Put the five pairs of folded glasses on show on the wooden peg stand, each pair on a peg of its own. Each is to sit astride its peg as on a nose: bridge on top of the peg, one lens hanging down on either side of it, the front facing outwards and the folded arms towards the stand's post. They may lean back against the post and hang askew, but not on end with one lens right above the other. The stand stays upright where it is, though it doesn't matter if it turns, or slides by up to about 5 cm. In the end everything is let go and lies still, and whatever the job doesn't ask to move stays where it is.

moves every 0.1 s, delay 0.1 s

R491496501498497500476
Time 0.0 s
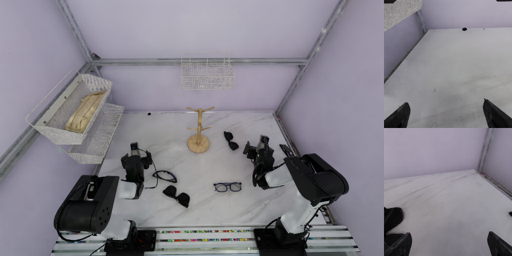C551 R590680364524525594597500475093 L426681350470535589595512527093

R482492502496493500476
R458495502492484499487
R437498503490477498500
R421507500487471497500
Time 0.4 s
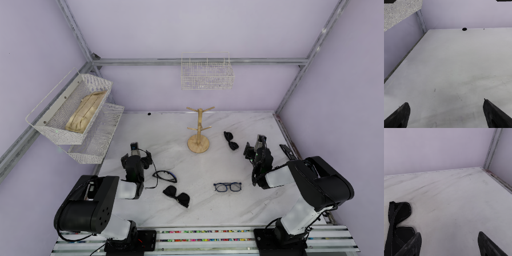C551 R581680364514531594599499486069 L426681350470535589595512527093

R417516495484468496500
R417516489483467495500
R417513486484467495500
R416510481485466494500
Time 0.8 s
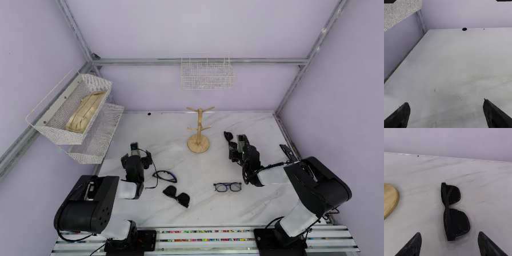C551 R554685361483546587598497520069 L426681350470535589595512527093

R417508476486466494500
R419507471486467494500
R421508467486467493500
R423507462487467492500
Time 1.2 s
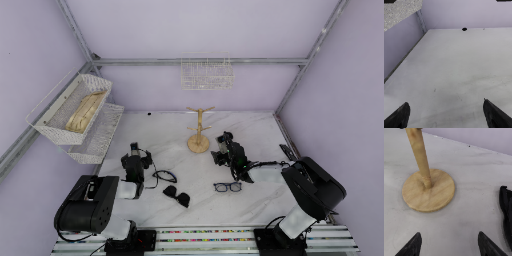C551 R527684355458556571585497553069 L426681350470535589595512527093

R425507458488467492500
R429503453489467492500
R431499451490468492500
R435496448492469492500
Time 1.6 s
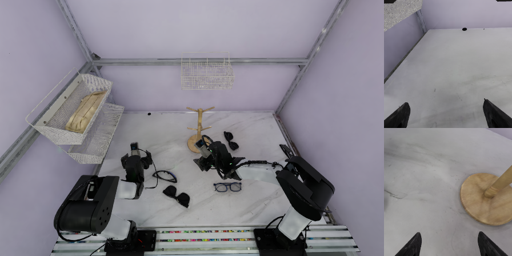C551 R505683344442563552566499575069 L426681350470535589595512527093

R437495447493470493500
R447499450495473493500
R456503456496477494500
R470509468497483495500
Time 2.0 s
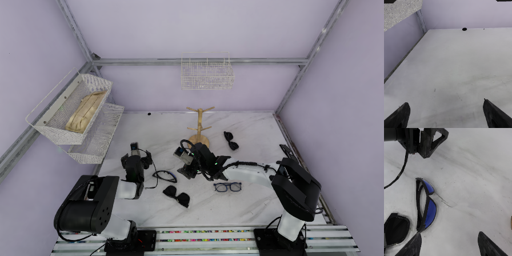C551 R483679328432568528538500592069 L426681350470535589595512527093

R478513479498488496500
R488511489499493497500
R493506495499496498500
R495500497500497499500
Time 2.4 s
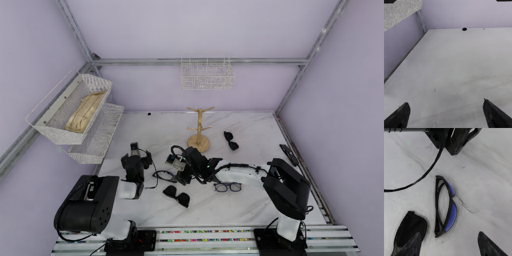C551 R479683323433571521531501595069 L426681350470535589595512527093

R494498498
R494498498
R495498498
R496499498
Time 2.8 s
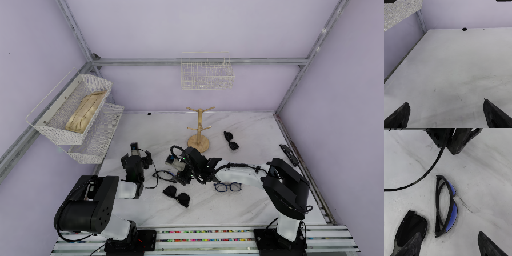C551 R478682323433571521530500595069 L426681350470535589595512527093

R498501498
R499502499
hold
hold
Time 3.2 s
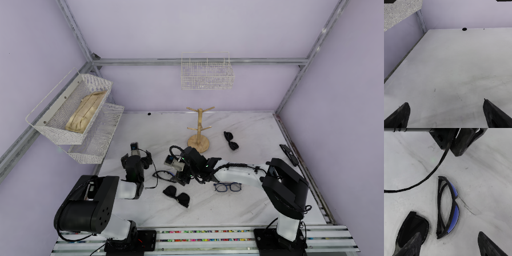C551 R478683322433571520528500596069 L426681350470535589595512527093

hold
hold
R494509502
R488520504501500500500
R484527505
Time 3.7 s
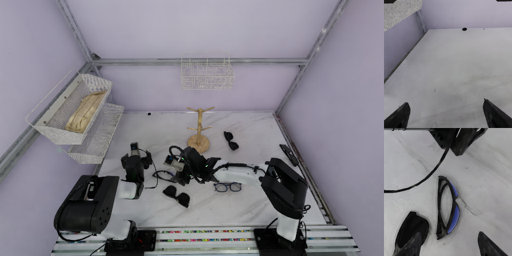C551 R476685322433572519528501596069 L426681350470535589595512527093

R484526505
R486518507503500502500
R488506509504501503500
R489503509504501503500
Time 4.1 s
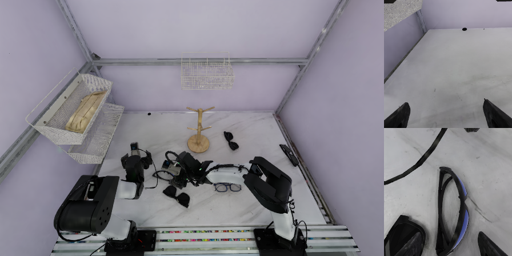C551 R473694322435574517527502596069 L426681350470535589595512527093

R490502508504502503500
R492505507503502503500
R494507506503502502500
R495504507503502502500
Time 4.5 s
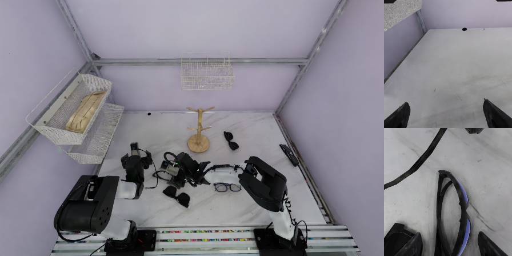C551 R471697323434573517526501597069 L426681350470535589595512527093

R495504507503502502500
R494503507503502502500
R494504507503502502500
R496502506502502501500
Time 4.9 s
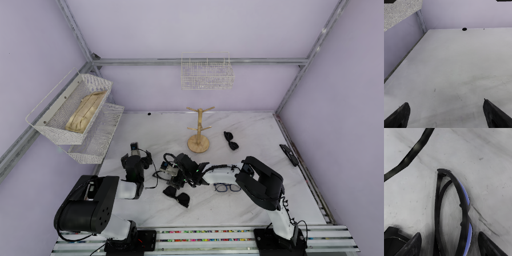C551 R470699323433572518526500597069 L426681350470535589595512527093

R497500506502502501500
R498498505502502501500
R499498505502502501500
R500500504
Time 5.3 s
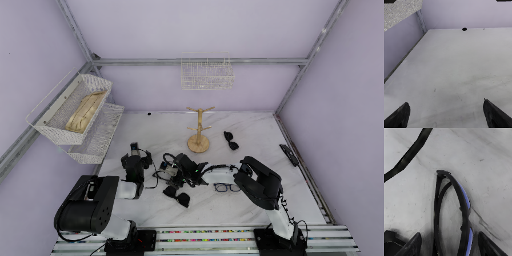C551 R469699323433572518526500597069 L426681350470535589595512527093

R500500504
R499500504
R500500503
hold
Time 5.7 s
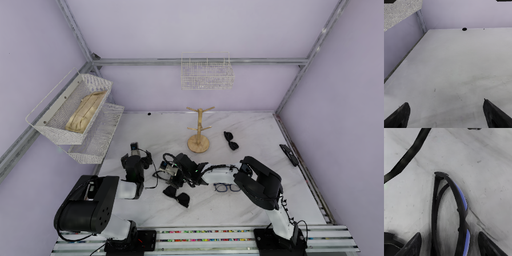C551 R469699324433572520527499596069 L426681350470535589595512527093

hold
hold
R501502499
R501502499
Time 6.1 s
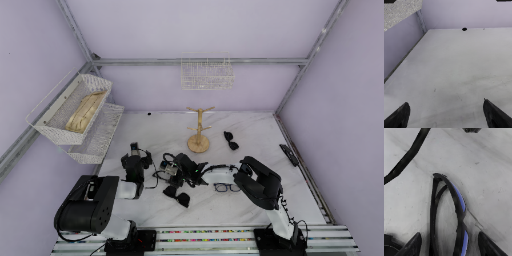C551 R469699325433571520527498596069 L426681350470535589595512527093

R501502499
R501502499
R501501499
hold
R501501499499500500495
R501501499500500500495
R501501499500500500492
R501501499500500500492
R501501499500500500492
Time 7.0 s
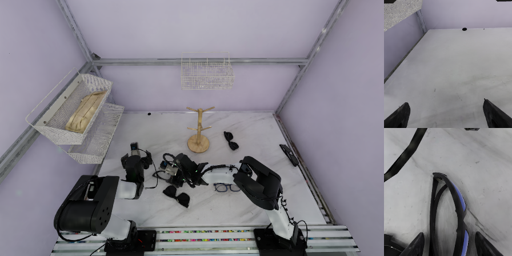C551 R469699325433571520528499596059 L426681350470535589595512527093

R500500500500500500492
R500499500500500500492
R499499500500500500492
R499499500500500500492
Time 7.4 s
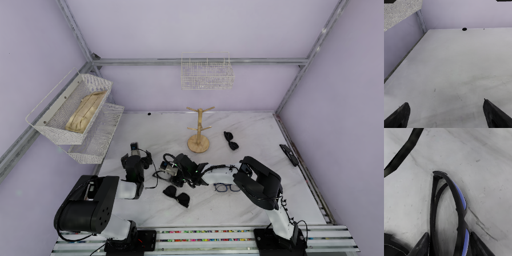C551 R469699325433571520528499596048 L426681350470535589595512527093

R499499500500500500492
R500499500500500500495
R500499500500500500495
R500499500500500500506
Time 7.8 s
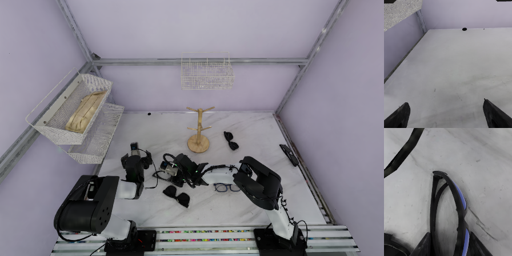C551 R469699324433571520528499596047 L426681350470535589595512527093

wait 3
R507488500500501499500
R514477501
R540469500500505497500
R563460501501509496500
R581459505502514498500
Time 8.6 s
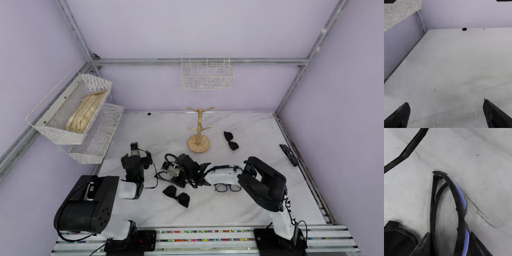C551 R478696321436575520530500596047 L426681350470535589595512527093

R586461510503517500500
R588469512503521503500
R587473513502524505500
R580466522503530511500
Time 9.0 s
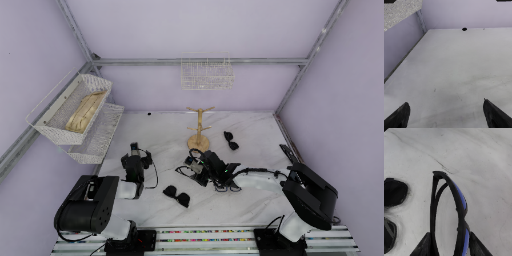C551 R508686324442574534549498587047 L426681350470535589595512527093

R573456533505534517500
R556442547505536523500
R543434557504537526500
R525431562502533527500
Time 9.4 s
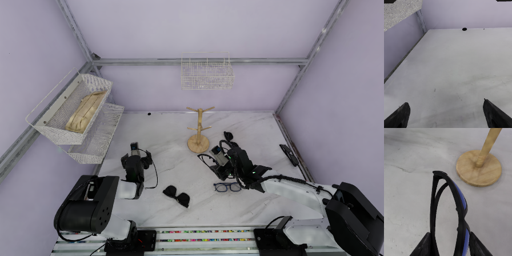C551 R529674335447564556577507564047 L426681350470535589595512527093

R513428565501530528500
R502432566498526526500
R497446563494523524500
R489468558489519520500
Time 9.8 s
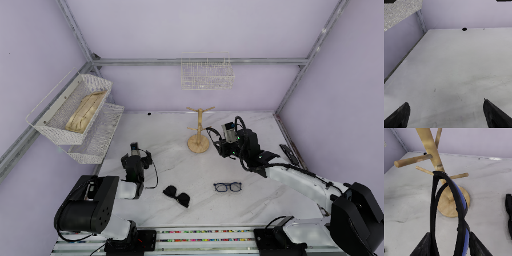C551 R530653356450550570586529541047 L426681350470535589595512527093

R484484554486517517500
R485499538488513512500
R488508524490510508500
R496506509494507504500
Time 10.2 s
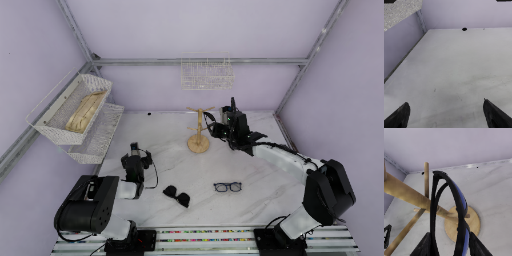C551 R524652370452553570586545524047 L426681350470535589595512527093

R499498505498504503500
R500491504501503502500
R501488505502502501500
R501488505503502501500
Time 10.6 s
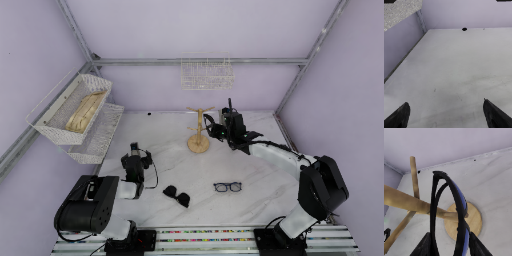C551 R524655370453555569586547520047 L426681350470535589595512527093

R501488505503501501500
R501491504
R500493503
R501494502
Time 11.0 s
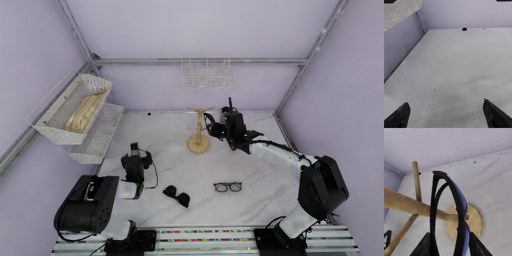C551 R524653371454554570586548520047 L426681350470535589595512527093

R501495502
R501496501
R500496501
R500496500
R500497501
R500497501
R500497500
R499497500
R500498500
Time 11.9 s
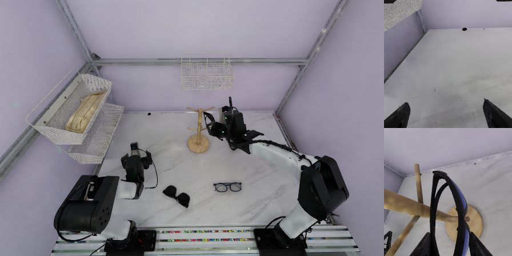C551 R523653371454553571586548520047 L426681350470535589595512527093

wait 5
R495502501
R491505502501500501500
R490510503
R488517502
R490526501
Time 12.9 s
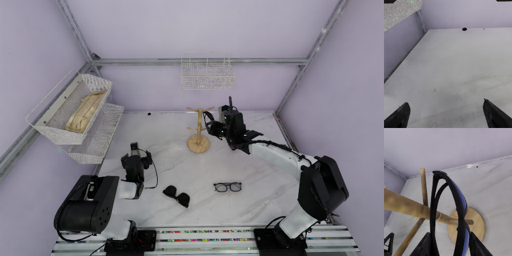C551 R522651372453550572585548522047 L426681350470535589595512527093

R493534501496500500500
R497536499495501499500
R498536498495501499500
R498533498495501499500
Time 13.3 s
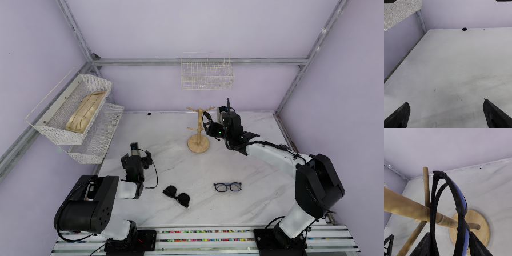C551 R520653373452548573584548524047 L426681350470535589595512527093

R497533498495501499500
R497532498495501499500
R498533498494501499500
R498534498494501498500
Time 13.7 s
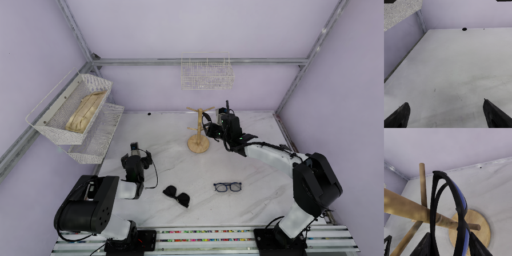C551 R519655373452547574584549524047 L426681350470535589595512527093

R499532497494501498500
R499530497494501498500
R500528496494500498500
R500527496494500499500
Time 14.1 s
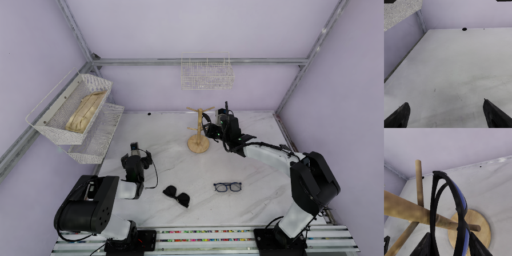C551 R519656374452547574584549524047 L426681350470535589595512527093

R500527496494500498500
R500528496494500498500
R500525496494500498500
R500516496496500499500
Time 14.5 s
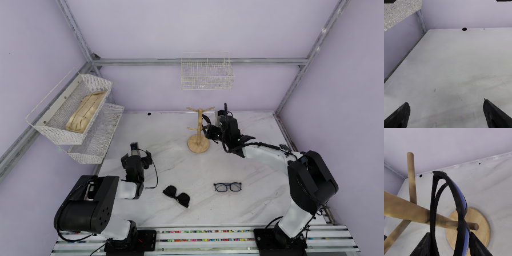C551 R519662373453551572585548522047 L426681350470535589595512527093

R499505498
hold
hold
hold
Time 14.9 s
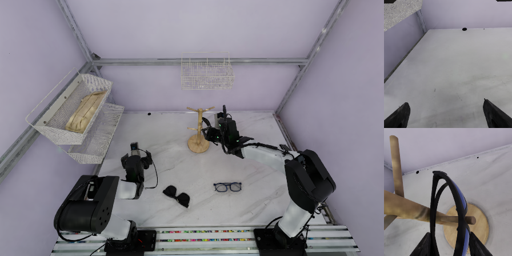C551 R519664373453552571585548521047 L426681350470535589595512527093

R499499499500500500527
R500499499500500500527
R501499498500500500516
R503499497
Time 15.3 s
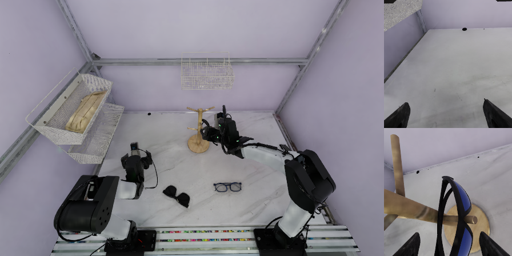C551 R519664373453552571585548521073 L426681350470535589595512527093

R503499497
R503498498
R502495499
R502495499
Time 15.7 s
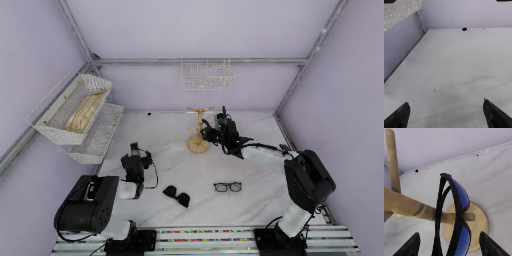C551 R519665372453553571585548520073 L426681350470535589595512527093

R502495499
R502495499
R502494499
R501494500
R501493500
R501494500
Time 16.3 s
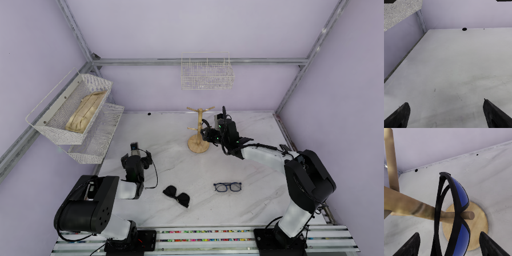C551 R519665372453553571585548521073 L426681350470535589595512527093

R501495500
hold
hold
hold
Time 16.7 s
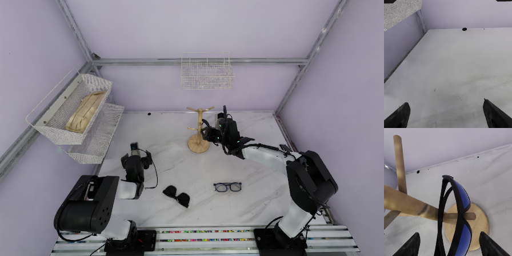C551 R519663372453552571585548521073 L426681350470535589595512527093

hold
R504499496 L502495502498501501483
R508497493 L505490503497503502483
R511491486 L516489506490510508491
R513486482 L528490509484517514500
R520480474 L539501505476524520500
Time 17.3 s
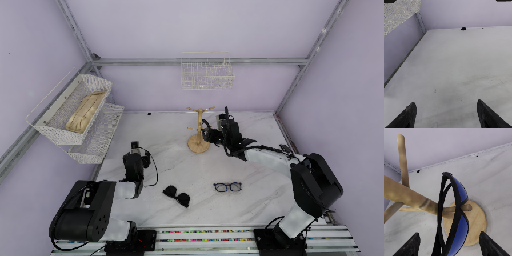C551 R522660368452551572585549521073 L429677352473538589596518521077

R525478467 L543514498470529523500
R526472466497500498500 L543524489466532525500
R523467469497500498500 L542525483466534526500
R516474477496500497500 L542522477468536525500
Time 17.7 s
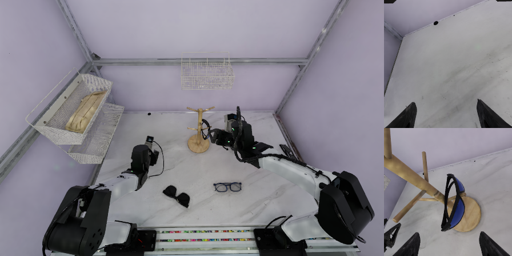C551 R529648358452548574584550523073 L442680353488557581590540486077

R511484484495500496500 L540519473469537525500
R506495493495499496500 L538515467471538524500
R504501497495499497500 L536512464472539523500
R503503499497500498500 L533511458472541521500
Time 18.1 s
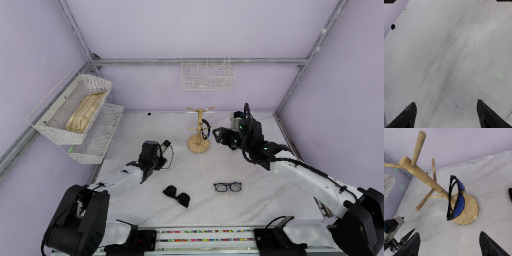C551 R531643354452551572584549521073 L455683347499575566566550444077

R501500500 L531509455472541520500
R500497501 L528507450472542519500
R500497501 L526505446472543518500
R500497501 L521505441471544517500
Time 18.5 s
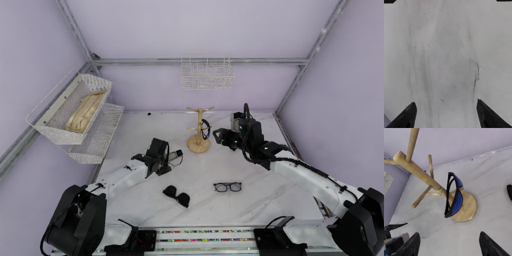C551 R532644353453552571585549520073 L465683336507588547528543414077

R500497502 L518504438470544516500
L514501435470544515500
L511498433471544513500
L506498436473540511500
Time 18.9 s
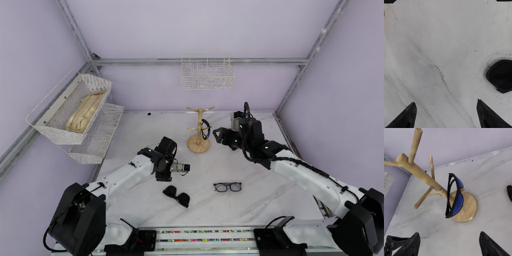C551 R532643354453552571585549521073 L472682322508597523484524404077

L503499441474535509500
L500504452478526507500
L498508462482519505500
L497507473487512503500
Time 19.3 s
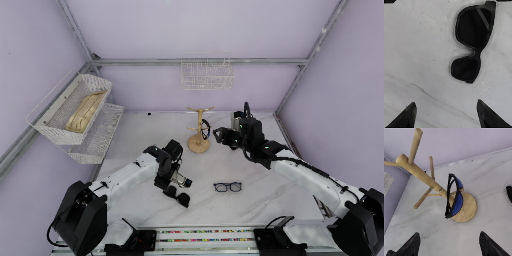C551 R532643354453552571585549521073 L474682312505600506458508410077

L497504479490507502500
L497504482491504502500
L497504483491503502500
L497504483491502502500
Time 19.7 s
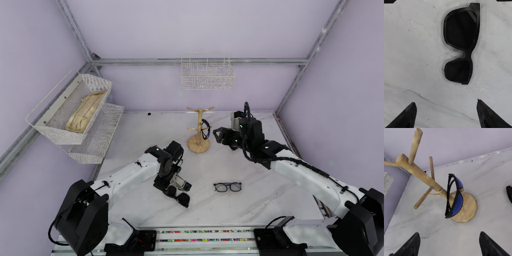C551 R532643354453552571585549521073 L474682310504600503452505413077

L497503483492502502500
L497502486493502501500
L497501490495501501500
L498501494497500501500
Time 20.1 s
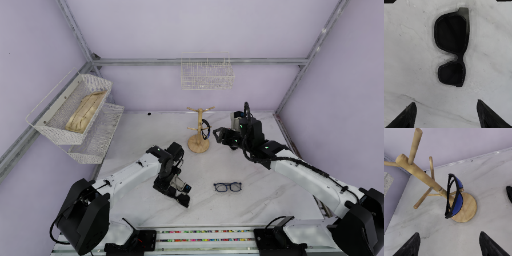C551 R532643354453552571585549521073 L474683307503600498450500413077

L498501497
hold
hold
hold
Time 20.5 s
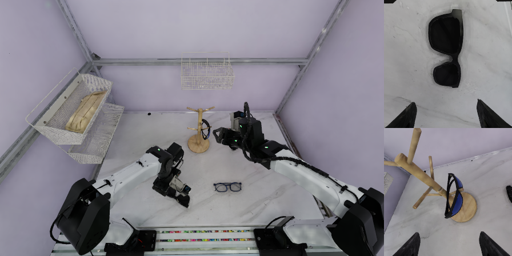C551 R532643354453552571585549521073 L473683306503600495450497413077

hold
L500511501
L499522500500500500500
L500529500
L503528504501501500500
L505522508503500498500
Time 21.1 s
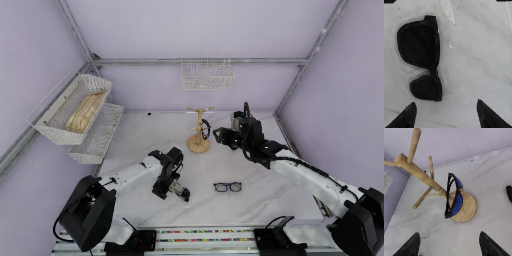C551 R532643354453552571585549521073 L471691303500600491450492414077

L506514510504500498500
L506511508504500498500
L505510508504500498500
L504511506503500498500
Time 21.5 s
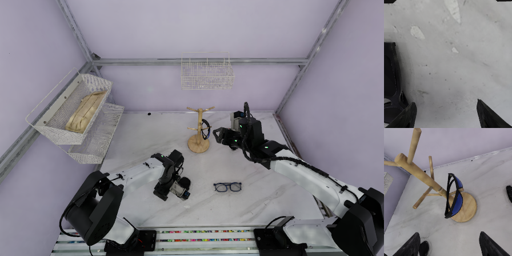C551 R532643354453552571585549521073 L472696304501600492450494414077

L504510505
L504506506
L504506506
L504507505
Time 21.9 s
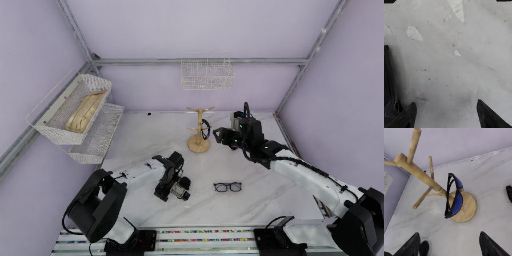C551 R532643354453552571585549520073 L472698304501600493450494414077

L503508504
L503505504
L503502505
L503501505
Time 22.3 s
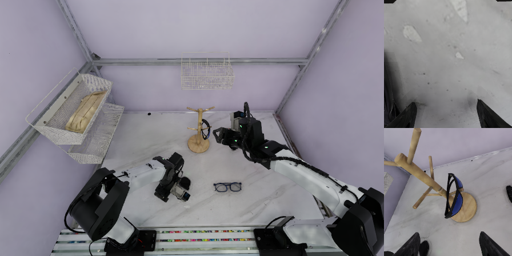C551 R532643354453552571585549520073 L472700304501600493450494414077

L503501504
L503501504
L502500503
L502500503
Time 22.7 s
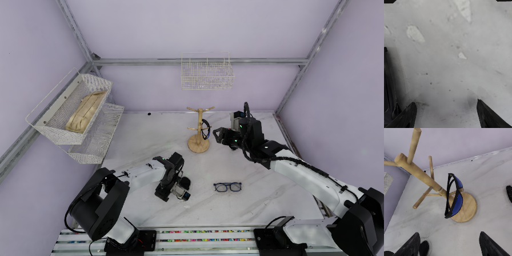C551 R532643354453552571585549520073 L472700304502600494450495414077

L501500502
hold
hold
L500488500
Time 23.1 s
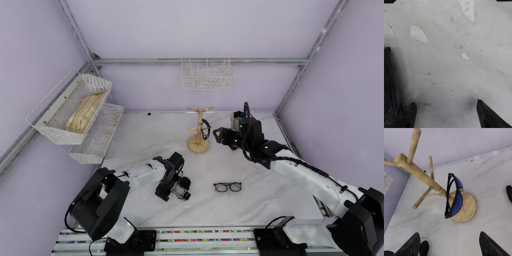C551 R532643354453552571585549520073 L473700305502600494450496414077

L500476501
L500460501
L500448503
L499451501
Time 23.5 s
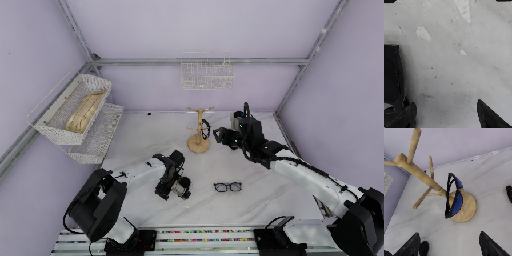C551 R532643354453552571585549520073 L474693306502600495450497414077

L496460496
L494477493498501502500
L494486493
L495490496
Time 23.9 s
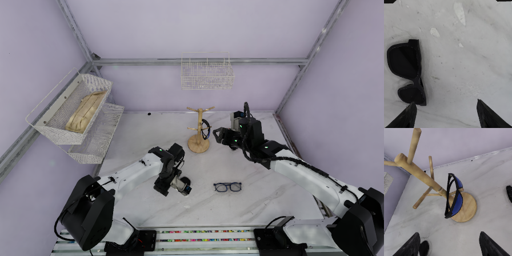C551 R532643354453552571585549521073 L473685306502600494450495414077

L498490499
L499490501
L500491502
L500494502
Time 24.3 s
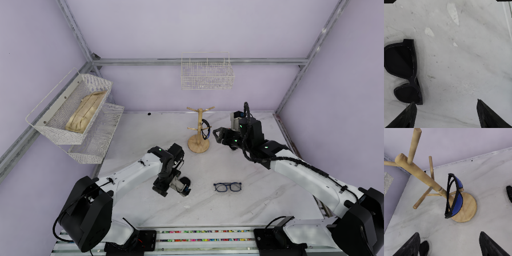C551 R532643354453552571585549521073 L473683305502600494449496414077

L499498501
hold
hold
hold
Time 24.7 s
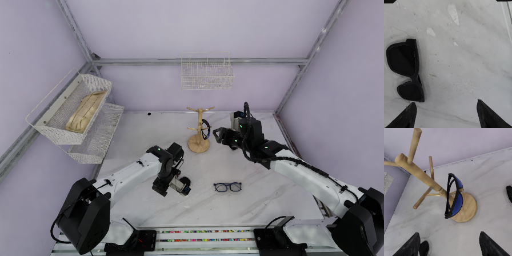C551 R532643354453552571585549521073 L473683305502600494449496414077

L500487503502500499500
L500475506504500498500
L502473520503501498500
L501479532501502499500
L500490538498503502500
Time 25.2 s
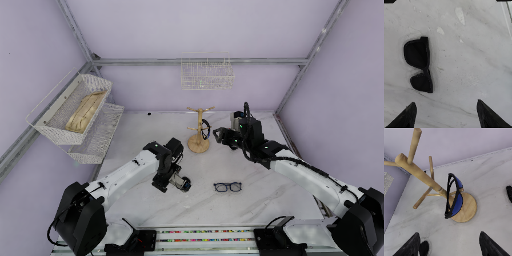C551 R532643354453552571585549521073 L474673311506600500449503414077

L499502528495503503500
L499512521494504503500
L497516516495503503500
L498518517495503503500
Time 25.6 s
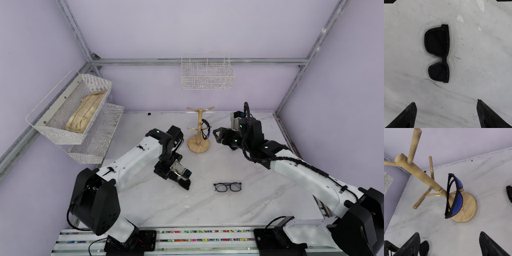C551 R532643354453552571585549521073 L475674321504600497446500416077

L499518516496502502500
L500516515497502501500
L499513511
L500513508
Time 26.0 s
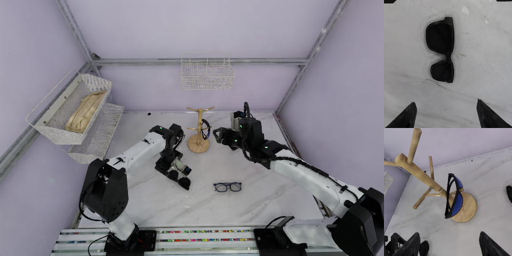C551 R532643354453552571585549521073 L474677324503600494445497417077

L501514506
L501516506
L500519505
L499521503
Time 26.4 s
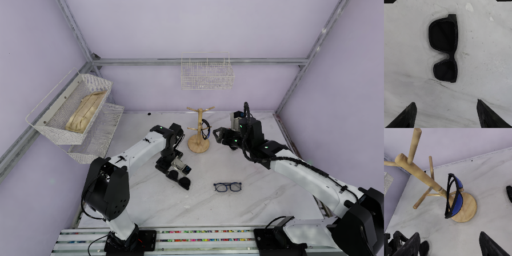C551 R532643354453552571585549521073 L475678326503600496444498417077

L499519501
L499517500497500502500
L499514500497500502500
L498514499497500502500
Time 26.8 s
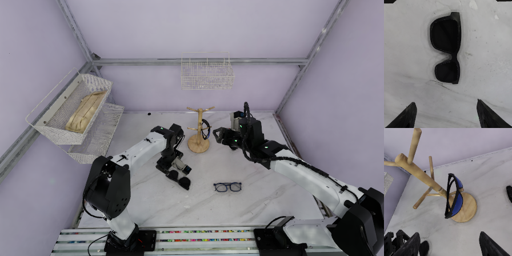C551 R532643354453552571585549521073 L475680327503600496444498417077

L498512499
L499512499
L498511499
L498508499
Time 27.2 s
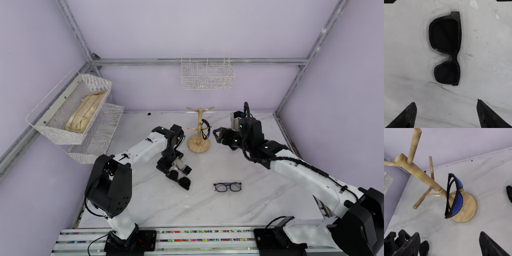C551 R532643354453552571585549521073 L475682326502600494444496417077

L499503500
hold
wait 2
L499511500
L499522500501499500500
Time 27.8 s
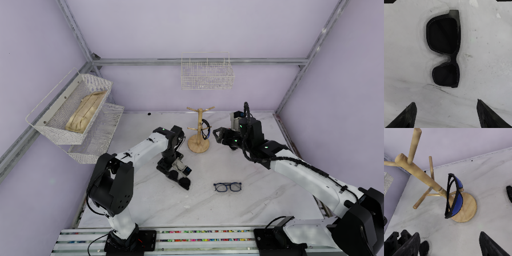C551 R532643354453552571585549521073 L474683326502600494444496417077

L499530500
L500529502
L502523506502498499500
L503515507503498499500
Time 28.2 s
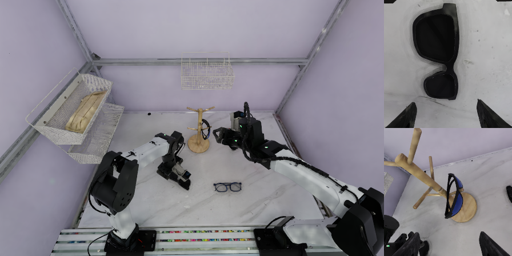C551 R532643354453552571585549521073 L473693325500600492444493417077

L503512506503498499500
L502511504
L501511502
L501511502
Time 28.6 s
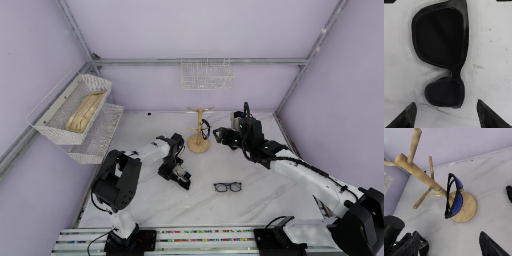C551 R532643354453552571585549521073 L474696326501600494444495417077

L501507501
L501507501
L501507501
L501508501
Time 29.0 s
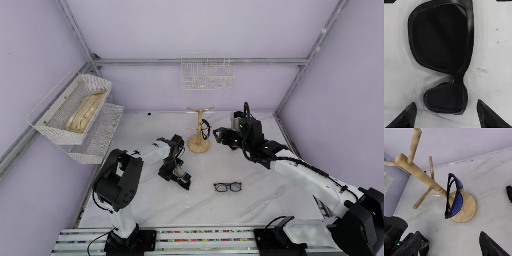C551 R532643354453552571585549521073 L474699326501600494444496417077

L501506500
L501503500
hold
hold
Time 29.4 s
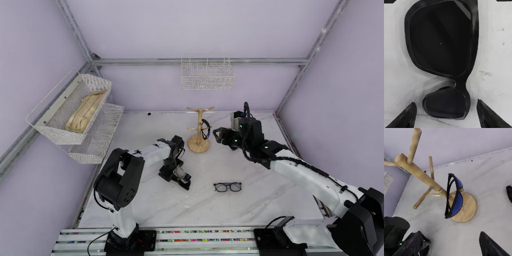C551 R532643354453552571585549521073 L474700326501600494444496417077

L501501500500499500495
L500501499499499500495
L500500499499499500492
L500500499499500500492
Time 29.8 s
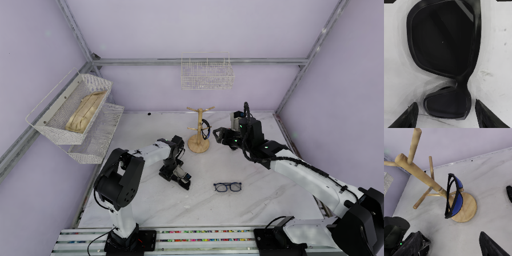C551 R532643354453552571585549521073 L474700326501600495445496417071

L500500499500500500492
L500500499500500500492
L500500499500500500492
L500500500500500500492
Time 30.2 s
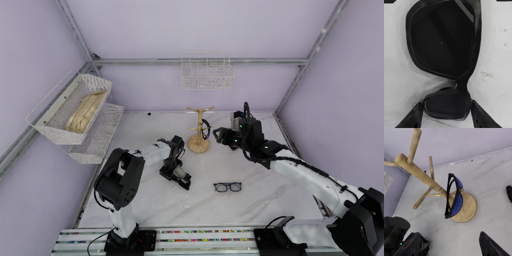C551 R532643354453552571585549521073 L474700326501600494445496416059

L500500500500500500492
L500499500500500500492
L500499500500500500495
L500500500500500500495
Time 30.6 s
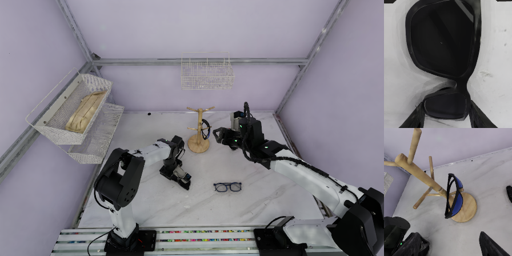C551 R532643354453552571585549521073 L474700326501600494445496416055

L500500500500500500506
L500500500
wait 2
L502487501500498499500
L503475502500496499500
L507457505500484495500
L513441509501473490500
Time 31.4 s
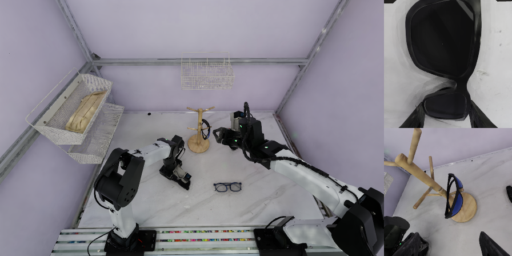C551 R532643354453552571585549521073 L474697326501600493449494414055

L516437510500463485500
L516440509498457482500
L516450508495454481500
L517457509492453480500
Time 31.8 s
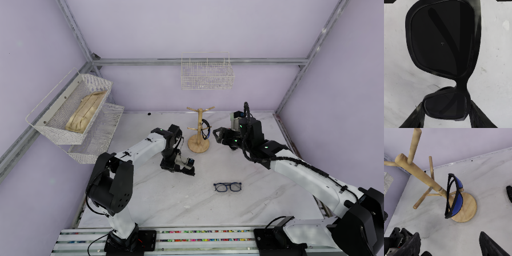C551 R532643354453552571585549521073 L478682331515599497484499401056

L518459513491453479500
L519457518492453477500
L519456521491453476500
L519455524490454475500
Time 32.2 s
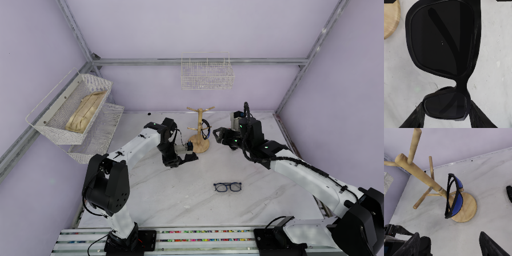C551 R532643354453552571585549521073 L481675334532595498530487406056

L519455527490456475500
L518456529490458475500
L516459528490463476500
L515462528490467477500
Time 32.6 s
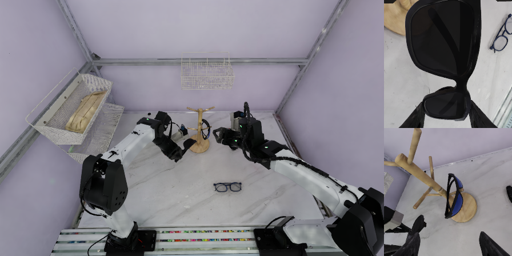C551 R532643354453552571585549521073 L483667341548588503563467430056

L513464528490470478500
L512467529489472479500
L511470531487472478500
L511473533486472478500
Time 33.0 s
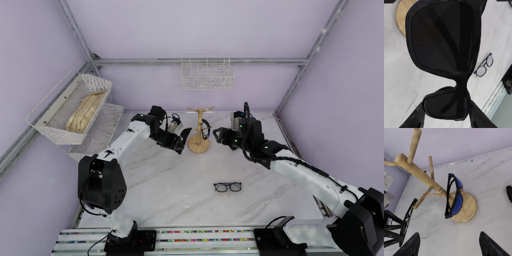C551 R532643354453552571585549521073 L485660347560579508574448458056

L511473536483471476500
L511472538481470475500
L514474539482473476500
L516477536483477477500
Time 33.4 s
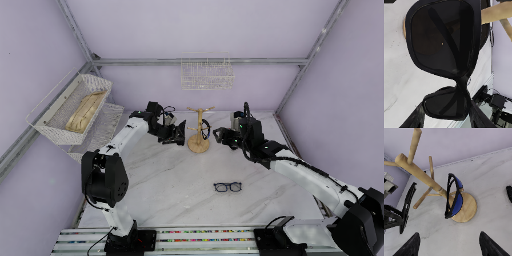C551 R532643354453552571585549521073 L486657356571570513571429495056

L520480529489484482500
L521482524494489486500
L517482517499494490500
L513482514503498493500
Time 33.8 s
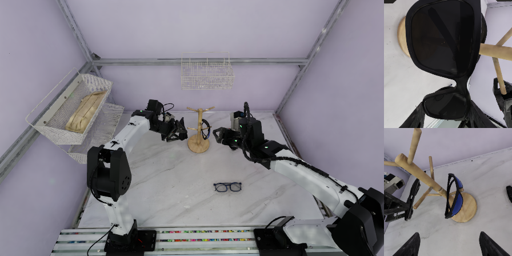C551 R532643354453552571585549521073 L490656362576564515561423517056

L510483511505500495500
L508484510506501496500
L507486508506502496500
L507487508507502496500
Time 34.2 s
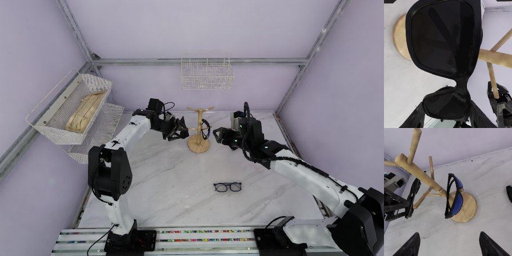C551 R532643354453552571585549521073 L491655363577562516560422519056

L506489507506502497500
L504492504504501498500
L502495502503501499500
L500498501
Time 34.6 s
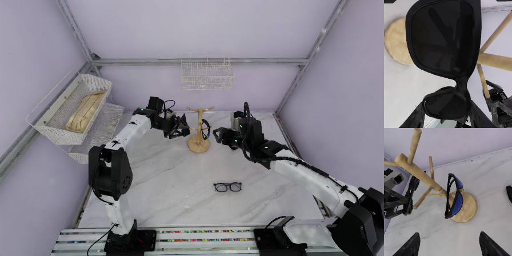C551 R532643354453552571585549521073 L492652364579559517558420514056

hold
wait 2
L505502501500500502500
L511504502501501503500
L516508503500501503500
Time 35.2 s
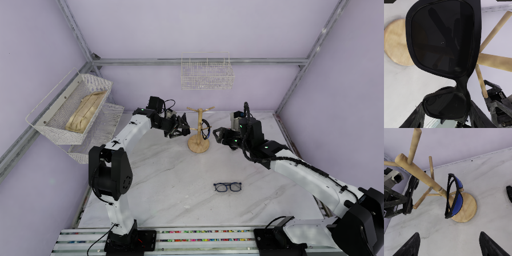C551 R532643354453552571585549521073 L494651364579559517558419513056

L516512504500500504500
L514515506499498504500
L512515508500497504500
L511515508500497504500
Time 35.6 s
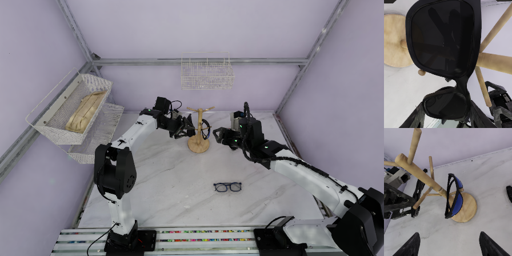C551 R532643354453552571585549521073 L500654364579560515559420511056

L510516508500497503500
L509518508500497503500
L507519507500497503500
L504518506499497503500
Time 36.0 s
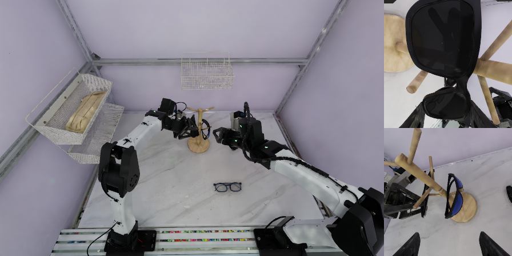C551 R532643354453552571585549521073 L504657366578560515559420510056

L502519504499497503500
L501520503498497503500
L501521502498497503500
L500520502498497503500
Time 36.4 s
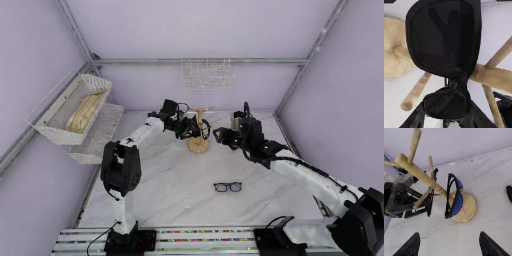C551 R532643354453552571585549521073 L506659366578560516559420509056

L499520501498497503500
L500521501498497503500
L500520501498498503500
L500517500498498503500
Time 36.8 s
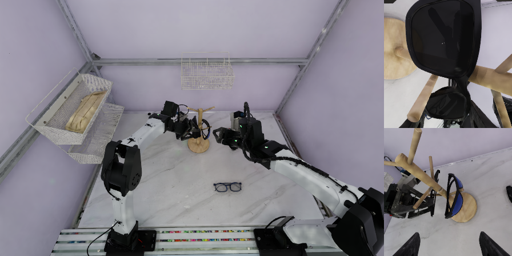C551 R532643354453552571585549521073 L506661367578560517559420510056

L500515500498498502500
L500513499498498502500
L499513499498498503500
L499512499498498503500
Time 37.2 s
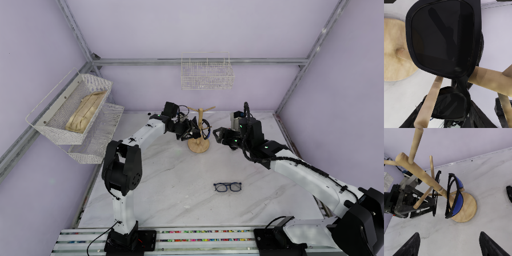C551 R532643354453552571585549521073 L506663367578560517560420510056

L499510499498499502500
L499508499
L500505499
L500502499
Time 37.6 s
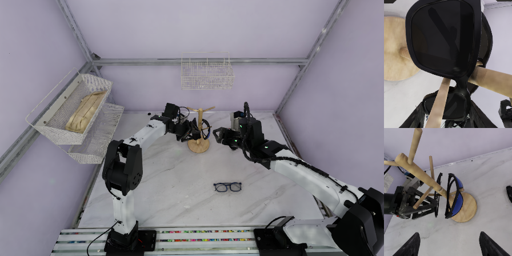C551 R532643354453552571585549521073 L506665367577562517561421512056

hold
hold
hold
L500498500500500500525
L499498500500500500525
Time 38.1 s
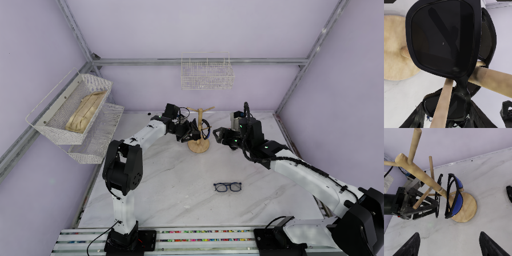C551 R532643354453552571585549521073 L506665367576562517561422512060

L497495500500499500515
L495492501
L495492501
L495493501
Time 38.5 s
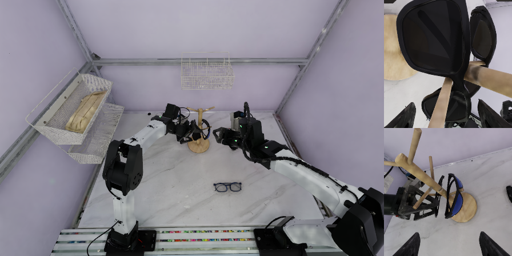C551 R532643354453552571585549521073 L506666366576562516561422512079

L495493501
L495493501
L495492501
L496492500
L497492500
L497492501
L498491502
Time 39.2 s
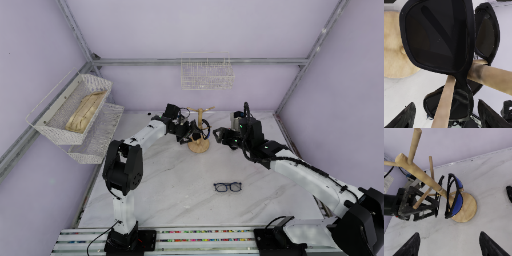C551 R532643354453552571585549521073 L506666366576563515561422514079

L498492502
L499493501
L500494500
L500495500
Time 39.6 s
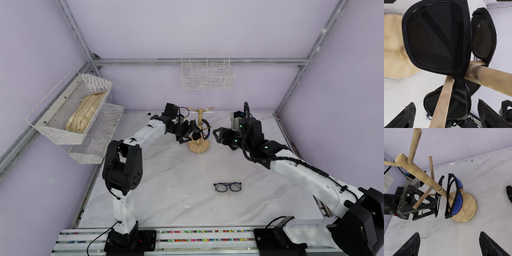C551 R532643354453552571585549521073 L505665366576563516561422514079

L500496500
L500497500
hold
hold
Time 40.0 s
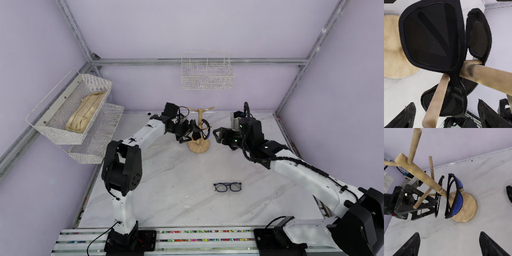C551 R532643354453552571585549521073 L505664366576562517561422513079

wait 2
R507508505501500497500 L495498499
R513516511503500494500 L490495498
R528532520505500489500 L482489495
R537547524507499484500 L477484493
R546555525508498480500 L474477484502504500500
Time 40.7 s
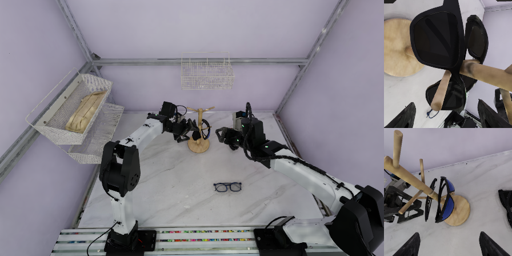C551 R540651359459553574589542519073 L500661367576563519561422514079

R549553523510497479500 L473472475503507500500
R549548519512495479500 L496477454510518504500
R548546515512495479500 L518485435517527509500
R538541510511494482500 L535502429519533511500
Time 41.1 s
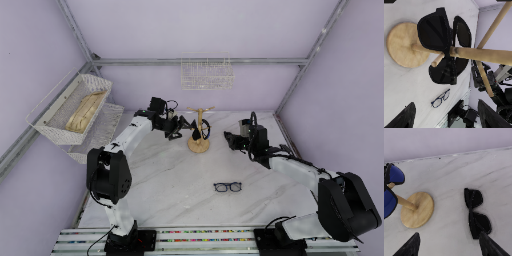C551 R558670365471558577596522520073 L495650358576563519564423499079

R530536506510494485500 L540516434519534513500
R516526504509494490500 L535526448519532514500
R507519503508495493500 L530533455519530515500
R500508503506496496500 L530536456521532515500
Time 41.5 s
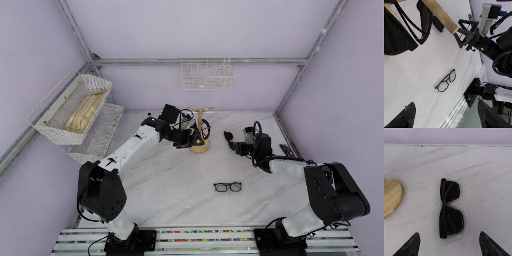C551 R567682365476557578597509523073 L509651338573568506565434461079

R499501502505497498500 L532535455523534515500
R499499501503498499500 L534538456526537515500
L535540458529540514500
R500504497 L533546461530541514500
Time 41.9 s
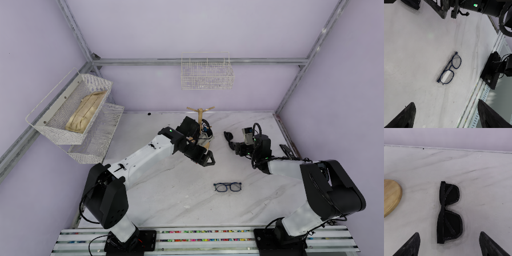C551 R566682367475554581597507525073 L521659321564577496550455426079

R500505497 L531551465530542515500
R500505497 L525557474527537515500
R500504498 L520562482524533516500
R500503498 L510559492517524513500
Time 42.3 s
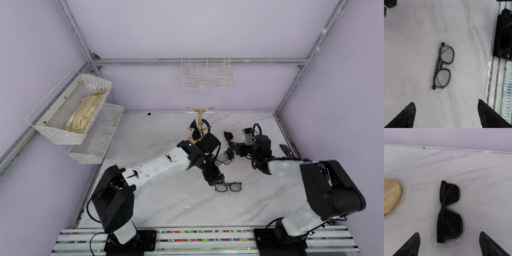C551 R566682366475554580596507526073 L531669310554584495518484403079

R500502499 L505553498513516510500
L500540501507509507500
L499530501504505505500
L500523500501503504500
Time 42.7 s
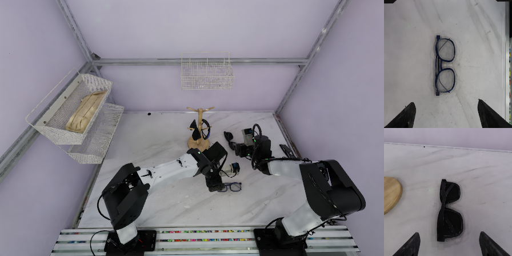C551 R566683366475554580596507526073 L533677310549587499506495400079

L499522498500502505500
L498523496499502505500
L498523496498502505500
L498520495498501505500
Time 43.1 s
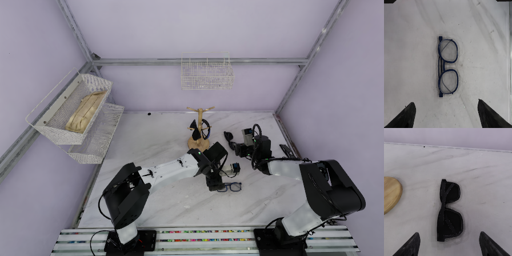C551 R566683366475554580596507526073 L533679310548588499505496400079

L498513496498501503500
L499505497
hold
hold
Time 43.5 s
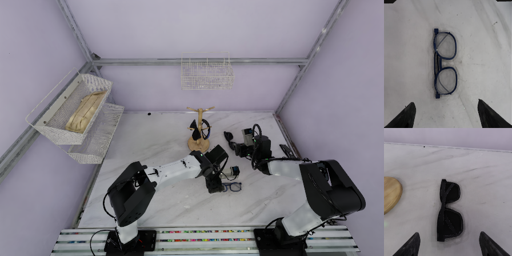C551 R566683366475554580596507526073 L532683309545589498504495400079

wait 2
L504510500500500500495
L507520500499501501495
L509529500499501501492
L509530499499501501493
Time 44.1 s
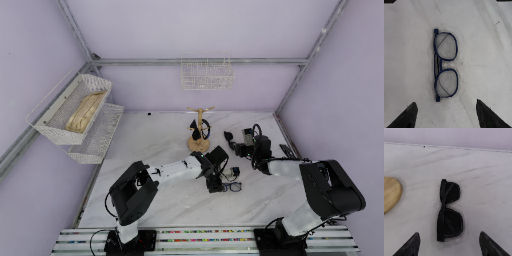C551 R566683366475554580596507526073 L534687309544590497504495400073

L508525499
L508514501
L508510502
L506510502
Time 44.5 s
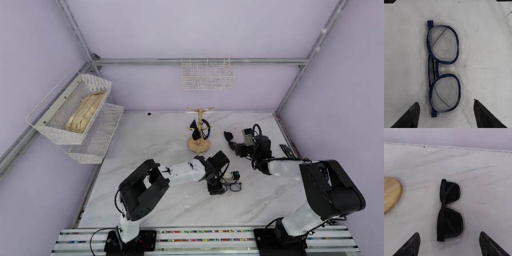C551 R566683366475554580596507526073 L535694309544590496503494400069

L505511501
L503512500
L503509500
L503509500
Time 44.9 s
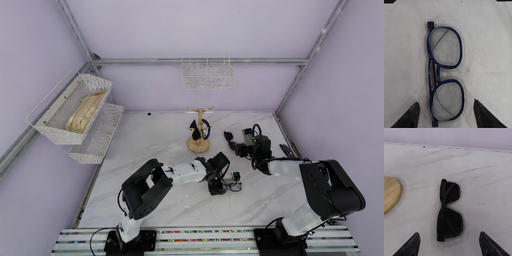C551 R566683366475554580596507526073 L536696309545589496502495400069

L503509500
L502510499
L501508499
L501505499
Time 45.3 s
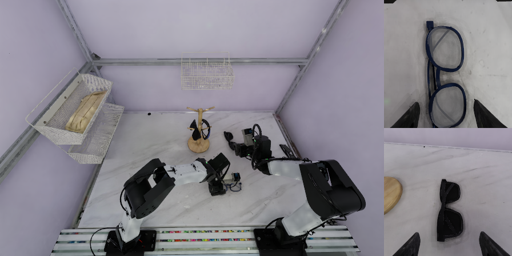C551 R566683366475554580596507526073 L537698309545589496502495400069

L501503500
L500503500
L500503500
L500503500
L500503500
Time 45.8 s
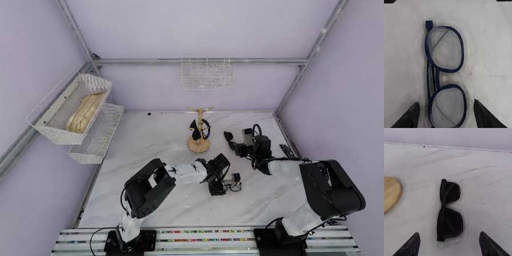C551 R566683366475554580596507526073 L537699309545589496502495400069

hold
hold
hold
L500499500500500500495
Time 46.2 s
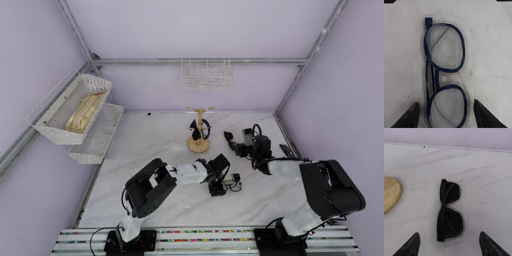C551 R566683366475554580596507526073 L537699309544590496503494400069

L500499500500500500495
L500499500500500500492
L500499500500500500492
L500499500500500500492
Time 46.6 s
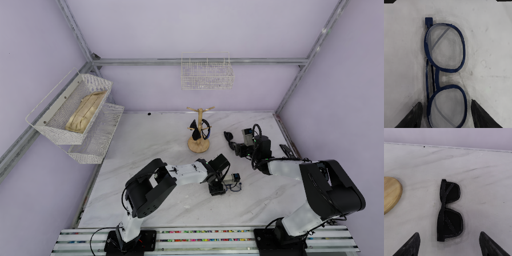C551 R566683366475554580596507526073 L537699309544590496503494400059

L500499500500500500492
L500499500500500500492
L500499500500500500492
L500499500500500500492
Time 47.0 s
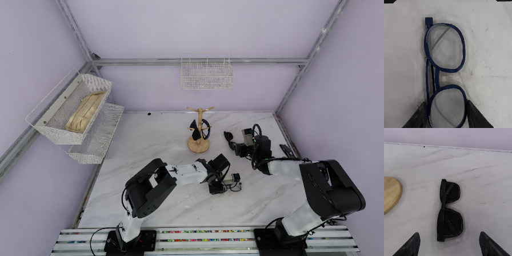C551 R566683366475554580596507526073 L537699309544590496503494400049

L500499500500500500492
L500499500500500500492
L500499500500500500495
L500499500500500500506
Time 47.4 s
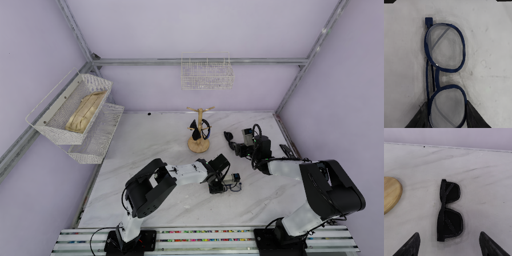C551 R566683366475554580596507526073 L537699309544590496503494400046

hold
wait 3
L501486502501500500500
L501473505
L497451516508500498500
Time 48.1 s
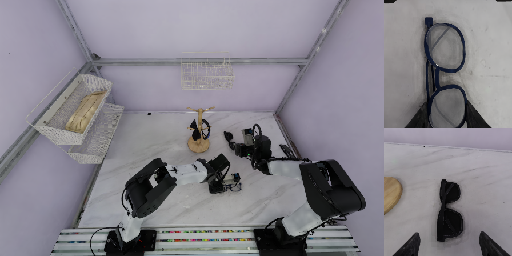C551 R566683366475554580596507526073 L537698309543590496503494400046

L494432527515501495500
L485419540523502494500
L478414552530502493500
L469420557534501496500
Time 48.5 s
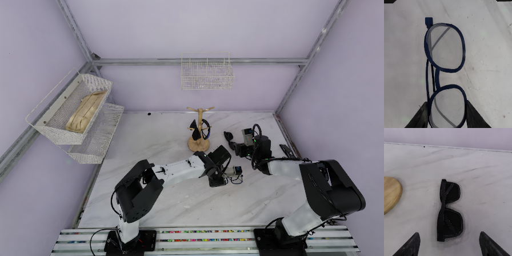C551 R566683366475554580596507526073 L535679318547588510503510401046

L463427556536501499500
L459430555537500502500
L456429555538499503500
L453427554538497504500
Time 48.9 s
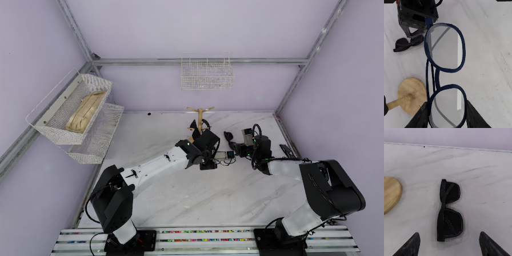C551 R566683366475554580596507526073 L522660334546580538503541409046

L451425553538496505500
L456433549534496505500
L461440546530496505500
L474453540523498503500
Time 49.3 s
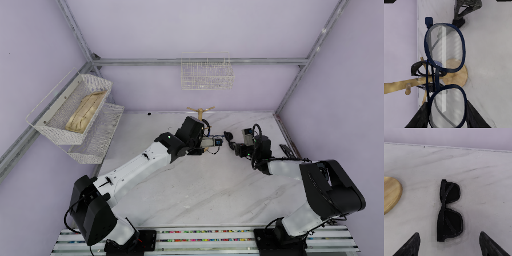C551 R566683366475554580596507526073 L508644348539569561504565424046

L484462534517499501500
L493470523513500499500
L498477515510501498500
L501485510507501498500
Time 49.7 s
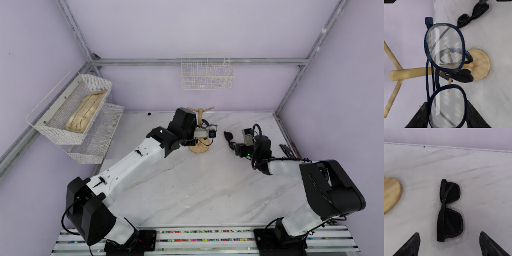C551 R566683366475554580596507526073 L504638354537563568502573431046

L500487509506500498500
L500487509506500498500
L500487509505500498500
L500488508505500498500
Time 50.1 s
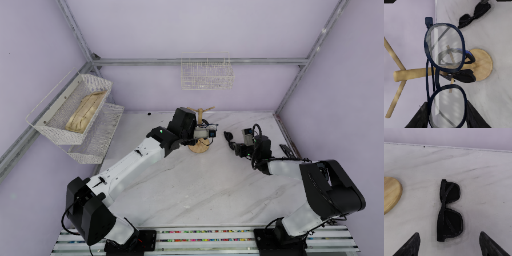C551 R566683366475554580596507526073 L504637355537562569502574433046

L501490505504500498500
L501494503
L501497501
hold
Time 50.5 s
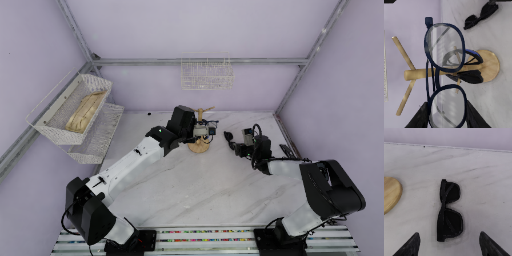C551 R566683366475554580596507526073 L504635357538559571503576435046

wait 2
L499502505
L499504511499499500500
L499507516
L500510518
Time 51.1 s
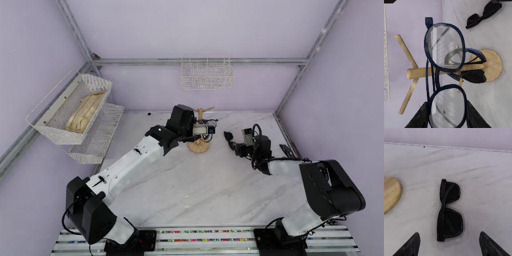C551 R566683366475554580596507526073 L503634360537558572505577436046

L501514516
L502514515
L503513514
L504514514
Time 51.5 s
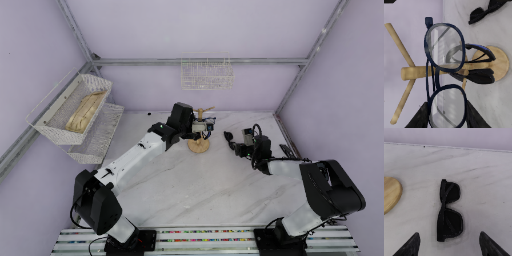C551 R566683366475554580596507526073 L502638365536559572504576435046

L503515513
L504516511
L503514508
L503515505
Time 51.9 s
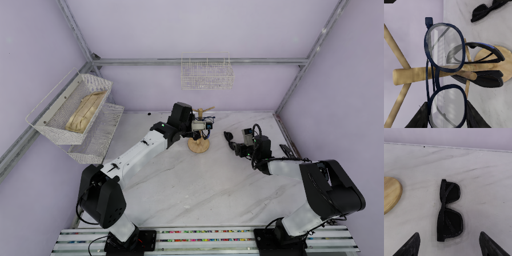C551 R566683366475554580596507526073 L502641369536558573505577436046

L503517503
L503520502497501500500
L502522500496501501500
L501525499496501501500
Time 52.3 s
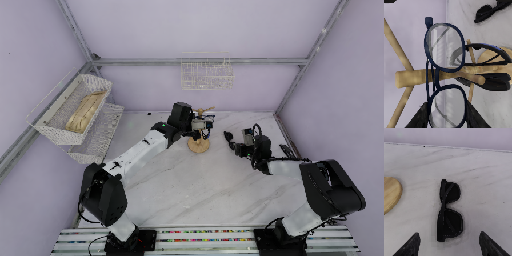C551 R566683366475554580596507526073 L502641370537557573505578437046

L501525499496501501500
L501523499496501501500
L501520499497501501500
L501517498497501501500
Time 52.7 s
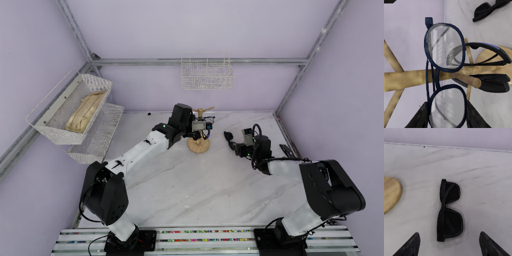C551 R566683366475554580596507526073 L502643371537557573505577437046

L501517497496501501500
L501516497496501501500
L501516497496501501500
L500515497497501501500
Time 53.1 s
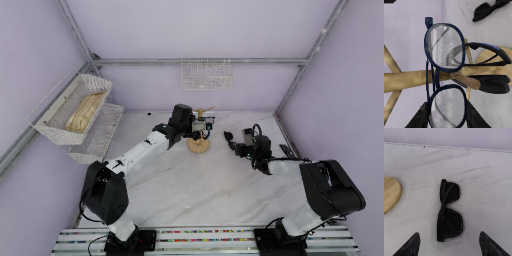C551 R566683366475554580596507526073 L502644370537557573505577437046

L500511498
L500505499
hold
L501498500
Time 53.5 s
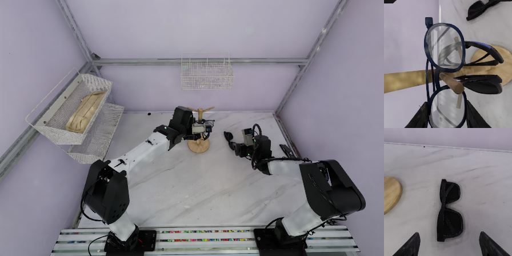C551 R566683366475554580596507526073 L502648370537560571504575435046

hold
hold
hold
L500499500500500500540
L500499500500500500540
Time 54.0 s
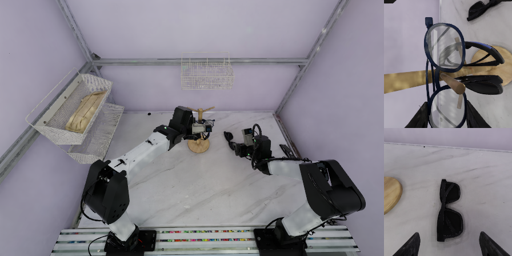C551 R566683366475554580596507526073 L502648370537559571504576435063

L500499500500500500526
hold
hold
hold
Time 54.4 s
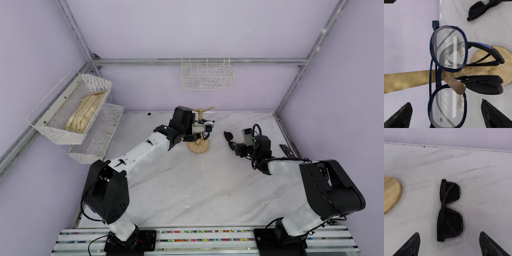C551 R566683366475554580596507526073 L503648370537559571504576435088

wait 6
R498510506 L498496496
R496520511 L496492492
R495529517501500500500 L492487485
R494529520503501500500 L489481479
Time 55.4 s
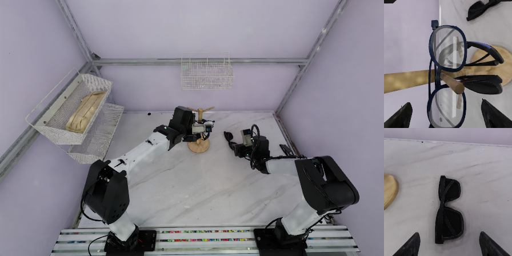C551 R566690367475558578596507526073 L502648369537560571504575434088

R493519521506500501500 L483472470
R493510521507500501500 L480467464
R495502518508501501500 L464461469502494497500
R495500515507501501500 L450458476502489494500
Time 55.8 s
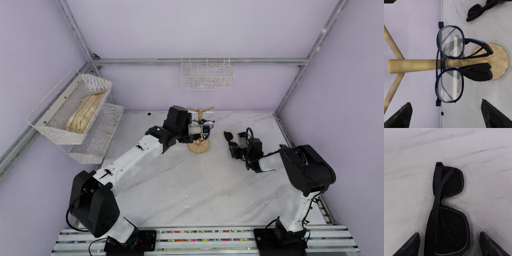C551 R565699372475557578596507526073 L497638361538558573505577436088

R496499509505501501500 L435459487503482491500
R497498505503500501500 L428461494504479488500
R499498502 L429466495505478487500
R499499501 L432468494506478486500
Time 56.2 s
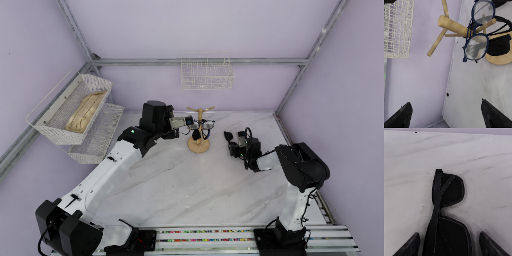C551 R564699374475555580596506526073 L474623360527549583526580445088

R499499501 L442471491506481487500
L451472489506483488500
L465478490505488490500
L475485491504491492500
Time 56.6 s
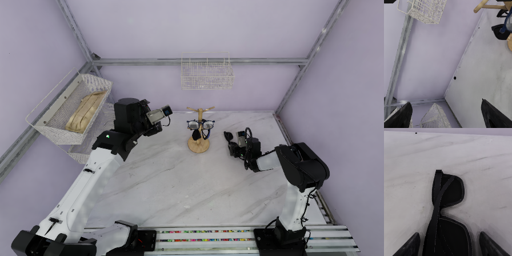C551 R564699375475554580596506526073 L457614359514540590544579458088

L487493493502495495500
L495497494501497496500
L498499495501499497500
R499501498 L498499495
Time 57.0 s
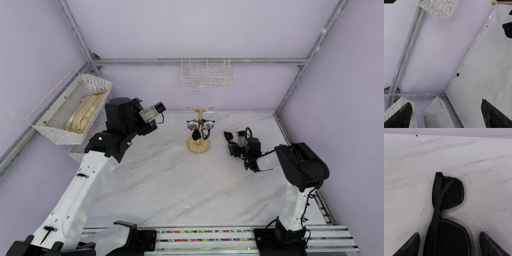C551 R564698375475553581596506526073 L454612359512539591548578460088

R500501498 L498498495
R500501498 L498496495
R500501498 L499496496
L499497498
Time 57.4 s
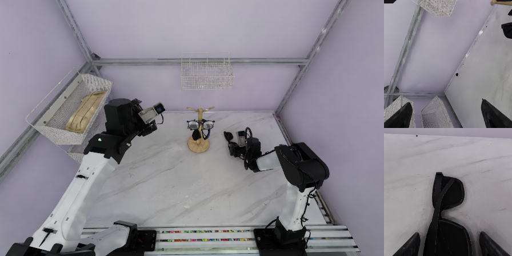C551 R564698375475553581596506526073 L453612357512539591549578461088

hold
R500501498
hold
R500501499500500500495
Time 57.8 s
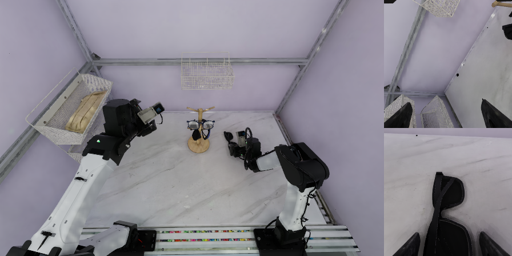C551 R564699375475554581596506526073 L453612357512538592550578461088

R500500500500500500495
R500500500500500500492
R500500500500500500492
R500500500500500500492
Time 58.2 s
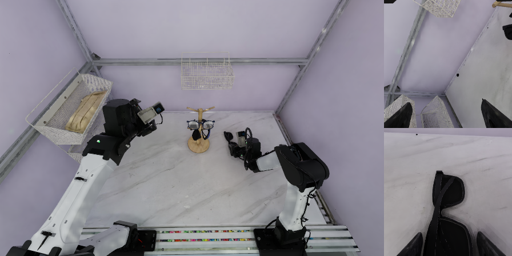C551 R564699374475554581596506526063 L453612357512538592550578461088

R500500500500500500492
R500500500500500500492
R500500500500500500492
R500500500500500500492
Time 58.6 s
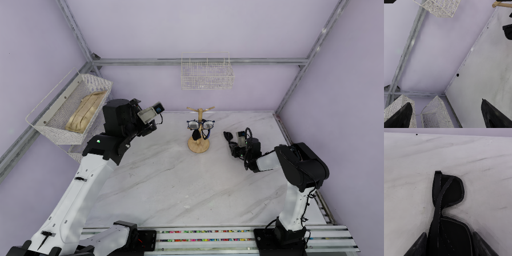C551 R564699374475554581596506526056 L453612357512538592550578461088

R500500500500500500495
R500500500500500500495
R500500500500500500506
hold
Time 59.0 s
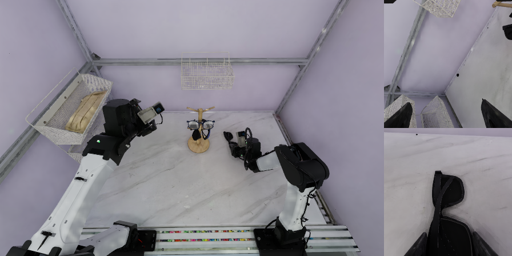C551 R564699374475554581596506526055 L453612357512538592550578461088

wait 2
R500487503501501501500
R499475505
R497450508505504504500
R494427513508506506500
R491407517513509510500
R490401517514510513500
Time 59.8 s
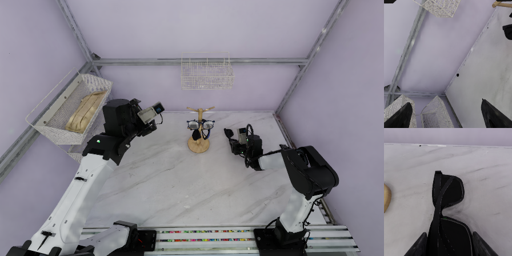C551 R562683376475548584597510523055 L453612357512538592550578461088

R488406510513512517500
R487411505511512520500
R482412501510512525500
R480410499511512529500
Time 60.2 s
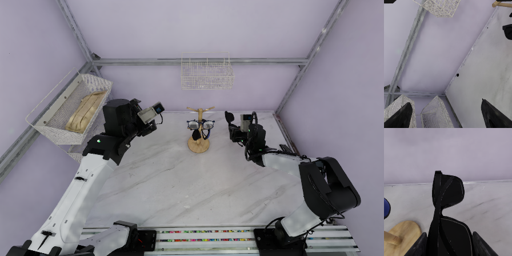C551 R555657378475532591595524517055 L453612357512538592550578461088

R475408496511511534500
R472409494510510539500
R466414492508508544500
R462417490507507548500
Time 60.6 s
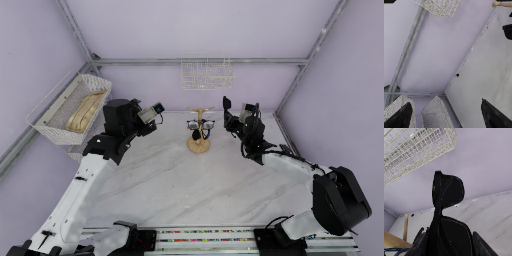C551 R542633377473514595583554515055 L453612357512538592550578461088

R461430490504505548500
R462439491503503547500
R465452495501502544500
R464465498500501541500
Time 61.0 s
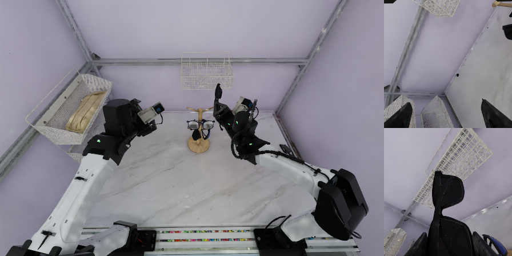C551 R528617373470501595556581516055 L453612357512538592550578461088

R453475497497499543500
R444479496496498547500
R438485494496496548500
R438492493495496549500
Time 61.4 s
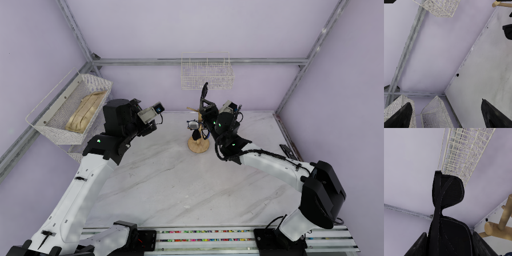C551 R505614370466493594513598512055 L453612357512538592550578461088

R450500495495497544500
R458504496495498540500
R480501499497500532500
R496496501499501526500
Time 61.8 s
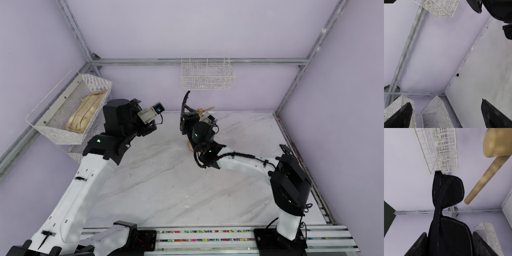C551 R487621367465489593478598503055 L453612357512538592550578461088

R506488503501502518500
R507486502502502512500
R506492503501502506500
R505495503501502503500
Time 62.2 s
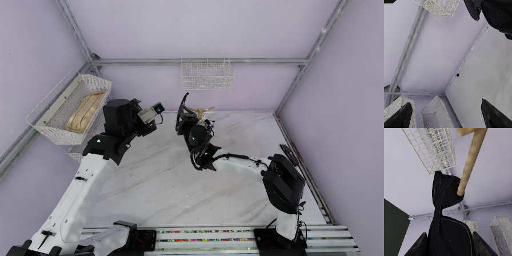C551 R487619367467485593465593503055 L453612357512538592550578461088

R504496503
R504496503
R503497503
R501497502
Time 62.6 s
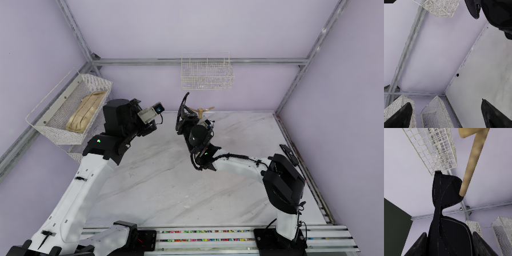C551 R488619367468484593463593503055 L453612357512538592550578461088

R501498502
R501498502
R501498502
R500498501
R500498501
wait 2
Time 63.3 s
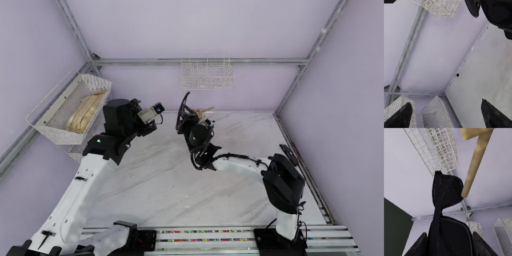C551 R488618368468483593463593504055 L453612357512538592550578461088

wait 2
R506503501
R511504501500502499500
R516507501
R519510499
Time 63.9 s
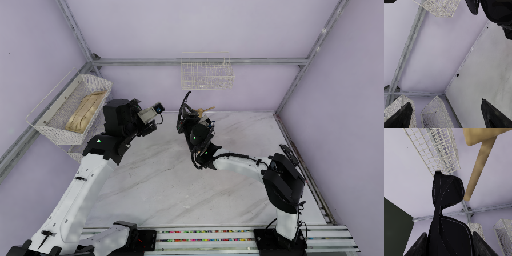C551 R490619369470483594463593505055 L453612357512538592550578461088

R520509498
R521502496
R520496494502500503500
R519494493502499503500
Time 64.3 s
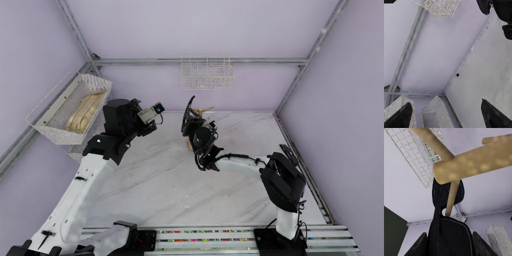C551 R495626370472487595466594503055 L453612357512538592550578461088

R518496494502499503500
R515497493502498503500
R512495493502498503500
R510495494502498503500
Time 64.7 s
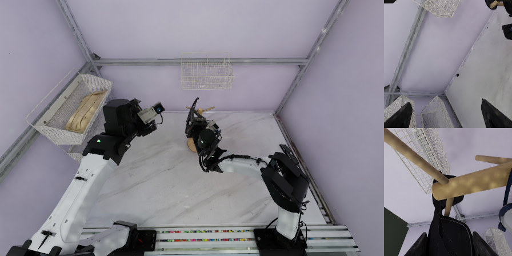C551 R499629370472486595466594504055 L453612357512538592550578461088

R509496494502498503500
R508498494501498503500
R507497494501498503500
R506499494
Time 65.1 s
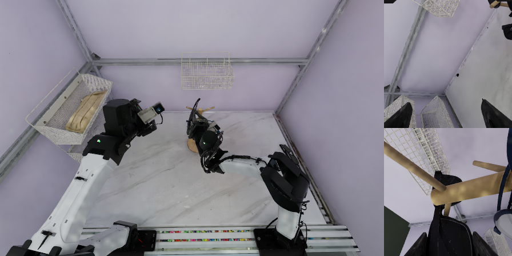C551 R500630370472485595465594505055 L453612357512538592550578461088

R505501494
R504501494
R503500495
R502499495
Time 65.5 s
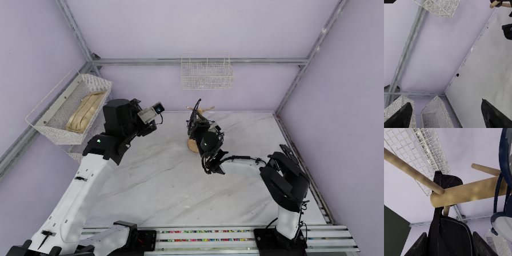C551 R501631370473484595465593505055 L453612357512538592550578461088

R502499495
R501499495
R501499495
R501498496
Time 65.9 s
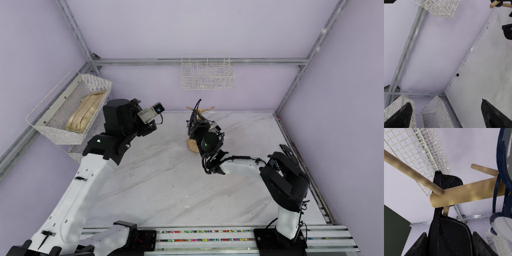C551 R501631370472484595464593505055 L453612357512538592550578461088

R501498496
R501497497
R500497498
R500498499
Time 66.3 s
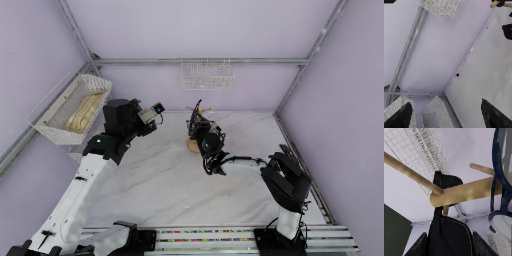C551 R502631369471484594463593505055 L453612357512538592550578461088

R500498499
R500498499
R500498499
hold
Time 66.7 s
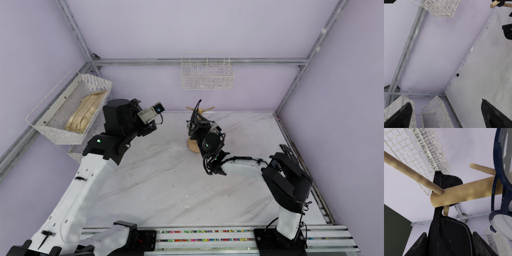C551 R502631369471484594463593504055 L453612357512538592550578461088

hold
hold
hold
R500500500500501500538
R500499500500501500538
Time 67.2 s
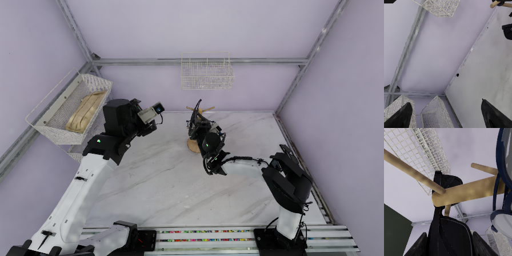C551 R502630369471484594463593504071 L453612357512538592550578461088

R500497498501501500522
R501495496501501501500
R501495497
R501497497
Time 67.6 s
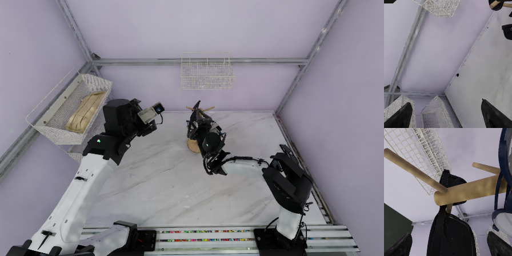C551 R502629369471483594463593505092 L453612357512538592550578461088

R500500498
R500501498
R499501498
R499501498
hold
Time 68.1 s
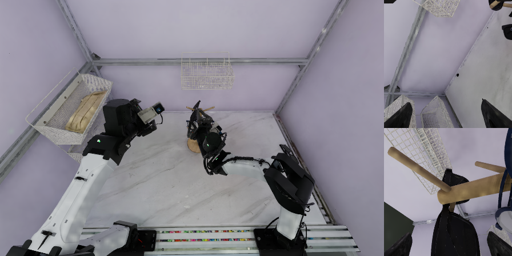C551 R502629368471483594462593505092 L453612357512538592550578461088

hold
hold
hold
hold
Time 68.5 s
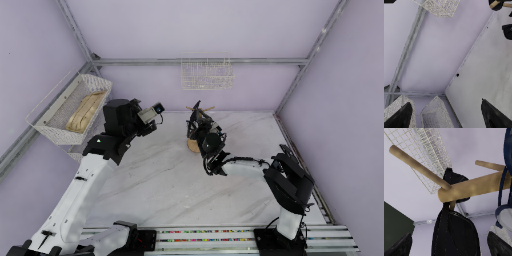C551 R502629368472483594462592506092 L453612357512538592550578461088

hold
hold
R502503495
R503504489
R506505479
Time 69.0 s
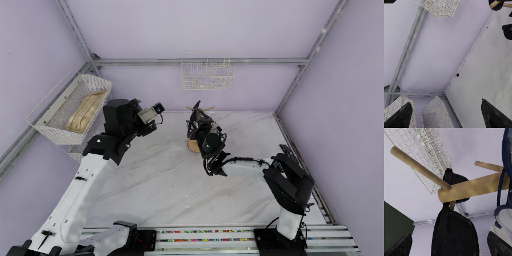C551 R502631367471484594463593505092 L453612357512538592550578461088

R508500473
R517499467502501500500
R524501465502502498500
R538509480501505489500
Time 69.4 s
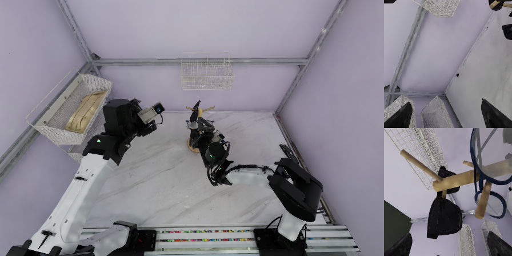C551 R506634356470486594466594504092 L453612357512538592550578461088

R547514496501508482500
R555521512500509473500
R561529522498510466500
R562534525495509460500
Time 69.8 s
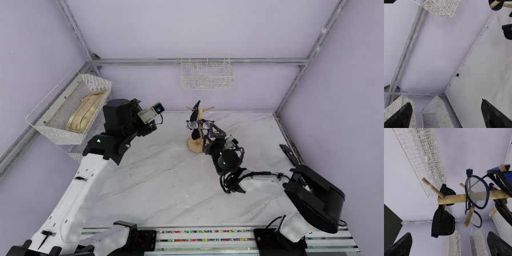C551 R524640356478491597487599506092 L453612357512538592550578461088

R559539524492507456500
R561543523488504453500
R564547522484503451500
R567549519481501450500
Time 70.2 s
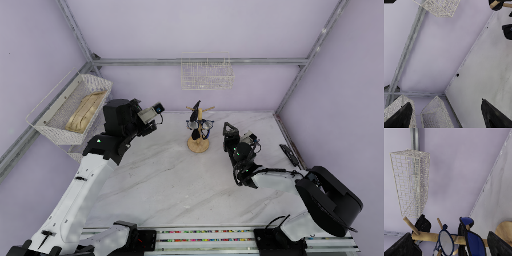C551 R548649365490506599529596497092 L453612357512538592550578461088

R568550516479499451500
R570551509475497453500
R572550504473495455500
R572544498472492458500
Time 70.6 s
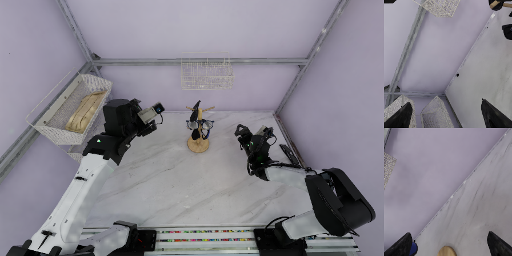C551 R573662370503529596568570477092 L453612357512538592550578461088

R572538495472490461500
R572530489472488465500
R571526483471486469500
R570523474471484473500
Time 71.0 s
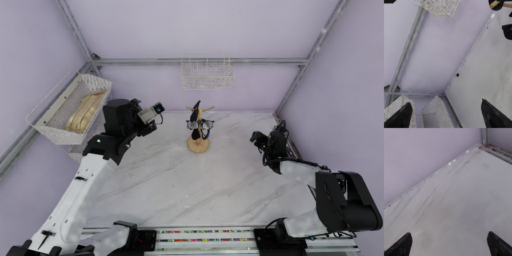C551 R601673367514552584588533465092 L453612357512538592550578461088

R568521467470482476500
R564518458471480481500
R560515453473479484500
R547513453477479489500
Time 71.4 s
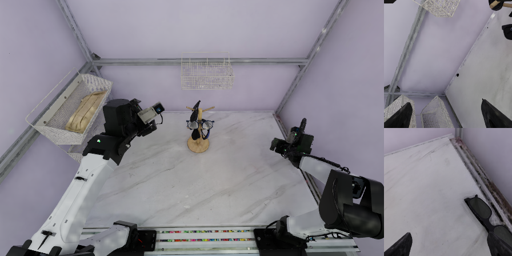C551 R627677355521569569595502469092 L453612357512538592550578461088

R536511455481480493500
R520511468486483496500
R511512479491486499500
R501508491495490501500
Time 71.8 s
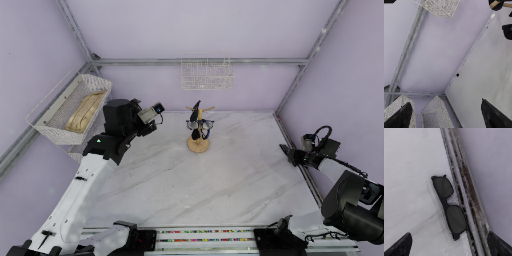C551 R640681343519578560598490482092 L453612357512538592550578461088

R497506497497493503500
R497505500498497504500
R499504500498499504500
R499504500498500504500
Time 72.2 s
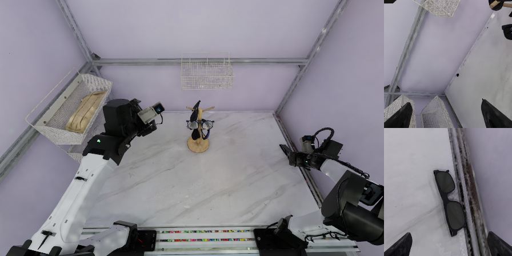C551 R639681343517578560599488488092 L453612357512538592550578461088

R499504500499500505500
R500504500499500504500
R500503499499500503500
hold
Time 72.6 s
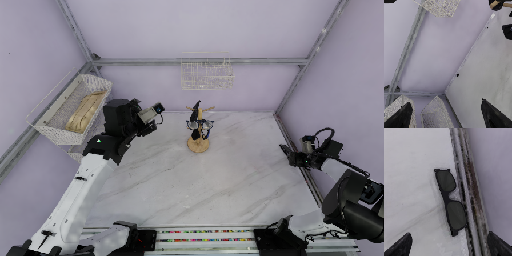C551 R639682343514579559599491489092 L453612357512538592550578461088

hold
hold
hold
hold
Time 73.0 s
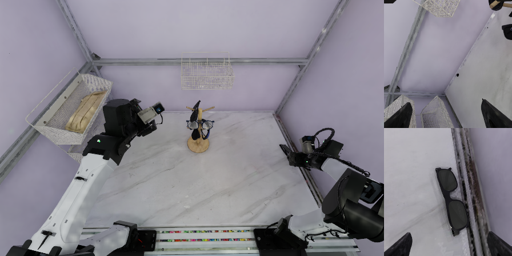C551 R638682342513580559599492489092 L453612357512538592550578461088

R508509504501500500495
R514518507501500500495
R516525510501499499492
R514522512502498498492
R512515514504498496492
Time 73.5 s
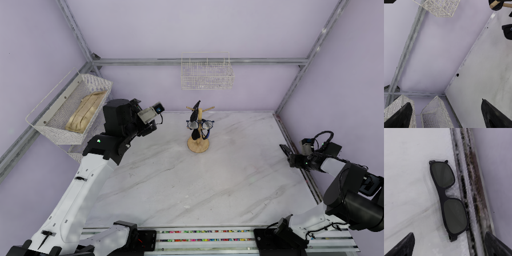C551 R641691343511582556599495489082 L453612357512538592550578461088

R510507513505498496492
R509505512504498496492
R507504511504499496494
R506505510503499497500
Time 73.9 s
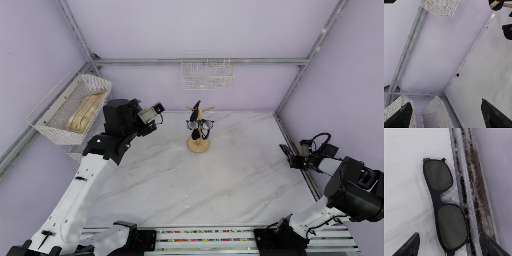C551 R643695345511581558599494489072 L453612357512538592550578461088

R504506508503499497500
R503504507502499498500
R502504507502499498500
R502505506
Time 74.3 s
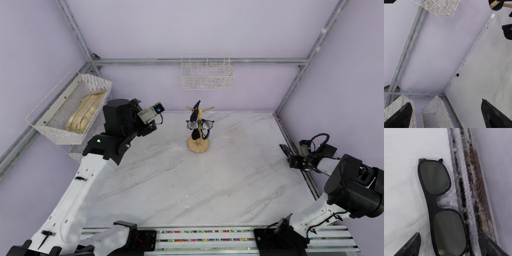C551 R644697346512581558599493489071 L453612357512538592550578461088

R502505507502499498500
R501503506502499498500
R501501505502499498500
R500499505502499498500
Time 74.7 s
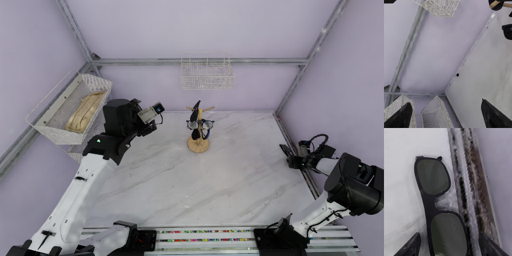C551 R645699347512580558599493489071 L453612357512538592550578461088

R500499504
R499500504
R500500503
R500500503
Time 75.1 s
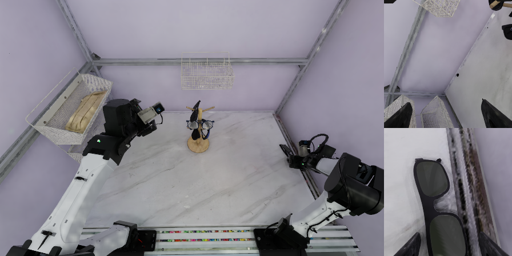C551 R645698348513580559599492489071 L453612357512538592550578461088

hold
hold
hold
hold
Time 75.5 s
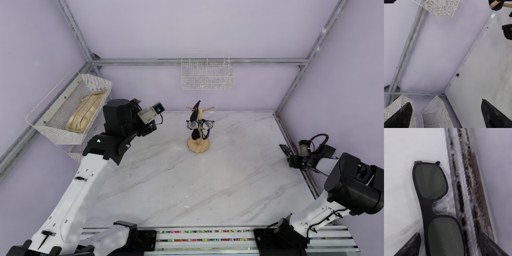C551 R646698348513579560599492489071 L453612357512538592550578461088

R498501499
R498501499
R498501499
R499501499
R499501498
R499501498500500500495
R499501498500500500495
R499501498500500500492
R500500499500500500492
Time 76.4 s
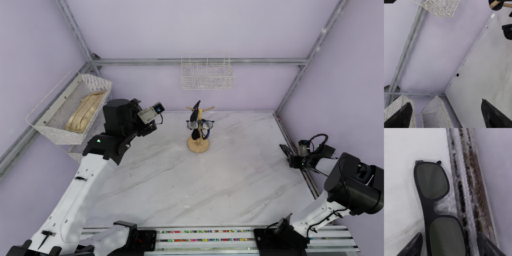C551 R645699348513579560599492490064 L453612357512538592550578461088

R501499500500500500492
R501499500500500500492
R501499500500500500492
R501499500500501500492
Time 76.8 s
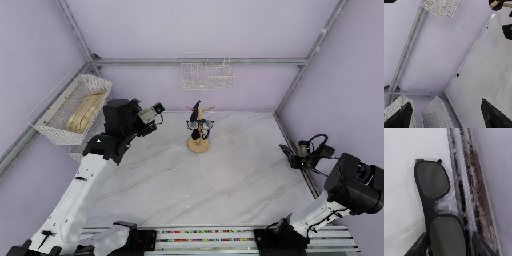C551 R645699348513579560599492490052 L453612357512538592550578461088

R501499500500501500492
R501499500500501500492
R501499500500500500492
R501499500500501500492
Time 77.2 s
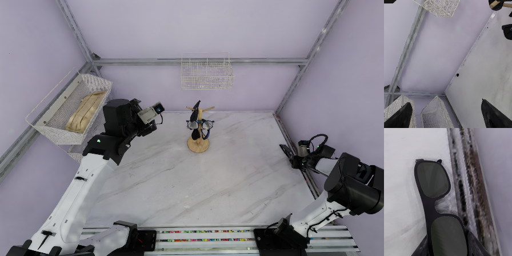C551 R645699348513579560599492490044 L453612357512538592550578461088

R500499500500500500495
R500499501500500500495
R501499500500500500506
hold
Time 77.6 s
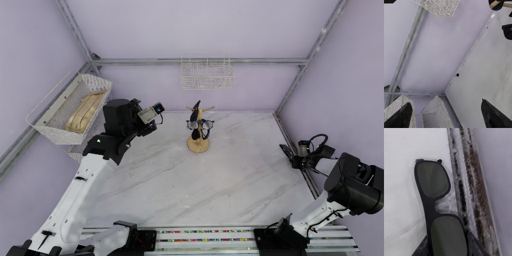C551 R645699348513579560599492490044 L453612357512538592550578461088

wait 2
R496487503
R492475505500500502500
R474459511500500506500
R458446518501501509500
R442443523502502513500
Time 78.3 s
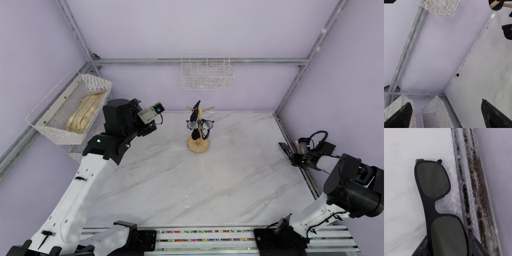C551 R639690351509580560600495492044 L453612357512538592550578461088

R435447523501505517500
R433454520499507520500
R434456520498509522500
R435453519499510522500
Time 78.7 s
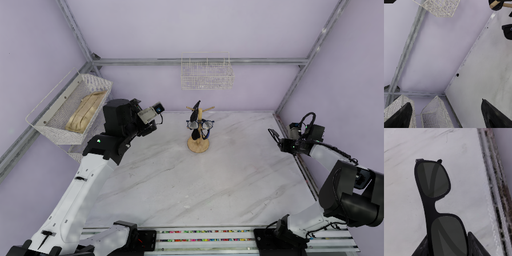C551 R617673361495578562599512493044 L453612357512538592550578461088

R436450519500510522500
R436447516500510523500
R436445516500510523500
R434444512499510524500
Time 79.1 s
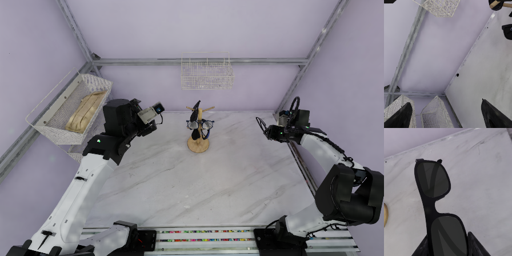C551 R595658369483576563594531488044 L453612357512538592550578461088

R432445510498509524500
R432447506497508525500
R432450504495508525500
R432455500493507525500
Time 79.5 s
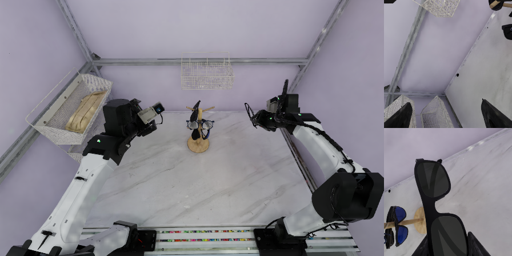C551 R572638373469568566584552485044 L453612357512538592550578461089

R431460498491507524500
R431464493490506523500
R431464491490506522500
R439471490490506519500
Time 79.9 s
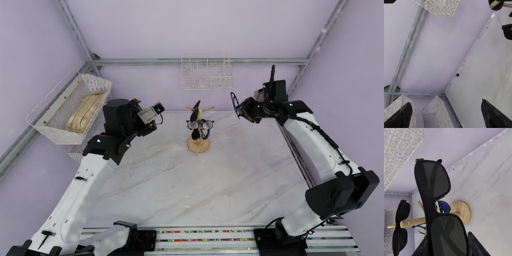C551 R547623371455563563570569481044 L453612357512538592550578461089

R446477490491506515500
R462490494492506510500
R473497498494506506500
R488503503496506502500
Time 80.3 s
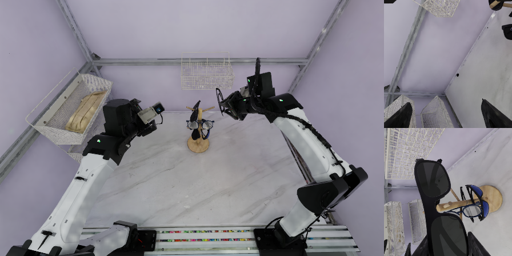C551 R532616367447560559560576477044 L453612357512538592550578461089

R497503505498505500500
R501501506499504500500
R502500506500503500500
R501499506
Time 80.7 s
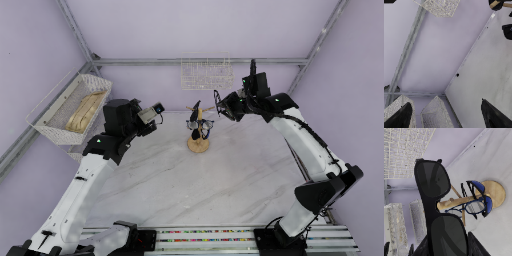C551 R530617367447562559559576472044 L453612357512538592550578461089

R501500506
R501500506
R501499504
R500499502
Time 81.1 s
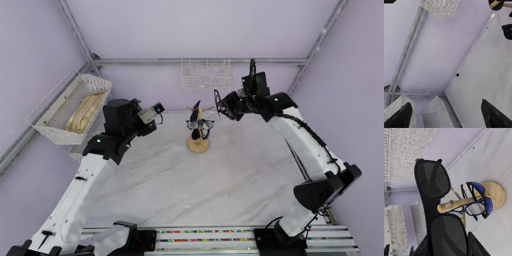C551 R530617368449562559558576471044 L453612357512538592550578461089

R500498501
hold
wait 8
R494501501
R489504501
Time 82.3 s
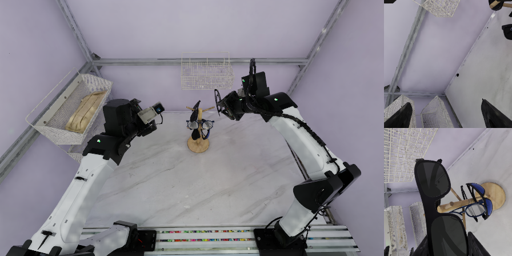C551 R530617368449562560558576471044 L453612357512538592550578461089

R484507502
R482510502
R483513503
R484514503
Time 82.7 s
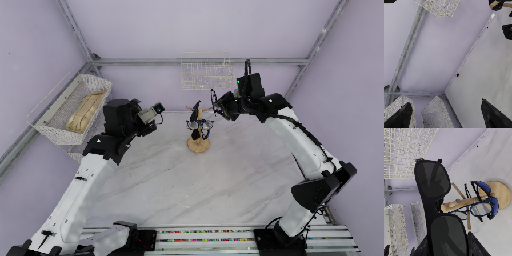C551 R525617368448561560558577473044 L453612357512538592550578461089

R485516502
R486520502
R489525502
R491526503
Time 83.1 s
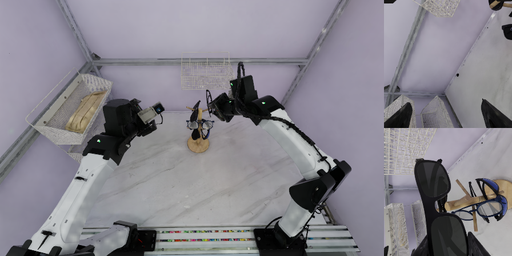C551 R519620368447560561558577474044 L453612357512538592550578461089

R494523502
R495519502
R497518501
R497518501
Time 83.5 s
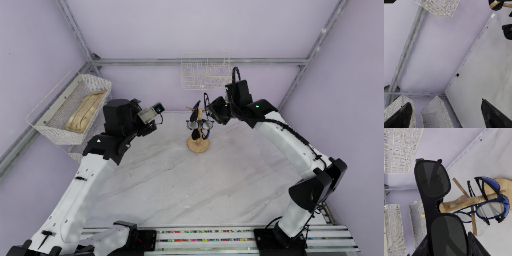C551 R518624369448560561558577473044 L453612357512538592550578461089

R498517500
R499515499
R499515499
R500514498
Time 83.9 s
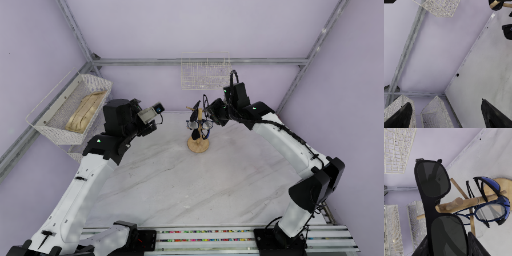C551 R517627370448561560558577472044 L453612357512538592550578461089

R500509498
R501506498
R501505497
R501506497
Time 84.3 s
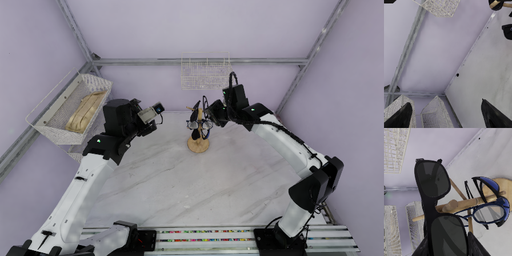C551 R517628370448561561558577473044 L453612357512538592550578461089

R501506497
R501504496
R501501497
R501499498
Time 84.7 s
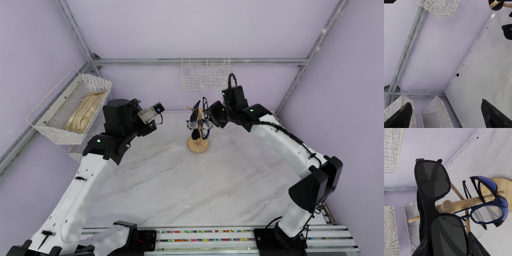C551 R517630369449562560559576471044 L453612357512538592550578461089

R501497498
R501496499
R501496498
R501496499
R501496499
R501498499
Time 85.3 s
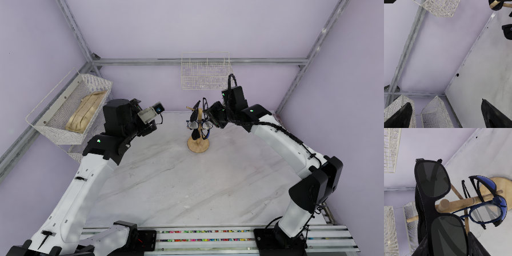C551 R517630369449562560558576471044 L453612357512538592550578461089

hold
hold
hold
hold
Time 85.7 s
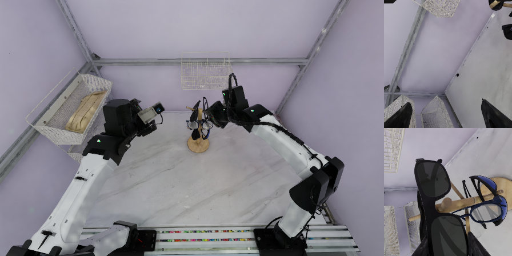C551 R517629369449562560558576472044 L453612357512538592550578461089

R500501500500500500540
R500501500500500500540
R500501500500500500525
hold
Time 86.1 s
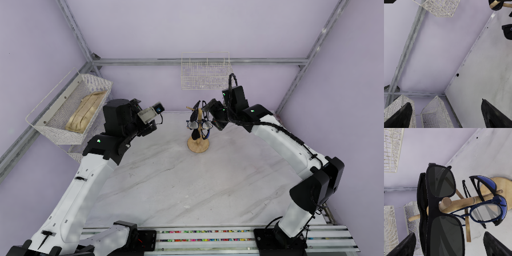C551 R517630369449562560558576471084 L453612357512538592550578461089

hold
hold
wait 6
R503497496
R506493493
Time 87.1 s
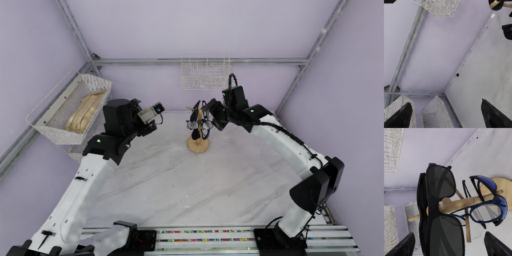C551 R517630369449562560558576472085 L453612357512538592550578461089

R511488488
R514484484
R519482477
R522482473
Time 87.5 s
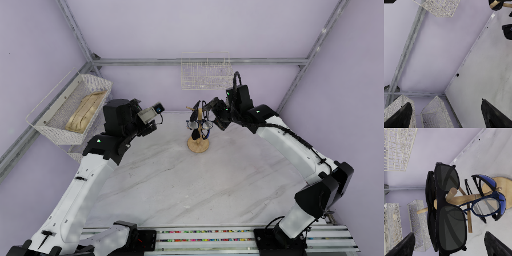C551 R519624366448559562557578474085 L453612357512538592550578461089

R527482470497500498500
R529482469496499498500
R524489473495499497500
R518495478495498497500
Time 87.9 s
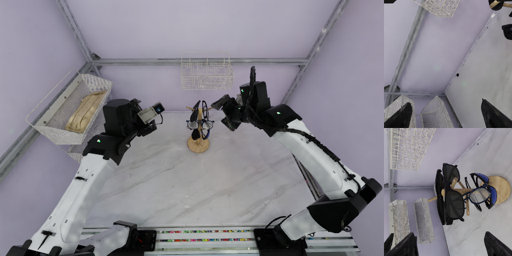C551 R528613356449557564556579474085 L453612357512538592550578461089

R509503486495498497500
R505504493496498498500
R503504497497498498500
R502503498498498498500
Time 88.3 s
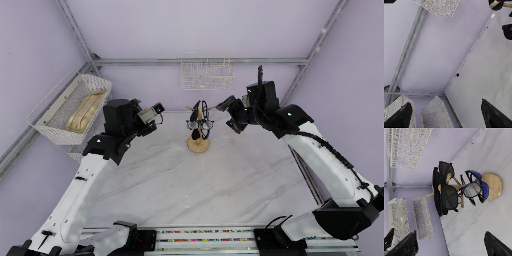C551 R530613353449560562557577472085 L453612357512538592550578461089

R502502498
R501501499
hold
hold
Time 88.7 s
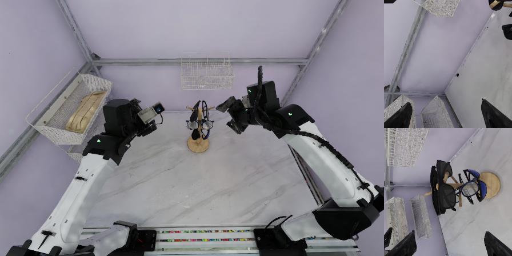C551 R530613352449560561558577472085 L453612357512538592550578461089

R500503501
R499504501
R499504502
R499504502
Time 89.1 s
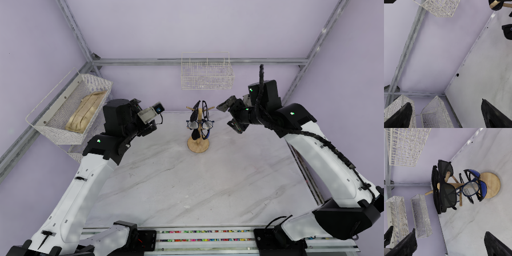C551 R531613352449561561558577473085 L453612357512538592550578461089

R499504502
R499503502
R499502501
hold
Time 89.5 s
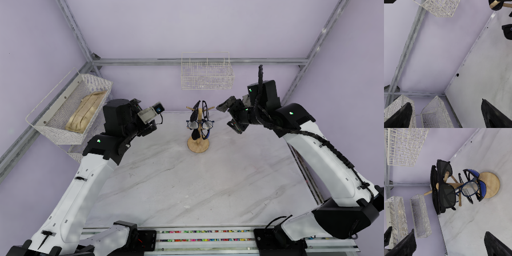C551 R530613353449561560558576472085 L453612357512538592550578461089

hold
hold
hold
hold
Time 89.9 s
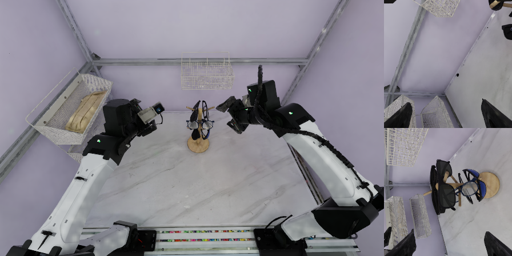C551 R530613353449561560558576472085 L453612357512538592550578461089

hold
hold
hold
hold
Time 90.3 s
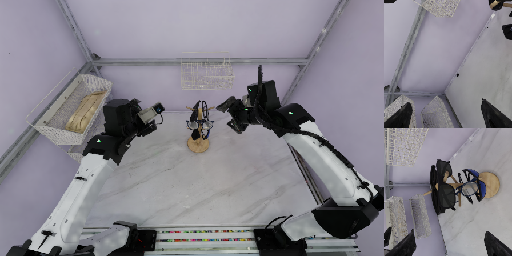C551 R530613353449561560558576472085 L453612357512538592550578461089

hold
hold
hold
hold
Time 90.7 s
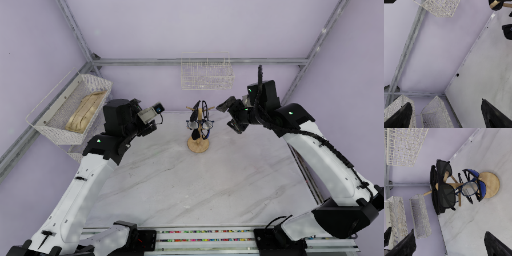C551 R530613353449561560558576472085 L453612357512538592550578461089

done
